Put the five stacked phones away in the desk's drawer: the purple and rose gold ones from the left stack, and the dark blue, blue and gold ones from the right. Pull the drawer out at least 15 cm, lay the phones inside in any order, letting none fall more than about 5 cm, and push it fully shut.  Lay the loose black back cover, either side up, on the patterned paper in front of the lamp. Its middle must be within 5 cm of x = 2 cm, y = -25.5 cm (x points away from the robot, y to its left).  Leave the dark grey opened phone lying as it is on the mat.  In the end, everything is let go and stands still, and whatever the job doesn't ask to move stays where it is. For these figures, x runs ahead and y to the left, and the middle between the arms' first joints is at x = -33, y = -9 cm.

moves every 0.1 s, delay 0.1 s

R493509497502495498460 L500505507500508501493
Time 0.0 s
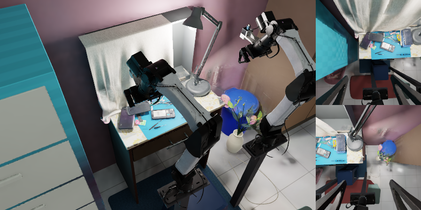C546 R602678499478589541588499548094 L481678431476588541588502547095

R486518494505489496460 L499510514500516501493
R480526489507485494466 L498516519500521501500
R476523488510482495487 L498520523500523500500
R478518491512483496493 L497519522500522501500
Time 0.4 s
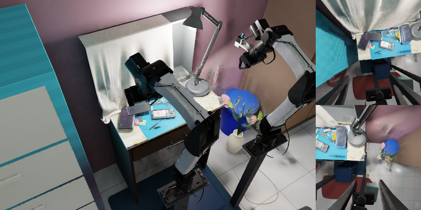C546 R598688494478591536582497557046 L481682434481589542593503536089

R478518493512484497500 L498517521501522501500
R477520492512484497500 L498516521501523501500
R477520492511484497500 L498516520501522500500
R476520492511484497500 L498518520500522500500
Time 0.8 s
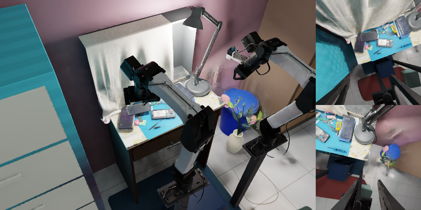C546 R592697489476590537571491569043 L480687438488590543598504519089

R476520492512484498500 L499519519500522500500
R476520492512484498500 L500519518500522500500
R475520491512484499500 L500519518500522500500
R474519492512484500500 L500520519500523499500
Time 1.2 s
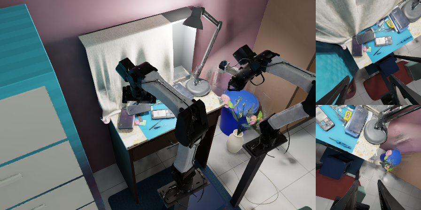C546 R584709482474590536555483582043 L479694444497591542600504498089

R474519492512485501500 L501519518500522499500
R473519492512484501500 L501518519501523499500
R472519492513484502500 L501515520502523500500
R471517493512484503500 L501512520502522501500
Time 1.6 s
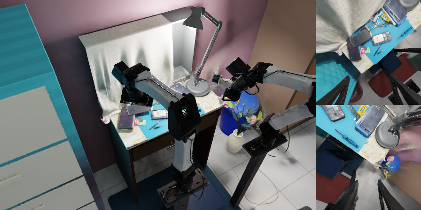C546 R579718477471589536540477588043 L478701447505592538598502481089

R471518492513484503500 L501512521502522501500
R469517492513484504500 L502512521502523500500
R469517491512484504500 L502512520502522500500
R468518491512484505500 L502514519501522499500
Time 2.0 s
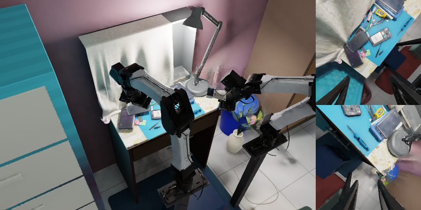C546 R571729470465586537521469593043 L476708453512593534592503460089

R466519491512484506500 L504515519501523499500
R467518490512484506500 L504514518501522499500
R465518490512484507500 L506515517500522498500
R463516489512483508500 L506515516500523498500
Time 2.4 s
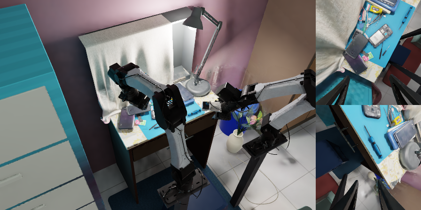C546 R564739464459584536504463593043 L475713458517594531582504443089

R464515489512484509500 L506515515500522497500
R463515488512483510500 L507517514499522497500
R461514488512483511500 L508518513498523497500
R462512488511484511500 L508516512498522497500
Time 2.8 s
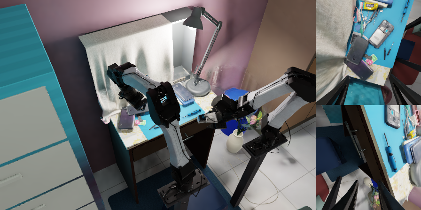C546 R558750458452581533487456589043 L473719464521594527569505428089

R461513489510483511500 L508516511498521497500
R460514490510483511500 L508517509497521497500
R460517490509482511500 L507518509497521497500
R462518493507483510500 L505524512496520497500
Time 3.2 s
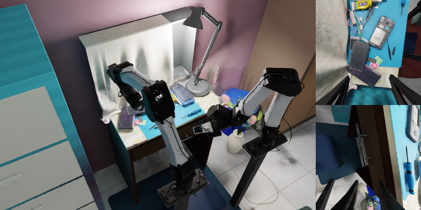C546 R552759455447579531475450583043 L472724469524594523556506417089

R463514497506485510500 L503527513496517497500
R465509500504487510500 L502527511495515496500
R465503501504488510500 L503523507495512496500
R469500503503491509500 L504518504496509496500
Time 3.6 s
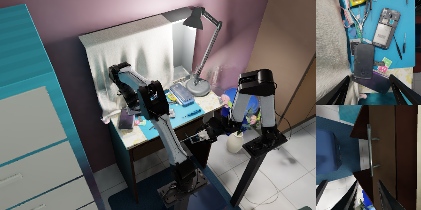C546 R546770452442578525462447576043 L470733476527595518540506408089

R475501504502494507500 L505513501496506496500
R481502504501495506500 L506511500496505496500
R485502503500496504500 L506510500496504496500
R487502503500497504500 L507511499496503496500
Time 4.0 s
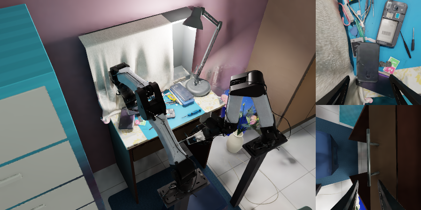C546 R541773454439575524460445573043 L469736479527595517535507407089

R487502502500497504500 L507511498495503496500
R487503502500497503500 L507511498495503496500
R489504502500497502500 L506510499496503496500
R489501502500498503500 L508509496495502496500
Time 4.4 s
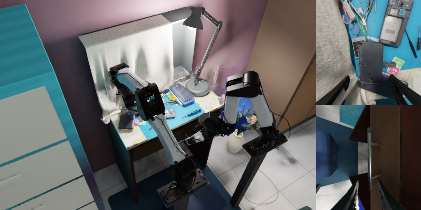C546 R540775454438576522459445573043 L468738481527595516533507406089

R491499501500498503500 L509507494495502495500
R493498501500498503500 L509505493495502495500
R493497501500499503500 L509504493496502495500
R493497501500499503500 L510505492496501495500
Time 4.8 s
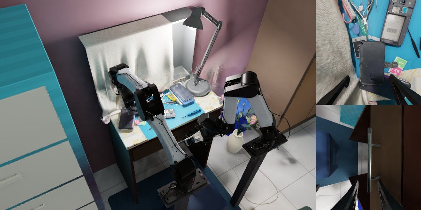C546 R539776454438576522458445572043 L467739482527595516533507406089

R493497500500499503500 L510505492496501495500
R493497500500499503500 L510505492495501495500
R493497500500499503500 L509503494496501496500
R493497500500499503500 L509503494496501496500
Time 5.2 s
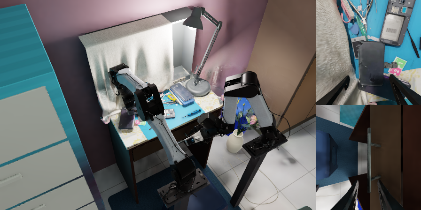C546 R539776454438575522458445572043 L468740482527595515533506406089

R493497500500499503500 L509503494496501496500
R494498500 L509503494496501496500
R496499500 L509503494496501496500
R498499500 L508503494497501496500
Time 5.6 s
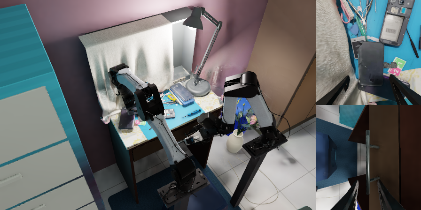C546 R538775455437574522459444572043 L468739482528595515533506406089

L506503495498501497500
L504502497
L503502497
L503502497
L503502497
L503502497
L503502497
L503502498
L503502498
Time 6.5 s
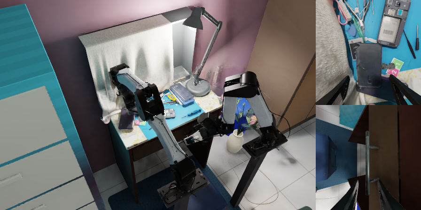C546 R537775454436574521459444572043 L469740481529595513532503405089

L503502498
L503502498
L503502498
R495505501 L502507499498500497500
R491510503 L501513501498500497500
R487515504 L500518502498500497500
R487516504 L499520503498501497500
R487515503 L499517503
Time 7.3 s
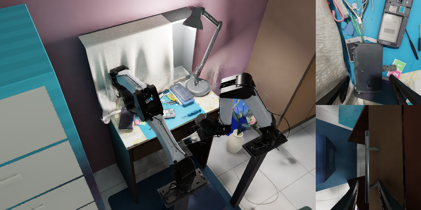C546 R535778455436574521459444572043 L469743481531595511532500405089

R488514503 L499515503500501498500
R493509502500500500460 L500509501500500498472
R497504501500500500460 L500506501500500499472
R500501500500500500479 L500504502501500499484
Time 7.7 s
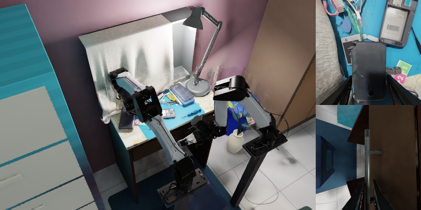C546 R531783456436574521459444572016 L469748481532594509531498405073

R500500500501500500491 L500503502501500499491
R500500500501500500491 L500503502501500499491
R500500501501500500491 L500503502501500499491
L500503502
L500503502
R507500487 L502490497
R514500474 L505477493
R515500477 L505477493
R517498469 L513469492501498499490
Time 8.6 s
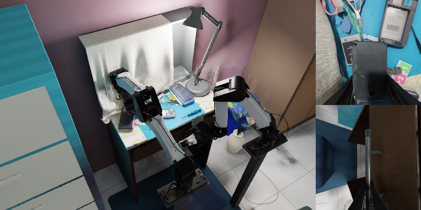C546 R532783454436574522459444572010 L469748481532594508531498405070

R521500465 L520461492501497500490
R522500465 L521456494502496501490
R522499462 L529459503505494502490
R523499462 L537468508505492502490
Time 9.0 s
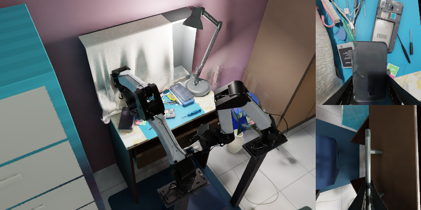C546 R538783444436573522460443572010 L474743478534594506531495405070

R523499464 L540476510505491502490
R522499464 L540479514506491503490
R522498465 L539480515506491503490
R522498466 L539480513506490502490
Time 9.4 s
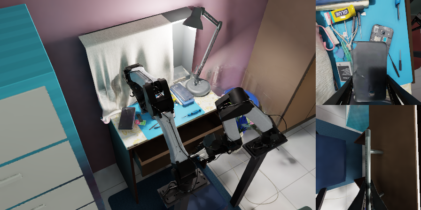C546 R544783433436573522460443572010 L489740478533594506534494406070

R517498474 L528480512506491502490
R517498475 L529480511506491501490
R517498472 L532481511506491501490
R520498467 L538481509505491501490
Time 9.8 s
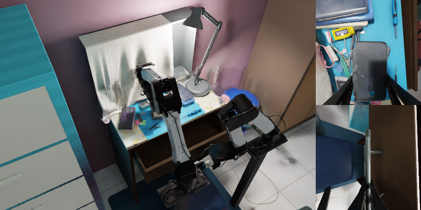C546 R549783424436573523460442571010 L500739480532594508538494408070

R517498474 L531480509506492501490
R515498477 L532479510506493501490
R513497480 L530481508506492501490
R514497479 L530482507505492501490
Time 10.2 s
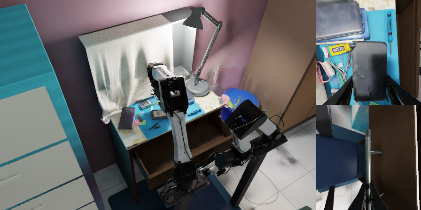C546 R553783416435573523460442571010 L512738481532595508541494409070

R513498481 L528482507505493501490
R509497486 L519481508506494501490
R506497492 L513482506506495501490
R504497495 L510483505506495501490
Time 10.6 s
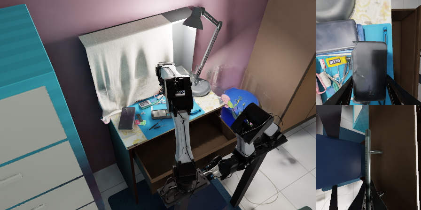C546 R556783412435573523460442571010 L522738482532594509543494410070

R503497497 L509483504505496502490
R503497497 L509482504505497502490
R503497497 L510482504506498502490
R503497497 L507482504506497502490
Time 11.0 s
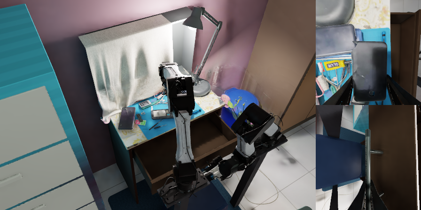C546 R556783411436573523460442571010 L525738482532594509544493411070

R503497497 L506482504506497502490
R503497497 L506483504506497502490
R502497498 L503484504506498502490
R502498500 L501484503505498502490
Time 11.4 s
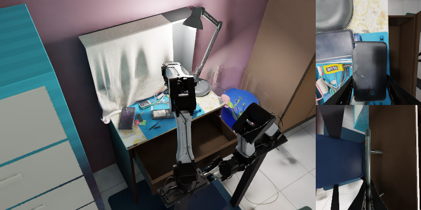C546 R556783411436574523460443571010 L528738482532594509544494411070

R501497501 L498483504506497502490
R501497501 L497483504506497502490
R501497501 L497483504506497502490
R501497501 L497483504506498502490
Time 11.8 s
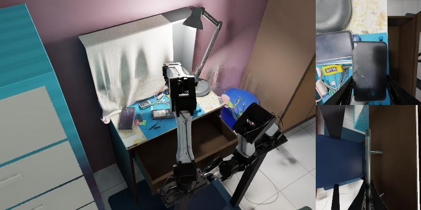C546 R557783410436574523460443571010 L529738482532594509544493411070

R501497501 L498483504506498502490
R500497501 L497483504506498502490
R500497501 L497483504506498502490
R500497501 L498483504506498502490
R501497501 L498483504506498502490
R501498501 L497483504506498502490
R500497501 L497483504506498502490
R499497500 L498483504506498502490
R499497500 L497483504506498502490
R499497500 L497483504506498502490
R500497501 L497483504506498502490
R500497501 L498483504506498502490
R499497500 L498483504506498502490
R498497500 L497485504505498502490
R498497500 L498489503504498502490
R499497500 L498491502503498502490
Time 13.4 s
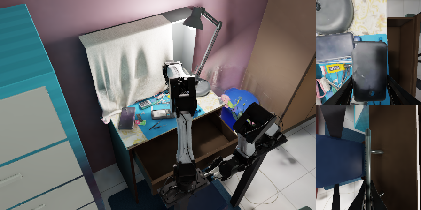C546 R557783410437574523459443572010 L529736482532594511545495411070

R499497500 L498491502503498502490
R498497500 L498491502503498502490
R498497500 L498491502503498502490
R498497500 L498491502503498502490
R499497500500499501531 L511492508503497501490
R499498500500499501531 L524493513504495500490
R498498500500500501524 L536494518504495500490
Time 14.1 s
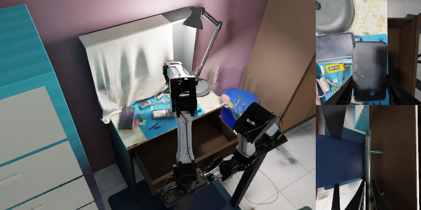C546 R557782410437574522459443571028 L530736482531594511546495411070

R498501501 L541496522504495500490
R498501502 L538497523504494500490
R502498502 L535501525504494500490
R507495503502502500500 L535506524503494500490
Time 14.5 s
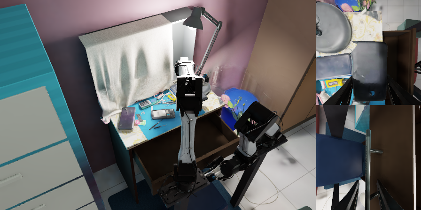C546 R557782410436574522458443571040 L544735486532594513546496411070

R511494504502502499500 L535507525503494500490
R513493505502504499500 L535511525504495499490
R513493508503505499500 L534515525504496499490
R513493509503505499500 L531518525505496499490
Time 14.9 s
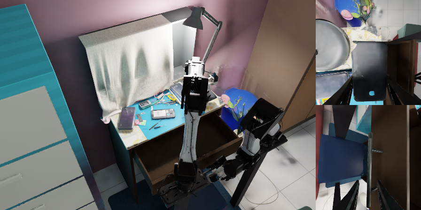C546 R560779408436574520457444570040 L557738491533593514547496412070

R514490512503507498500 L526524524505496500490
R517488515504508496500 L522528521505497500490
R518484521503512494500 L516529518504497501490
R521483527503514491500 L511530514503497501490
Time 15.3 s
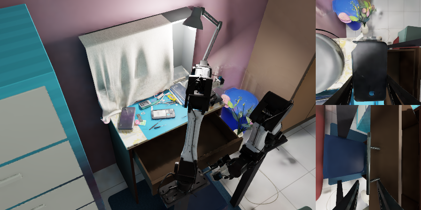C546 R564774408438575521457445572040 L566746494534593514547496412070

R523479534503519488500 L505521511502497501490
R525477537501521486500 L502513509502497501490
R523475537499523486500 L500507507502497501514
R522474534497524486500 L499506506502498501513
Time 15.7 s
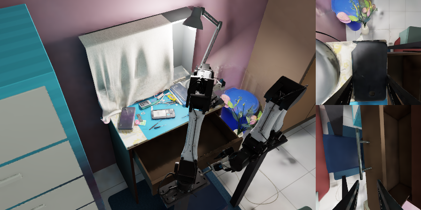C546 R567764413445579526466450579040 L568751495534593515547497412071

R523478533496524487500 L499506505502498501510
R522481533495524487500 L499506505
R523487535494523488500 L496493499500498502500
R521489534493523489500 L493479494
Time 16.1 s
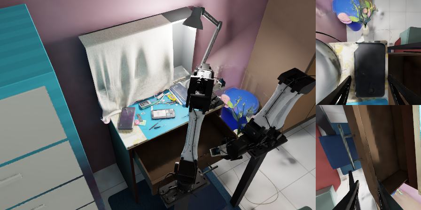C546 R570755420455584530479458588040 L568751496534593516547497412082

R516495523495516492500 L493479494
R513496518496514493500 L484469491501495502500
R511496516495514494500 L476460491503493502500
R509493518494515496500 L471455489504491501500
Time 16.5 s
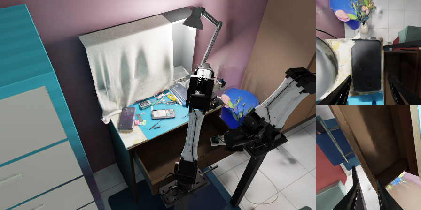C546 R575752428467589532493464593040 L567749493533594513548495412082

R508491520494516497500 L461463489505488502510
R508491519494516497500 L455475488504486502510
R508492519494515497500 L453486487503485503506
R508492518493515497500 L454490489504485503500
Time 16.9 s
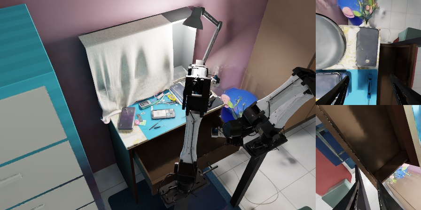C546 R578750434473591531507470595040 L558739487531594516555496416091

R507491518493514497500 L455489490505486503500
R507491518493514498500 L455487490506486503500
R504493512495509498500 L467486497506489502500
R504493512495509498500 L467488497506489502500
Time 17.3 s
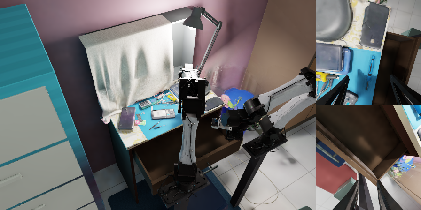C546 R581747441479594528525477594040 L543739480527595518566496425091

R503492514495509499500 L465490495505488502500
R502490518494512500500 L458492488504487503500
R500492514495509500500 L465490493505489503500
R497492515495509500500 L465489494505489503500
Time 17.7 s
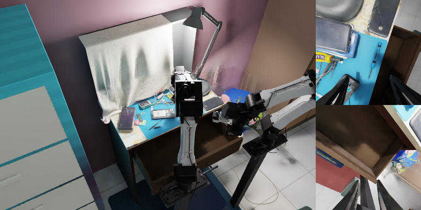C546 R583746445482595526536482592040 L533738475524595520574496433091

R495491518495510500500 L464490493505489503500
R494489524494513501500 L459491488504487503500
R494492517496509500500 L466491492504489503500
R489492519496508500500 L465491492504490504500
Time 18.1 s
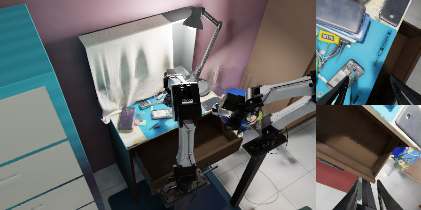C546 R582743451483596524548487587040 L523738471521595523581497441091

R485492524496510500500 L464492490504490504500
R479489532495513501500 L458493485503488504500
R482491525497510502500 L465493490503490504500
R478492524497508502540 L465492490503491504500
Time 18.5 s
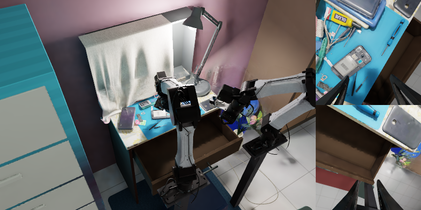C546 R579740458485596522558490581040 L512737466517595525587497451091

R476493526497509502540 L465493488502491504500
R470492532497511502529 L460494483502490504500
R477494526498509502508 L466493486502492504500
R476494525498509503505 L467494485501492504500
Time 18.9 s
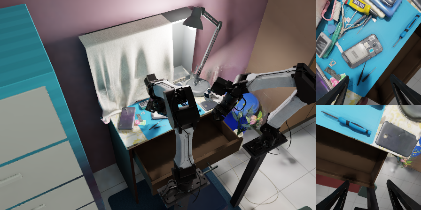C546 R573738464486597521563493577083 L504737463514595527591498459091

R475494527498510502500 L466494484501492504500
R470493533498513502500 L460494480500490504500
R478496525498510501500 L468494483500492504500
R481498524497510501500 L468494483500492504500
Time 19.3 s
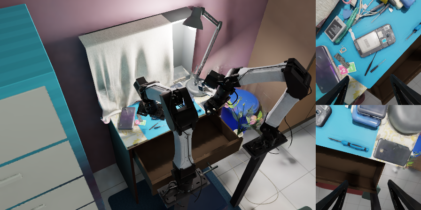C546 R564735472484596522570495572087 L491736458510596528595499470091

R480498526497511500500 L467494483500491504500
R474497532497513501500 L460493480500490504500
R480499525497510501500 L467493484500491504500
R482501525497509500500 L466492486500492504500
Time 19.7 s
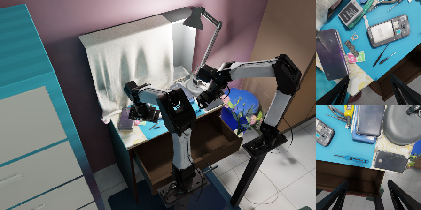C546 R557732479484596522575498566087 L482736452507596527598499480091

R480502528497509500500 L463492487501491505500
R473502535498510501500 L456492486501490505500
R480504528498508501500 L463494488500491504500
R484510526498507500500 L466501499500493504500
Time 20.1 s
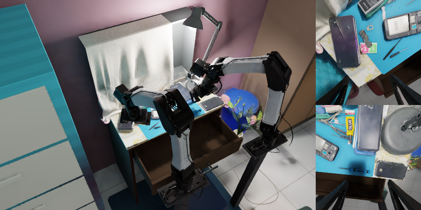C546 R550730485483596522579499561087 L473735448503596528599500489091

R487514525497506499500 L470507506499494503500
R485516527498506499500 L470510509499494503500
R487516526498506499500 L469508509500493504500
R490513520498505499500 L472503507501494505500
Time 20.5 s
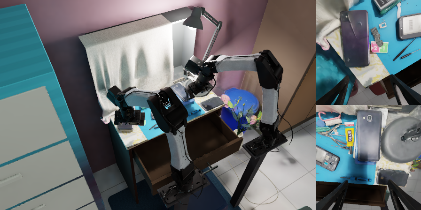C546 R545731491483596523581500558087 L466737448502596527600500494091

R492513519498504500500 L477501509502495505500
R495514517498503499500 L482502510502496504500
R497516516498503499500 L485503511501497503500
R496516516499503499500 L486504511501497503500
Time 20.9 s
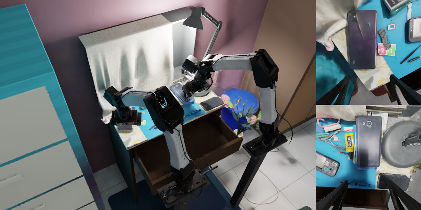C546 R542733495484596522582501557087 L462740449500596526600500497091

R495515516 L487503512501498503500
R493514517 L488503511501498504500
R493513518 L488503512501498504500
R495512516 L490501510501498504500
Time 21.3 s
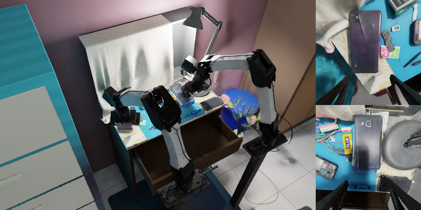C546 R541735496484596522583501556087 L460742451500597526600500498091

R497511514 L490499508501498504500
R498510513 L490498506501498504500
R498510512 L490497506501498504500
R498510512 L490497506501498503500
R498510512 L490498506501498503500
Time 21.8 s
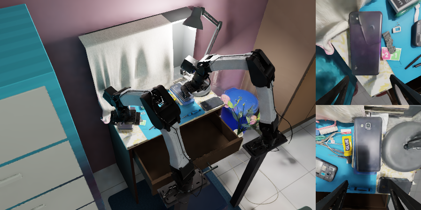C546 R541736497484596522583501556087 L460742452500597526600500498091

R498510512 L491499505501498503500
R498510512 L493499504501498503500
R498509510 L493499503501498503500
R499505505 L493499503501498503500
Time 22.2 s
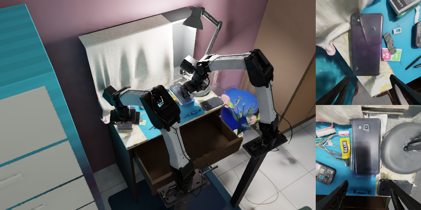C546 R540737499485596522584501555087 L459742452500596526600501498091

R498500502 L493499503501498503500
R498499501 L493499503501498503500
R498499501 L493499503501498503500
L494499503500498502500
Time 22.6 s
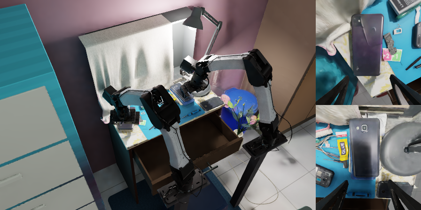C546 R540738500485596522584501554087 L459742453499596527600501498091

L495500502
L497500501
L497500502
L497499502
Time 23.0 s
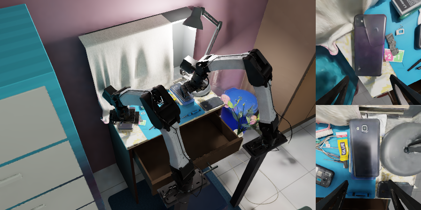C546 R540738500485596522584501554087 L458742453498596527600502500091

L497499502
L497499502
L498499502
L498500502
hold
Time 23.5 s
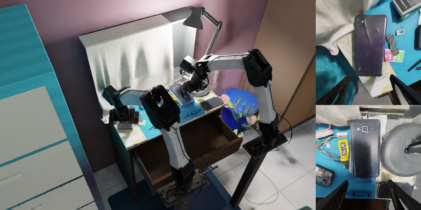C546 R540738500485596522584501554087 L458742453498596527600503500091

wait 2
R497504503499499499500 L499504505500502500500
R493509507 L500508509499504499500
R491514510499498498500 L500513513498505498500
R493518511498499497500 L502515515498505497500
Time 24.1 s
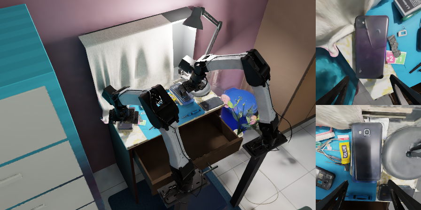C546 R538739501484596522584501555087 L457743454498596526600502499091

R494517511499499497500 L503514514498504497500
R494514512 L504512512498504497500
R498508507499500498471 L504507507499503498472
R500503504499500499471 L504503502499502498472
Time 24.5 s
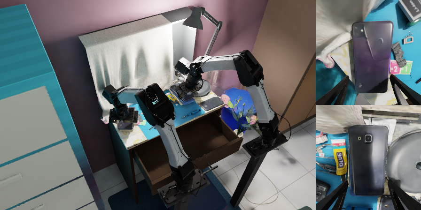C546 R535745505487597520583500556081 L457748460501597524600500496085

R503501501500501499484 L503501499499501499484
R504501500500501499491 L502501499500501499490
R503501500500501499491 L502501499500501499490
R504501500500501499491 L502501499500501499490
R504501500 L502501499
R504501500 L502501499
R506489495 L504488494
R509476491 L507474488499499499490
R518474480500502500490 L519472481500494499490
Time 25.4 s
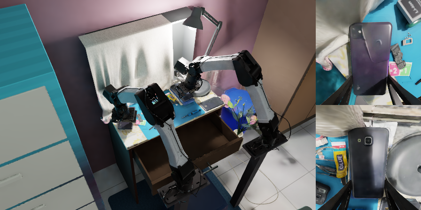C546 R534745506487597520583500556068 L457748460502597524600500495074

R526471470 L531470475501490500490
R526472470502503502490 L531472476502488502490
R523476471503504503490 L531478480503488503490
R520483471504504503490 L530485484504487503490
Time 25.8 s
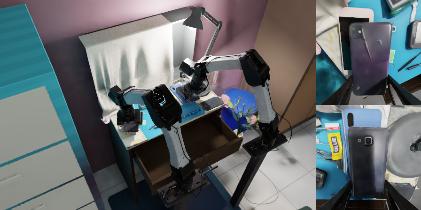C546 R543742499489598518583499555068 L467743452502598521600497503074

R523489469503504503490 L533491480503486503490
R517489478504503503490 L524491486503488503490
R516488480505504504490 L521489488504488504490
R517488480505504504490 L522490487504488504490
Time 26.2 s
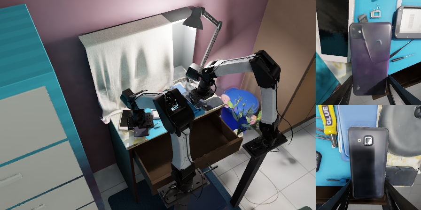C546 R550742488491598516584499554068 L478743445501598520599497512074

R523490473505504503490 L529492481503487503490
R519490478504503503490 L524492485503489503490
R519491479505504503490 L523492485504488503490
R520492478505504503490 L525494484504487504490
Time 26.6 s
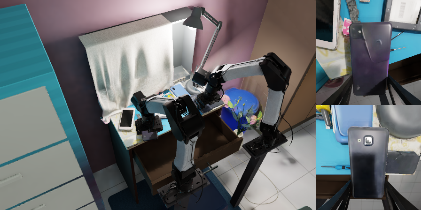C546 R557741480490598517585499553068 L488743439498598520598498521074

R525494472504504502490 L531495479503486503490
R519493479504504502490 L523494485503488503490
R520493480504505502490 L521495484502486503490
R524496478504505501490 L523497480501485503490
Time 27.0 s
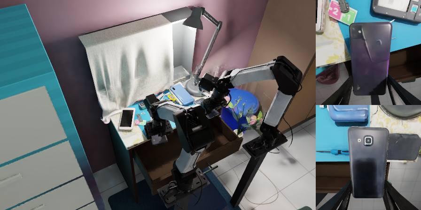C546 R564741471490598518586500552068 L498742434495598521596498529073

R530498472503505500490 L530499474500484502490
R525497478503505501490 L524498477500486502490
R526497478503505500490 L523499477501485502490
R527499478503505500490 L522500477500485503490
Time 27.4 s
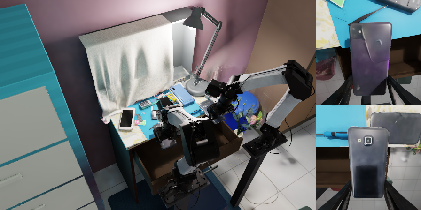C546 R571741463489598518587500550068 L508742428493598520593499538073

R529500476503504499490 L524501476500486503490
R527500479503505499490 L520500479500486502490
R520499488503505499490 L509500484501487503490
R516499492503504499490 L505500487501490503490
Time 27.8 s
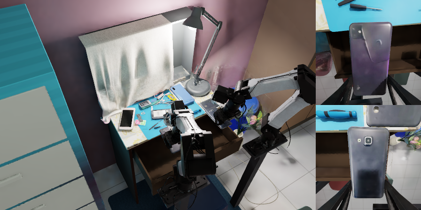C546 R576742456489598519587500550068 L517742423492598520590499543073

R514500494503503499490 L504500490501493503490
R514500493503502499490 L505500491501495503490
R513500494503501499490 L504500492501496503490
R512499496504501500490 L503500492501497504490
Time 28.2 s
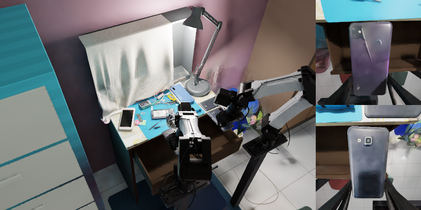C546 R579742452489598519587500549068 L522742420491598519588499547073

R512499496504501500490 L502500493502497504490
R512499496504501500490 L501500493502497504490
R511500497503502499490 L500500494502497504490
R510500499503502499490 L498500495501497504490
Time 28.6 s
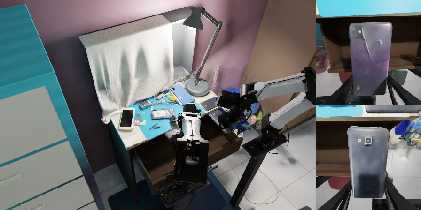C546 R581742450488597519587501550068 L525742419491598520588499547073

R509500501503502499490 L495500496501497504490
R509500502504502499490 L493500496501497504490
R508499502504502499490 L492500497501497504490
R507499502504501499490 L493500497501498504490
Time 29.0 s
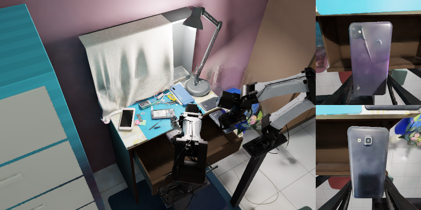C546 R581742449489598519587501549068 L526742419491598520588499547073

R507499503503501499490 L493500497501498504490
R507499503503501500490 L493500497501498504490
R507499503503502500490 L493500497501498504490
R507499503503501500490 L493499497501498504490
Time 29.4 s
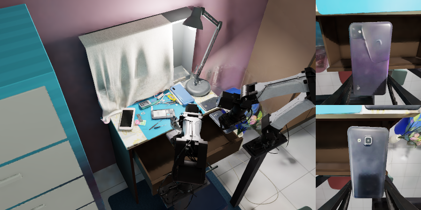C546 R581742449489598519587500549068 L526742418491598519588499548073

R507500503503501499490 L493500497501499504490
R507500503503501499490 L494499498501499503490
R507500503503501499490 L495500498501499503490
R507500503503502499490 L495500498501499503490
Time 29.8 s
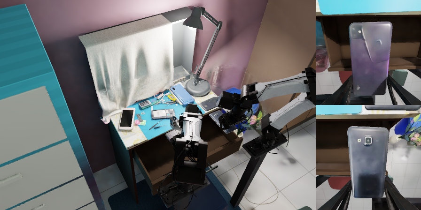C546 R581742449488597519587501549068 L525742418490598519588500548073

R507500503503501499490 L495500499501499503490
R507500503503501499490 L495500499
R507500503503501499490 L495499499
R507500503503501499490 L496499499
R507500503503501499490 L496499499
R506500503503501499490 L496500499
R505499503503501500490 L495500499
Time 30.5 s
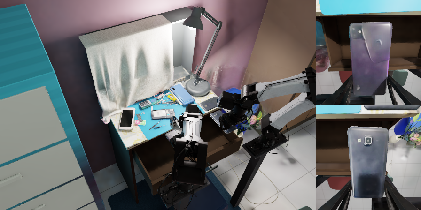C546 R582742449489597519587500549068 L525742418489597519588500548073

R505500503503501500490 L495499499
R505499503 L495499499
R504499503 L496500499
R504499503 L495499499
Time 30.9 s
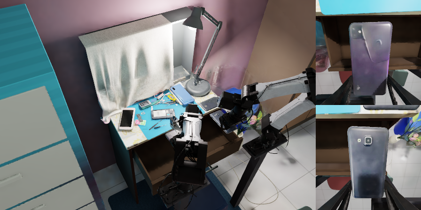C546 R582742449489597520587500549068 L525742418489597519588500548073

R504499503 L495499499
R504499503 L496499499
R496510508503501502490 L494511509504500502490
R488522513504500505490 L493521520507501501490
R487520512503500505490 L494520519507501501490
R484525514503499505490 L493522524509501501490
R480527516504499506490 L494525529510502501490
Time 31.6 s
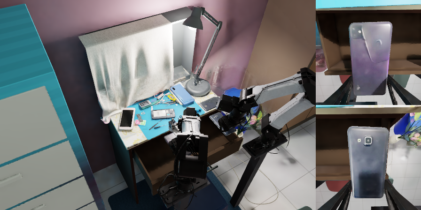C546 R582748451489597521587500549068 L524749419488598519587501549073

R483525514503499505490 L494522526509501501490
R485528514503499505490 L494526525508501501490
R482530516503499507490 L494527528510501500490
R483525513503498506490 L494522526510501500490
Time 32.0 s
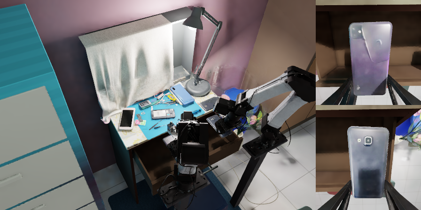C546 R580756454489597521588499548068 L522757422488597519587501549073

R484529512503498506490 L495525524509502500490
R481530512503498507490 L496527527511502500490
R484525511502499507490 L496523524510502500490
R487529509502499506490 L497526520509501501490
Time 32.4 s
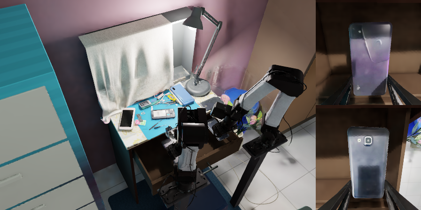C546 R578767457488597523587499548068 L521768425488597520587501549073

R485530509502499507490 L497527521510501501490
R486527507502499506490 L497523520509501501490
R491529505501499504490 L497526514506501501490
R491530505501499504490 L496527513506501501490
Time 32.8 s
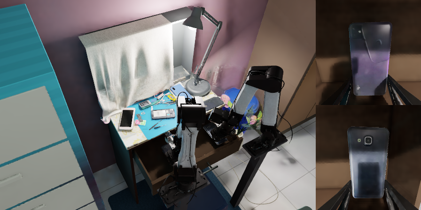C546 R579779458490597523588498548068 L520780425488597519587501549073

R492524505500499503490 L496521513505501501490
R495520503500499502490 L496516510504501501490
R492514504500499503490 L496511514505501500490
R491510504500499503490 L497508514505501500490
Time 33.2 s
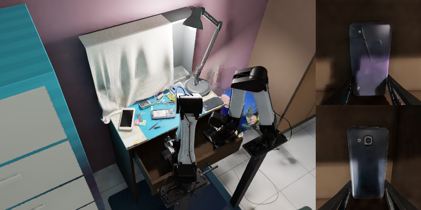C546 R580787459491597522588497548068 L520788424488598517587503549073

R495507502 L497504509504500500490
R495502501500500502514 L498499507504501501514
R496501500500499502510 L498498506503501500509
R498502499499499501507 L498499503502501500506
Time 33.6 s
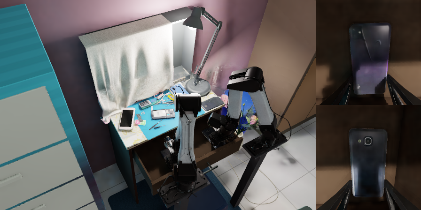C546 R578788459490597522588498548070 L519790426488597519587502549075

R500502498
R510491491497500497500 L501489489497500501500
R519480485496501494500 L503479478494500501500
R524463480496501493500 L504463469492500501500
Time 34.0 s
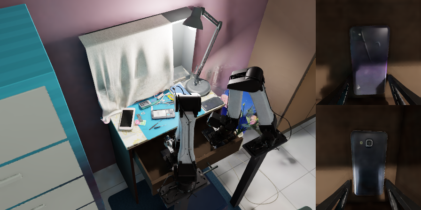C546 R578787459490597523588498548078 L519788426488597520587501549083

R528453476496501492500 L504455462490500501500
R529448476496500491500 L502451459489499501500
R532447478496501489500 L500452456487499502500
R528446484496501488500 L495451458486500502500
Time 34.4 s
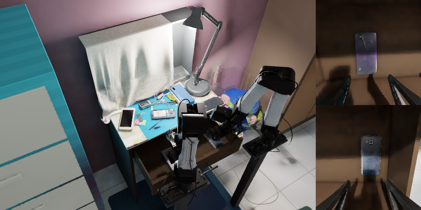C546 R579770456486596523587501549078 L522771425489596524588498548083

R520442489497501489500 L492449464487501502500
R508439497498501492500 L486443476490503502500
R500439503498500494500 L483440483492506501500
R488447514499499496515 L472445493494512501500
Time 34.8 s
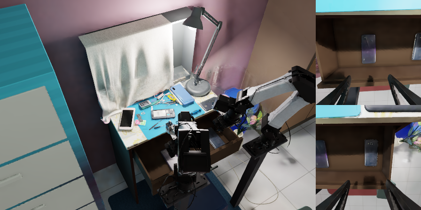C546 R578752454486596523587501549078 L520755422488596524588499548083

R477454523500498497515 L464451501495519501500
R475471526500498497509 L462470504496521502506
R474484525499497497500 L466483507496523502506
R475492524499497498500 L470492510498524501500
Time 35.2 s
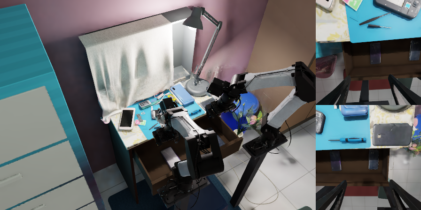C546 R567734463484596525587502548093 L506737425487596524590502543086

R480494518499497499500 L478494511499520500500
R476494519499497501500 L475493515502518501500
R472494521499497502500 L472493518503518501500
R466494526499498502500 L465494520504517501500
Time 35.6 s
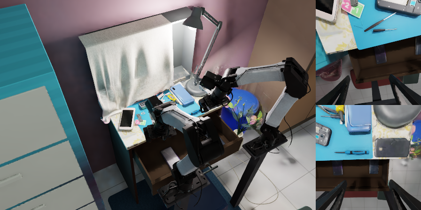C546 R560732471485595526587500549093 L497736426491597521596503529088

R471495521499498502500 L470494518504514502500
R472500522499498503500 L470493519505515502500
R473505525499498503500 L468493520505516502500
R468509531499498503500 L461493522505516502500
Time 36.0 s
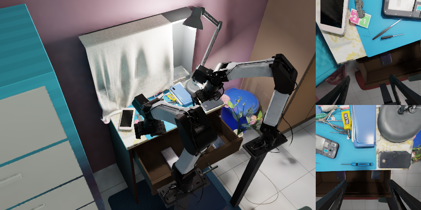C546 R551731479484595526587501549093 L487736430493597522598503519088

R473508524500498503500 L470494519504514502500
R478508519499498503500 L471495519504513501500
R484510514499498502500 L469495520504513501500
R484512517 L461496521504512500500
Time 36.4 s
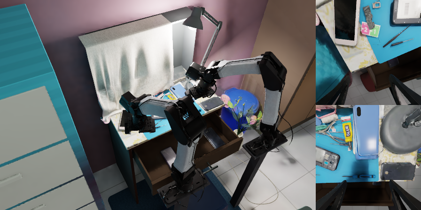C546 R545734486484595526587501549093 L475736435494597524600504509088

R487511513 L472497515503510500500
R490506507 L479502517503509500500
R492502503 L485505520503508499500
R492500501 L484507523503506499500
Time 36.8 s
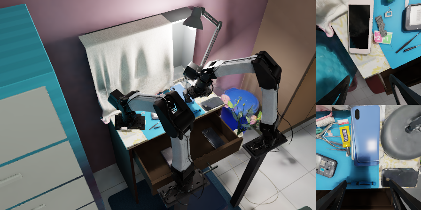C546 R544737490485595526587501549093 L466736440494597525600505502088

R492500501 L484506523503505499500
R493500501 L488503519504504500500
R493500501 L491502517504504500500
R493501501 L495503515503503500500
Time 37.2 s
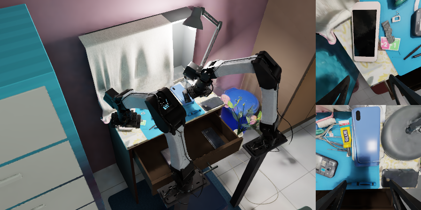C546 R543737490484595526587501549093 L460739445496597525600504499088

R493501501 L497504515503503499500
R494501500 L497503515503502499500
R494501501 L498503515503502499500
R494501500 L498503515503502499500
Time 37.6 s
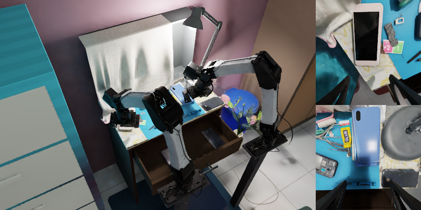C546 R543737490484595526587501549093 L459741447496597524600504498088

R494501500 L498503514503502499500
R494501500 L498502512503501499500
R494501500 L499500510503501499500
R494501500 L499498508503501499500
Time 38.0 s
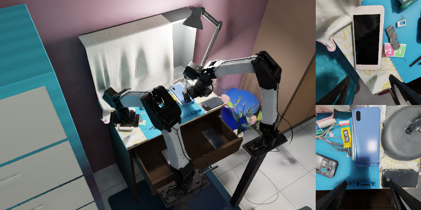C546 R543737490484595526587501549093 L458743449497597524600504497088

R494501501 L500498507503501499500
R496501501 L500498507503500499500
R498501501 L501499507503500499500
L501499506503501499500
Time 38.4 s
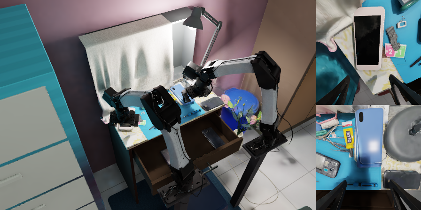C546 R542737490482595525587503550093 L458743450497597525600504497088

L501499506503501499500
L501499506503501499500
L501499506
L501499506
L501499506
L501499506
L501499505
L501499505
L501499504
L501500504
L501499504
L501500504
L501500504
L501500504
L502500504
L502500504
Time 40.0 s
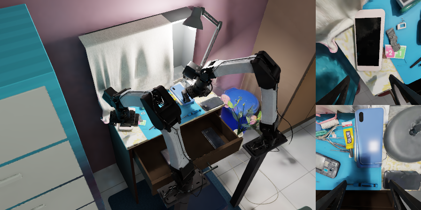C546 R542737490482595525587503550093 L458742451496597526600505497088

L501500503
L501500503
L501500503
R498507504499500498500 L501505509500500498500
R496514508498500497500 L500510515
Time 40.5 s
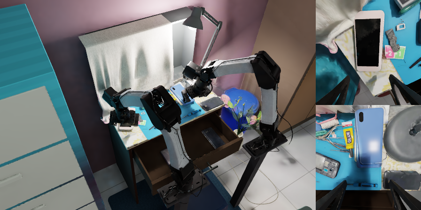C546 R542737490482595525587503550093 L458742451497596526600504497088

R495521512497500496500 L500516521499501496500
R497525512497500495500 L500518522499500496500
R496523511497500495500 L500516521499500496500
R494520510498500496500 L502514519499500497500
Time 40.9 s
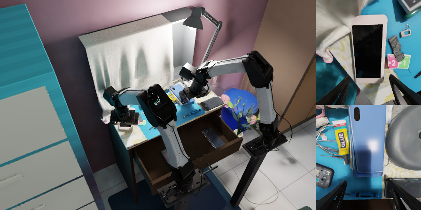C546 R540744494486596522587501549093 L458748457500597524600501495088

R496512506499500497471 L502507514500500498471
R500506502499500498471 L502503508500500498471
R502501499500500499484 L501500503500499499484
R502500499500500499491 L500499502500499498490
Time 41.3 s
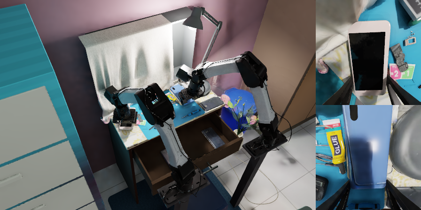C546 R538748496489597521587499549074 L458751460501597523600500494070

R502500499500500499491 L501499501500499498490
R502500499500500499490 L501500501500499499490
R502500499
R502500499
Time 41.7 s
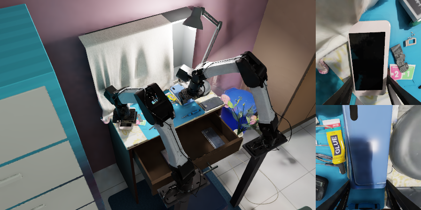C546 R538748496489597521587499549074 L458751461501597523600500494070

R504488494 L501487496
R506477490 L501474492
R512473477500501499490 L509469481501495499490
R518471466 L516464474502491500490
R516472465501502501490 L516466473503490501490
R515478464502503502490 L518475471503489501490
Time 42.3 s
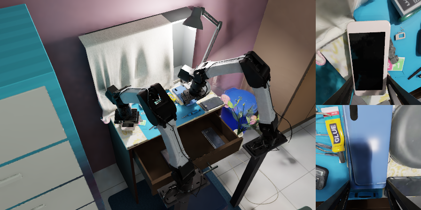C546 R542744490491598519587498549074 L462746456502597522600498498070

R515486465503504503490 L519486469502487502490
R518491464503504503490 L523493465501487501490
R516491464504504503490 L522493466502486502490
R513489468505504505490 L519490471503487504490
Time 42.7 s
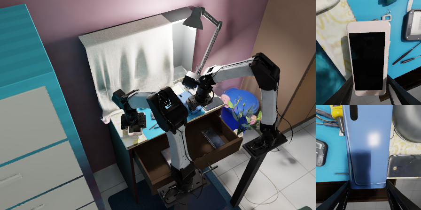C546 R548743477493598517587498549074 L471744445502598521600496508070

R512489469505505505490 L519490471503487504490
R509490479505505505490 L512491480503490504490
R510491478505505504490 L513493479502489504490
R512493474505505504490 L516495476502488504490
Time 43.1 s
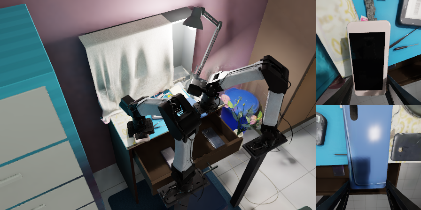C546 R552742466492598517587498549074 L479743435499598521598497519070

R516493467505505503490 L522496469502488503490
R517493466504505503490 L525496467501488503490
R518493468504506503490 L524496468501488503490
R520495470504506502490 L526498466499487502490
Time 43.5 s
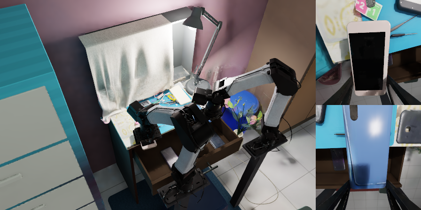C546 R556742454491598518587499549074 L487742426495597522596498530070

R518496478504506501490 L520499472498489501490
R517496479504505501490 L520500472498490500490
R517496480505505502490 L519501472498490500490
R518496478505504501490 L521502470498491500490
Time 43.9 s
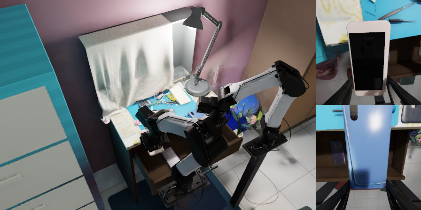C546 R560743444491598519588499548074 L494742418493597522592498539070

R517496481504504501490 L519502472498492500490
R514496489504505501490 L514502478498493501490
R513497493504504501490 L511502482498494501490
R512497495505503501490 L509502486498496501490
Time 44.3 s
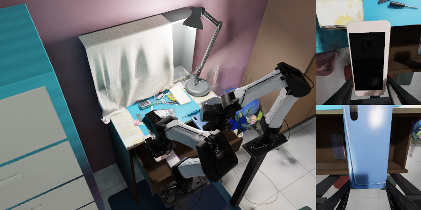C546 R563743436491598519588499548074 L500742411492597521590498545070

R510496496505502501490 L506501488499496502490
R510496497505501501490 L505501489499497502490
R509496498504501501490 L505501489500497502490
R510496498504501501490 L504501490500497502490
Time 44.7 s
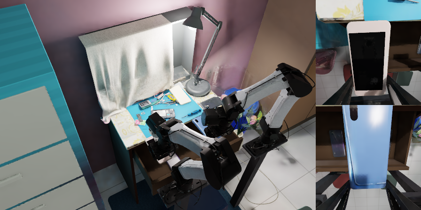C546 R564743433491598519587499548074 L502742409491597521588498547070

R510497498504501501490 L504502490500498502490
R509497500505501501490 L503502492
R508497503505501501490 L502502493
R507496505505501501490 L500502495
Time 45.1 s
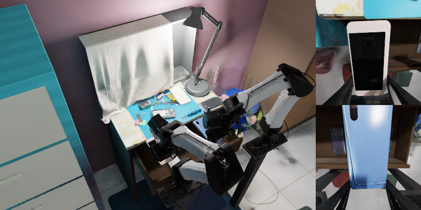C546 R565743430491598518587499549074 L503742408490597522588498548070

R507496507505502501490 L499502496
R507496507505501501490 L499502496
R507496507504501501490 L499502496
R506496507504501501490 L499501496
R506497507504501501490 L498501497
R507497506504501501490 L498501497
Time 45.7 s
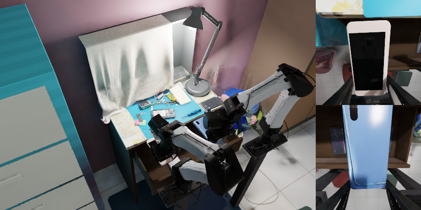C546 R565743430490598519587499549074 L504742407490597522588498548070

R507497506504501501490 L498501497
R506497507504501501490 L498501497
R505496506504501501490 L498501497
R505496506504501501490 L498501497
R505496506504501501490 L498501497
R505496506504501501490 L498501497
R505496506504501501490 L499501498
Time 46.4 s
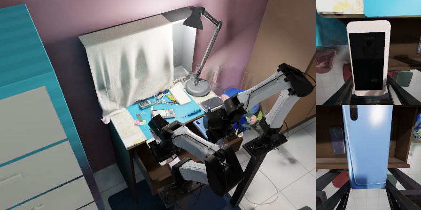C546 R565743430491598519587499549074 L504742407489597522588499548070

R505497506504501501490
R504498504503501501490
R503500503
R502500502
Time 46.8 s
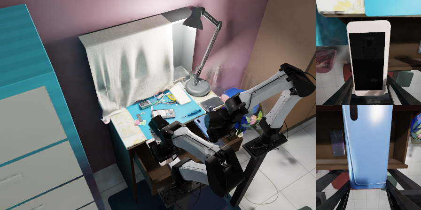C546 R566742431490597521587499548074 L504742406489597521588499548070

hold
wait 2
R494510503501499502490 L494510509502499502490
R487521506500499504490 L488521518503499503490
R487520506500499504490 L487518518504499504490
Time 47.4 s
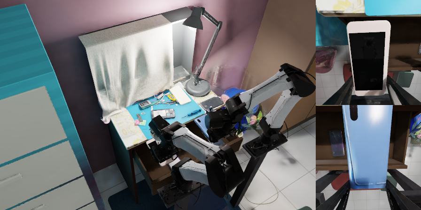C546 R567742432489597522588499548074 L504742406488597521587500548070

R485527508500498503490 L485522522505499504490
R484531509500498503490 L482525525506499505490
R486529508500498503490 L484521524506500505490
R486531509 L484525524506500504490
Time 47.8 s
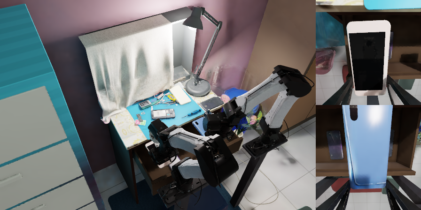C546 R565749434487597522588500548074 L502752409489597520587500549070

R483532510500498503490 L483528525507500505490
R484528509500498503490 L484521524507500505490
R486531510500498502490 L485525524507500505490
R485533512499498503490 L483527526508500506490
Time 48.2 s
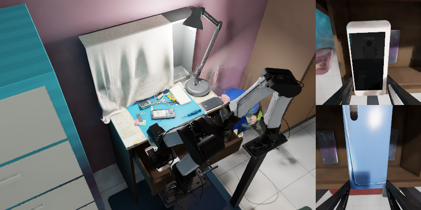C546 R563759437489597523588499548074 L501763411491598517587500549070

R486528510499498503490 L485523522508500505490
R486530511499498503490 L487526518507499505490
R484531511499497503490 L486527520508500506490
R485528510499497503490 L487524518507500505490
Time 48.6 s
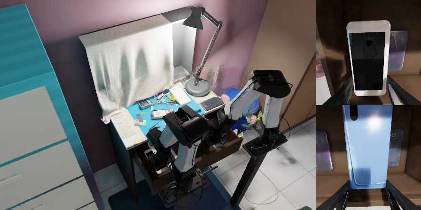C546 R561769441488596524588499548074 L500774414490598518587500548070

R487532512499497502490 L491527513505500503490
R485533513499497503490 L491528513505500503490
R487528510498498502490 L492523512504500503490
R488528509498498502490 L494518509503500502490
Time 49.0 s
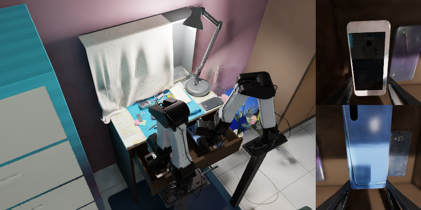C546 R560778445490596524588497548074 L500785413492598516587500549070

R484527508498498503490 L492513512504500503490
R485528507498498503490 L493510511503500502490
R490526504497499501490 L495506507
R493517501497499501490 L496501506502500501514
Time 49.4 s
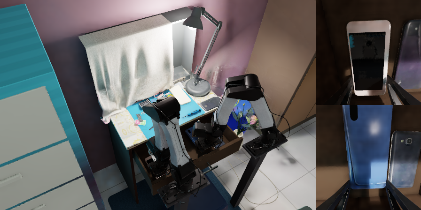C546 R560786449491597525588496547074 L500789414491598516587500548070

R492510499497498502490 L497501504501500501509
R492506498497498503514 L498501503501500501506
R494506498497498502510
R496506498497499501506 L505491492
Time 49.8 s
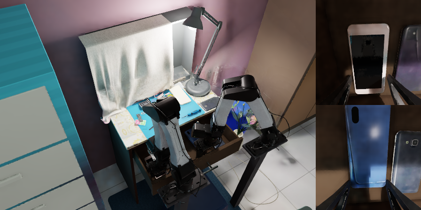C546 R559788449491596525588496548076 L499789415490598518588500548079

R499506497497499500500 L510480483499500499500
R507495493497499497500 L517464472496500496500
R514483489496500495500 L525457461491500493500
R518465485496500495500 L523452462489500492500
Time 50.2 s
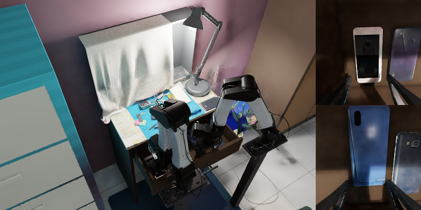C546 R558788449490596525588497548084 L500782414488597521588501548079

R521452481497500495500 L523452462488501491500
R523447481497500494500 L520450465487501490500
R525447483497500491500 L514445473488502491500
R525446491497500490500 L507441482491504492500
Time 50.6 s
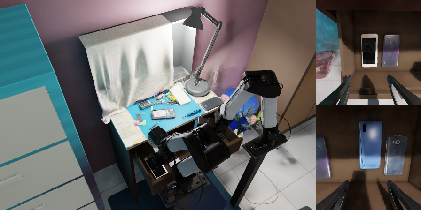C546 R559770445487596524587499549084 L500760411484596524587502550079

R520442495497500491500 L502438487493505493500
R509437503497499494500 L493439491497505495500
R502436510498498495500 L486439495501505497500
R493446526498498496505 L481447497503503499500
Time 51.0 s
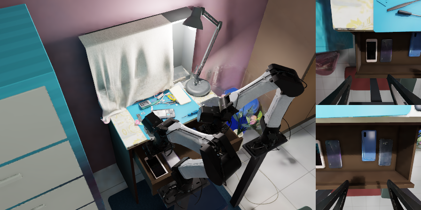C546 R559749445487596524587499549084 L494739411484596524586502550079

R487458540498497497505 L479454500503503500500
R487477543498497497500 L490474500501504498500
R486491538497495497500 L498488500500505497500
R484502532496494497500 L505499499500505496500
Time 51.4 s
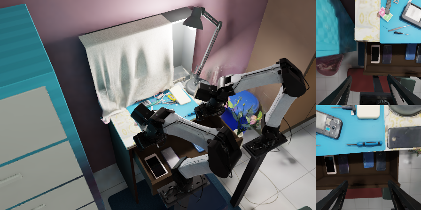C546 R554733459485595528589501545088 L487725411481594528586503552079

R485505522495494498500 L505499500500503497500
R481503524495495500500 L503498501501503498500
R478502527495496501500 L502498501501502498500
R474502534496497502500 L502498502501502498500
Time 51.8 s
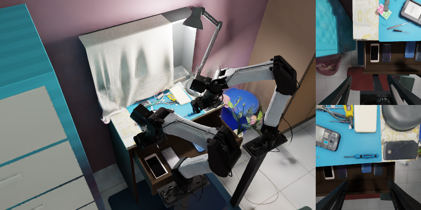C546 R551733468487595528589498546088 L487725411482595527586502550079

R479504526496497502500 L502498501
R479509524496497502500 L502497501
R477512523496497503500 L502497502
R475514525496497503500 L502497502
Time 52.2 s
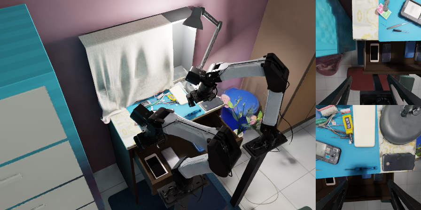C546 R547732478488595528589499545088 L488725411483595527586501550079

R477514523496497503500 L501497502
R479511516496497504500 L501497502
R481511512496497504500 L501497502
R483512509496497503500 L501497502
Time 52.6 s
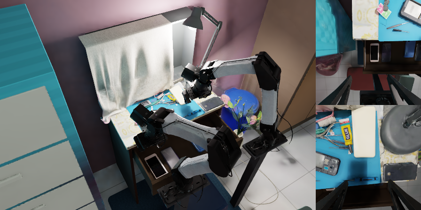C546 R542735487488595528590499544088 L488725411483595527587501550079

R484513508496497503500 L501497502
R485513507496498503500 L501497502
R486513507496498503500 L500497502
R485512507496498503500 L500498501
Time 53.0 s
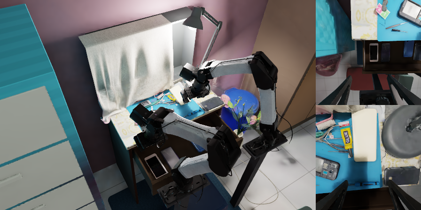C546 R541737489488595528590499544088 L488725411484595528587500549079

R485512508496498503500
R486511506496498503500
R488510503496498503500
R489508501496497503500
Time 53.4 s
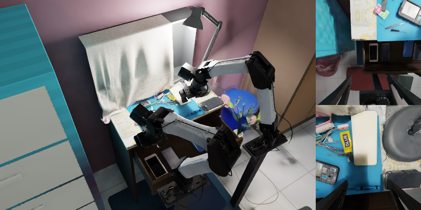C546 R539738491488595528590499543088 L488725411485595528587500549079

R490508501496497503500
R490508501496497503500
R490507501496498503500
R490508500496498503500
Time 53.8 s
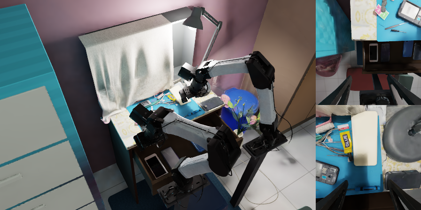C546 R539738491488595528590499544088 L488725411485595528587500549079

R490508500496498503500
R490508500496498503500
R490508500496498503500
R490508500496498503500
R492507500497498502500
R494504500
R496500500
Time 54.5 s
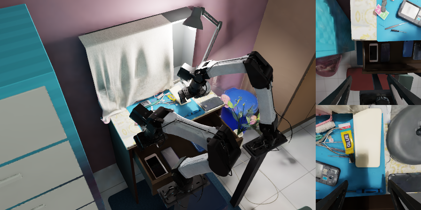C546 R538740491486596525589501545088 L488725411485595528587500549079

R497499500
hold
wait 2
R498510503499500499500
R497520506498500497500
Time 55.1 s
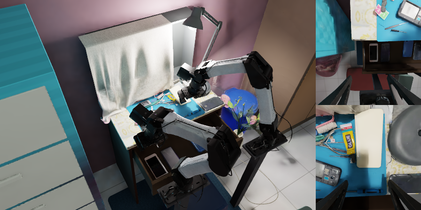C546 R537740491486596524589502545088 L488725411485595528587500549079

R496527510498500496500
R496530512498501495500
R494520516499501497500
R492510518
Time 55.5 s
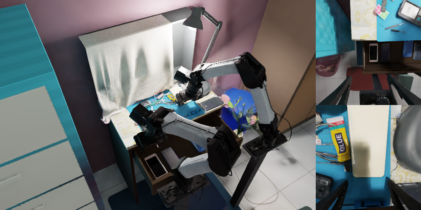C546 R536748493490597522589499545088 L488725411485595528587500549079

R494502514500500500472
R499502507500500499472
R503503500499500498482
R503503499499500498484
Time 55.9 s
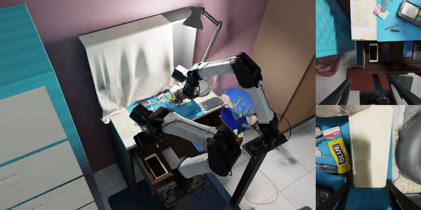C546 R533750498489597522590500544077 L488725411485595528587500549079

R503503499499500498484
R503503499500500498485
R504503499500500498486
R504503500500500499490
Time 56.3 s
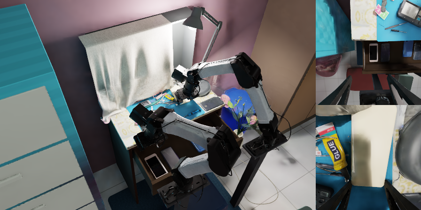C546 R533750498489597522589500545070 L488725411485595528587500549079

R506488496499501498490
R509473492499501497490
R510465477500502498490
R509458463
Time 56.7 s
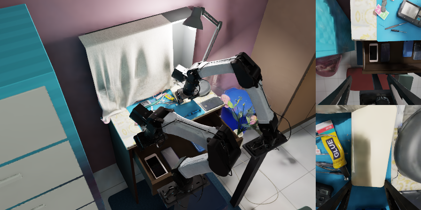C546 R534748497492598520590498544070 L488725411485595528587500549079

R508463455503503503490
R508472450503502503490
R511485453503503502490
R509492470503505501490
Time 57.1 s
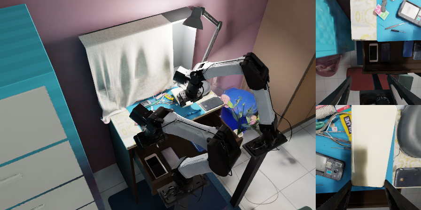C546 R536741483491598519589500546070 L488725411485595528587500549079

R509492473504505502490
R508490471505505503490
R510489464505504503490
R506487469505503503490
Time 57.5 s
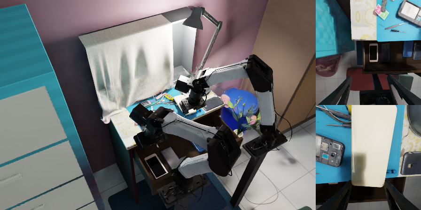C546 R538743473493598518589498545070 L488725411485595528587500549079

R505489470505504503490
R507491470505505503490
R510492465505505502490
R509491471504504503490
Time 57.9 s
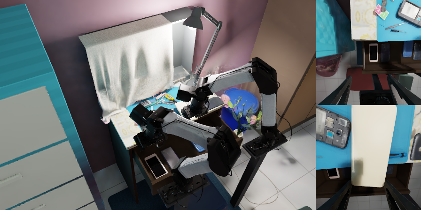C546 R539742461492598519589498546070 L488725411485595528587500549079

R509491472504504503490
R511492471505505503490
R512493465505504502490
R510492471504504502490
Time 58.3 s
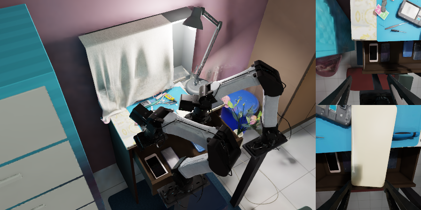C546 R541743449492598519589499546070 L488725411485595528587500549079

R510492472504504502490
R512493474504504502490
R514494473505504501490
R514493474505503501490
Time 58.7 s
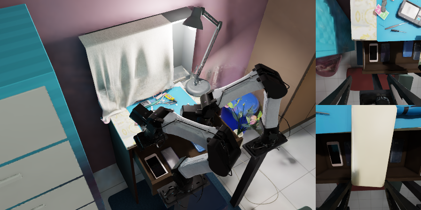C546 R542743435491598519588499547070 L488725411485595528587500549079

R512493486505504501490
R511493493505503501490
R511493495505503500490
R511493495505501500490
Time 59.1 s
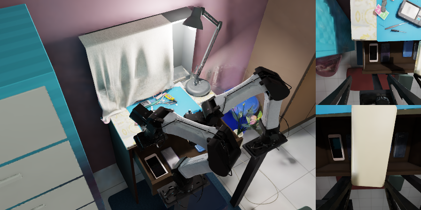C546 R543744427490598518588500547070 L488725411485595528587500549079

R510493494505501500490
R509493497505501500490
R508494498505501500490
R508494498505501501490
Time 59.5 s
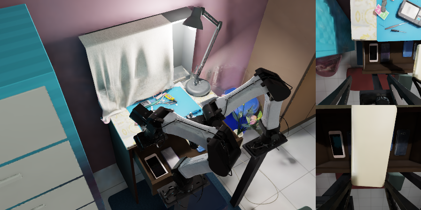C546 R544744423490598518588500548070 L488725411485595528587500549079

R507494498505500501490
R507494500505501501490
R507494504505501500490
R506494507505502500490
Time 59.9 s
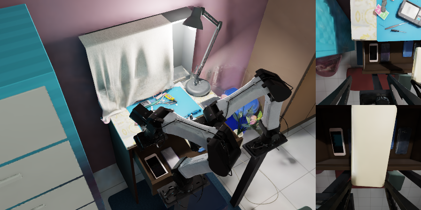C546 R544744420489598518587500549070 L488725411485595528587500549079

R506494507505502500490
R506494507505502500490
R506494507505501500490
R505494507505501500490
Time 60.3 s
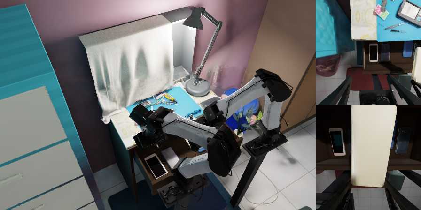C546 R544744420490598518587500549070 L488725411485595528587500549079

R505494507505501500490
R505494507505501501490
R505494507505501501490
R505494507505501500490
R506494507505501500490
R506494507505501500490
R505494507505501501490
R505494507505501501490
R505494507505501500490
R506494507505501500490
R506494507505501500490
R505494507505501501490
R505494507505501500490
R505494507505501500490
R505494507505501500490
R505494507505501501490
R505494507505501501490
R505494506505501501490
R505494505504501500490
R505495505504501500490
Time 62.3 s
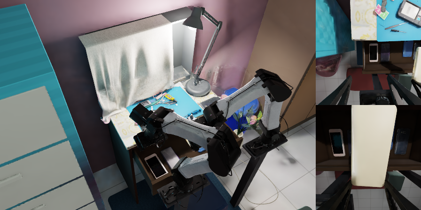C546 R544743421490597520587500549070 L488725411485595528587500549079

R505495505503501500490
R504494505503501501490
R504494504503501501490
R497507507503500503490
R491520510502500505490
R490534514503500504490
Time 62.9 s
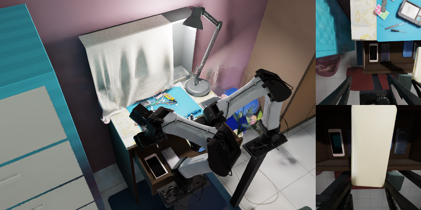C546 R544744421489597520587500549070 L488725411485595528587500549079

R490543516503500503490
R492535514503500502490
R492533514503499502490
R490533515503498503490
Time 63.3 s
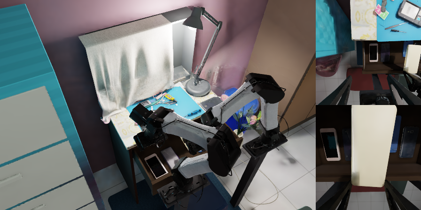C546 R543755424489597520588500548070 L488725411485595528587500549079

R492529514503499502490
R494533517503499501490
R493534518503499501490
R493529516502499502490
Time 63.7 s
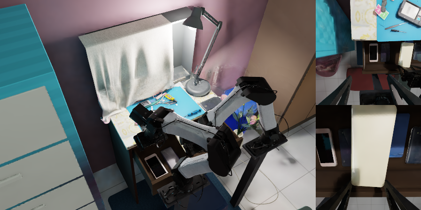C546 R540766427488597520587501549070 L488725411485595528587500549079

R495532518
R494533520502499501490
R493528517
R496532517502499500490
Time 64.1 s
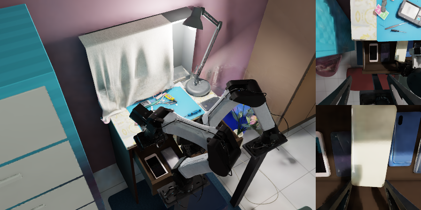C546 R538774431487597521587501549070 L488725411485595528587500549079

R494532516502499500490
R495530513
R497526511502500499490
R497513506
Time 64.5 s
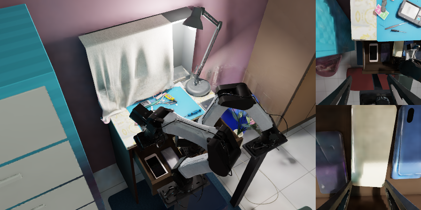C546 R539786436491597521588498548070 L488725411485595528587500549079

R495505504
R497500503501499502514
R499500503501499501509
R501500504501500500506
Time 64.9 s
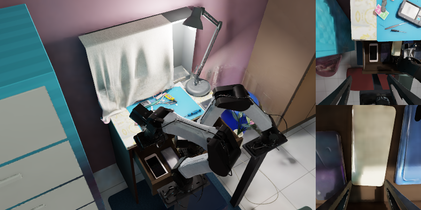C546 R537789437490597521587499548077 L488725411485595528587500549079

R503501504
R509490500502496497500
R514479497502493495500
R516466495503485494500
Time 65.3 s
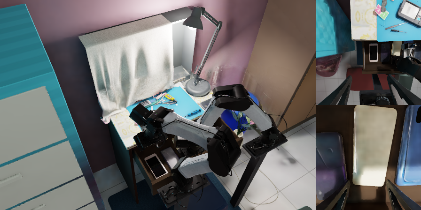C546 R537788437489597521587499549080 L488725411485595528587500549079

R517455495504479493500
R517452493505473493500
R518454494506471492500
R522460495508471491500
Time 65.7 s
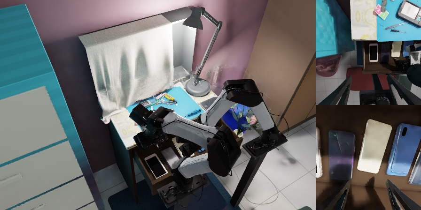C546 R538775435487597521576496564080 L488725411485595528587500549079

R524464495509472491500
R528471495510472492463
R531475495511473493463
R533480495512474493480
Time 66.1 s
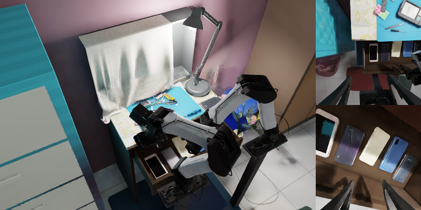C546 R542764432485596524556488582053 L488725411485595528587500549079

R532482494512474494500
R531483494512474496500
R531484495513475497500
R528487494513475499500
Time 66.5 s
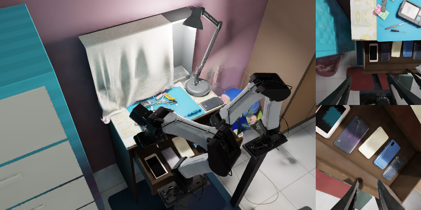C546 R550758429481594529532478592043 L488725411485595528587500549079

R524490493513476500500
R521498490513477502500
R516504487513477505500
R515509484512477507500
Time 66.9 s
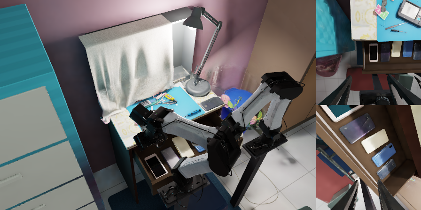C546 R558756425473590533508468594043 L488725411485595528587500549079

R513509483512478508500
R510508481511478510500
R508507480510478511500
R505510479508478513500
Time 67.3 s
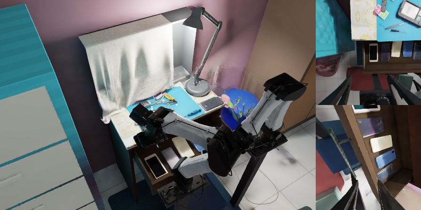C546 R564761418461585535485457589043 L488725411485595528587500549079

R503512477507478513500
R495516479505480513500
R488516480503483512500
R484513483501486512500
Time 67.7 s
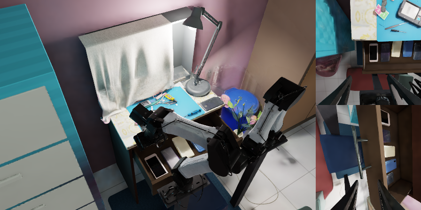C546 R567766412447579529468449580043 L488725411485595528587500549079

R484508485500488511500
R489506489500491509500
R493505495501493506500
R497506499502495504500
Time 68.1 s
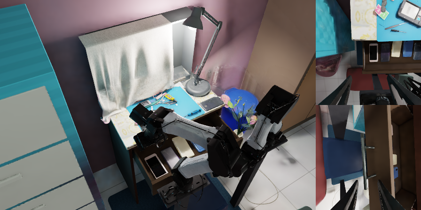C546 R563771408439575524463446576043 L488725411485595528587500549079

R500506501503496502500
R501507503503497501500
R502508504503497501500
R502508504503497501500
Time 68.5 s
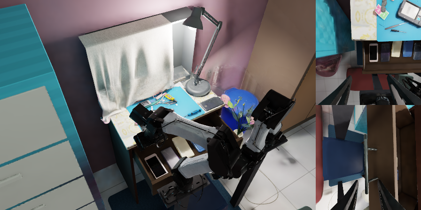C546 R562773407437574523461444573043 L488725411485595528587500549079

R503505504
R502501504
R502499503
R503500504
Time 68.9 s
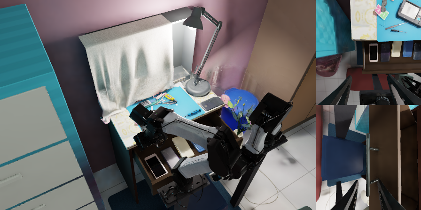C546 R562775407436574522459443571043 L488725411485595528587500549079

R504500505
R504500505
R504500505
R504500505
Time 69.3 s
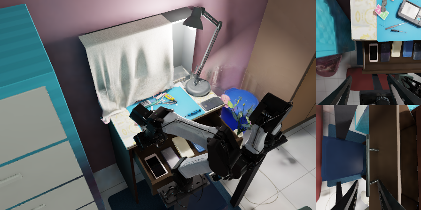C546 R562775407436574522459443572043 L488725411485595528587500549079

R500506506
R496511507
R492515508
R487515506
R484513503
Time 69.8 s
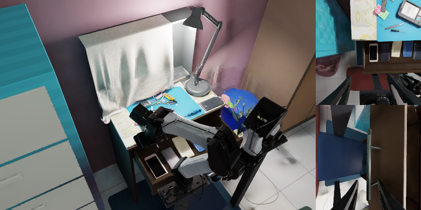C546 R561779409437574524459442570043 L488725411485595528587500549079

R485513500497499502500
R490508498497498501464
R495504497497498501464
R499501497498498501482
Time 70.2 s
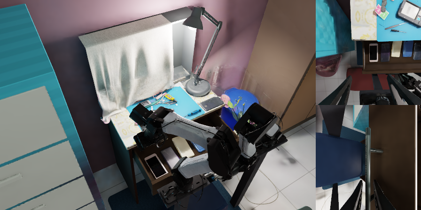C546 R557783411437573525460441570025 L488725411485595528587500549079

R500500498
R500500498
R500500498
R500500498
R500500498
R493500511
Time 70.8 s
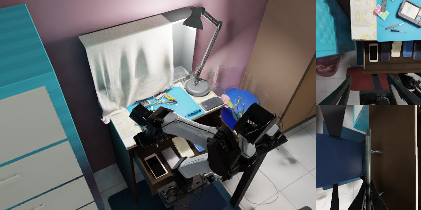C546 R557783410436573524460441570010 L488725411485595528587500549079

R486500525
R486500525
R483500530
R483500532
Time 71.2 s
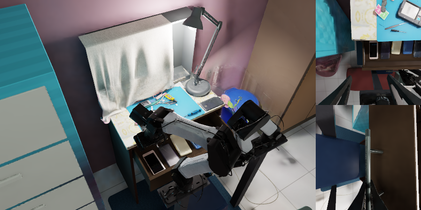C546 R554783415436573522460443572010 L488725411485595528587500549079

R481500537
R486500528
R486500527
R486500530
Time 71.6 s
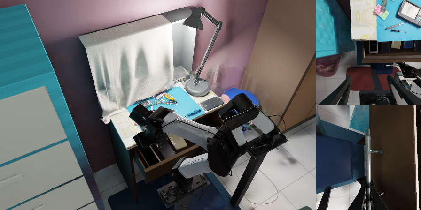C546 R548783426436573522460443572010 L488725411485595528587500549079

R482500537
R486500530
R486501531
R486501532
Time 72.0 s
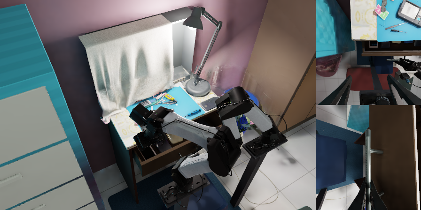C546 R543783435436574521459444572010 L488725411485595528587500549079

R482501539
R486501532
R486501532
R486501532
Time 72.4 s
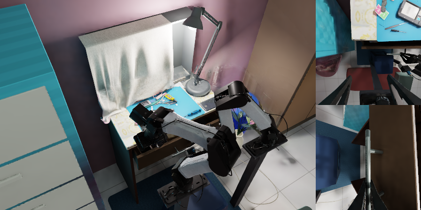C546 R538783445435573520460444572010 L488725411485595528587500549079

R486501534
R486500534
R490499529
R494497526
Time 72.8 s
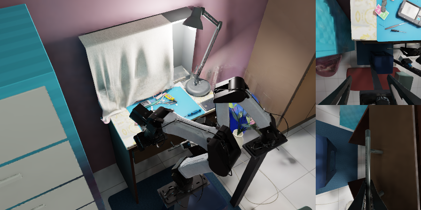C546 R533783454435573520459444572010 L488725411485595528587500549079

R496496524
R496494525
R497494523503501498500
R497494523504503498500
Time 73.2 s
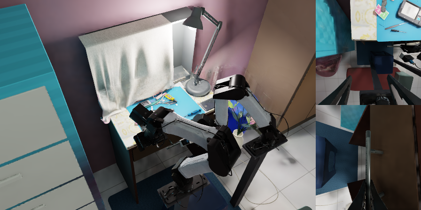C546 R531783456434574515457447573010 L488725411485595528587500549079

R498496517506504498524
R499497513506505499524
R501498507505505499516
R505500497502503499500
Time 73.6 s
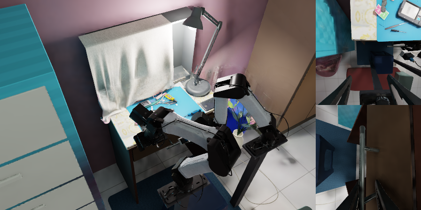C546 R531782459435574519458445572033 L488725411485595528587500549079

R512491494501503499500
R518483490
R523474488
R520465489499502502500
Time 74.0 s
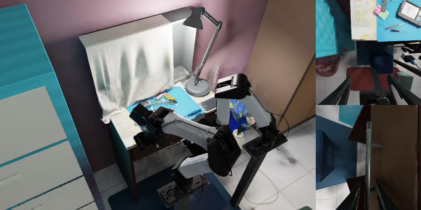C546 R535782458437575521457444571033 L488725411485595528587500549079

R526462489499502502500
R533464487498502500500
R541462486497502498500
R545460485497502498500
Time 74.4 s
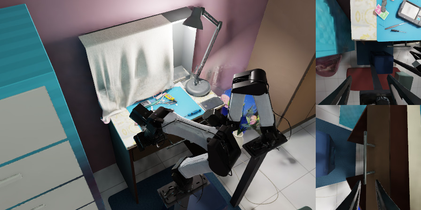C546 R543768455434572522459441570033 L488725411485595528587500549079

R543467487497502497500
R542478487496502494500
R532498490495503491500
R525510492495502490500
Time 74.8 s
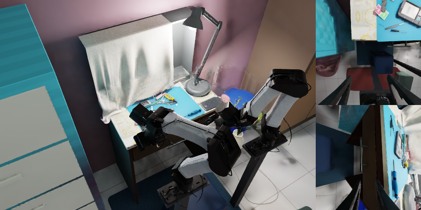C546 R551752452429567523463437569033 L488725411485595528587500549079

R519517494495502490500
R515514495496502493500
R511510496497502495500
R509508497497502496500
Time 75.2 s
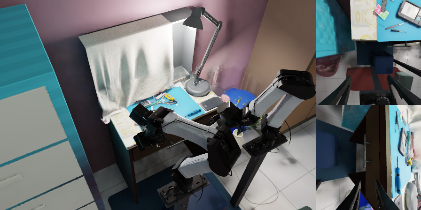C546 R555753451433571522460441570033 L488725411485595528587500549079

R508507497497502497500
R508506497497502497500
R508506497497502497500
R508506497497502497500
R507506497497502497500
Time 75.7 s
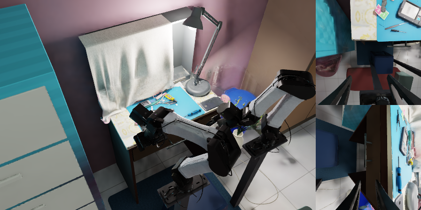C546 R555754451434572522459441570033 L488725411485595528587500549079

R507506497497502497500
R506504497498502498500
R505503497498502499500
R505503498
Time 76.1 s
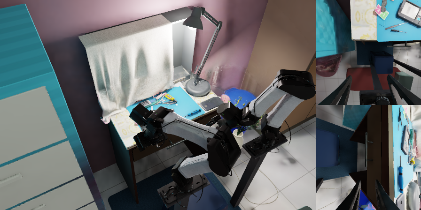C546 R556755451435573522459442570033 L488725411485595528587500549079

R504502499
R503502499
R503501499
R503501499
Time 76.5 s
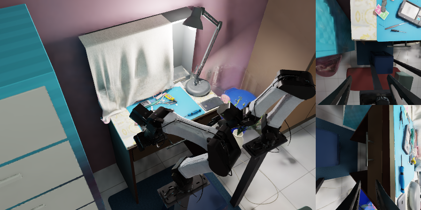C546 R556755450435573522459442571033 L488725411485595528587500549079

done
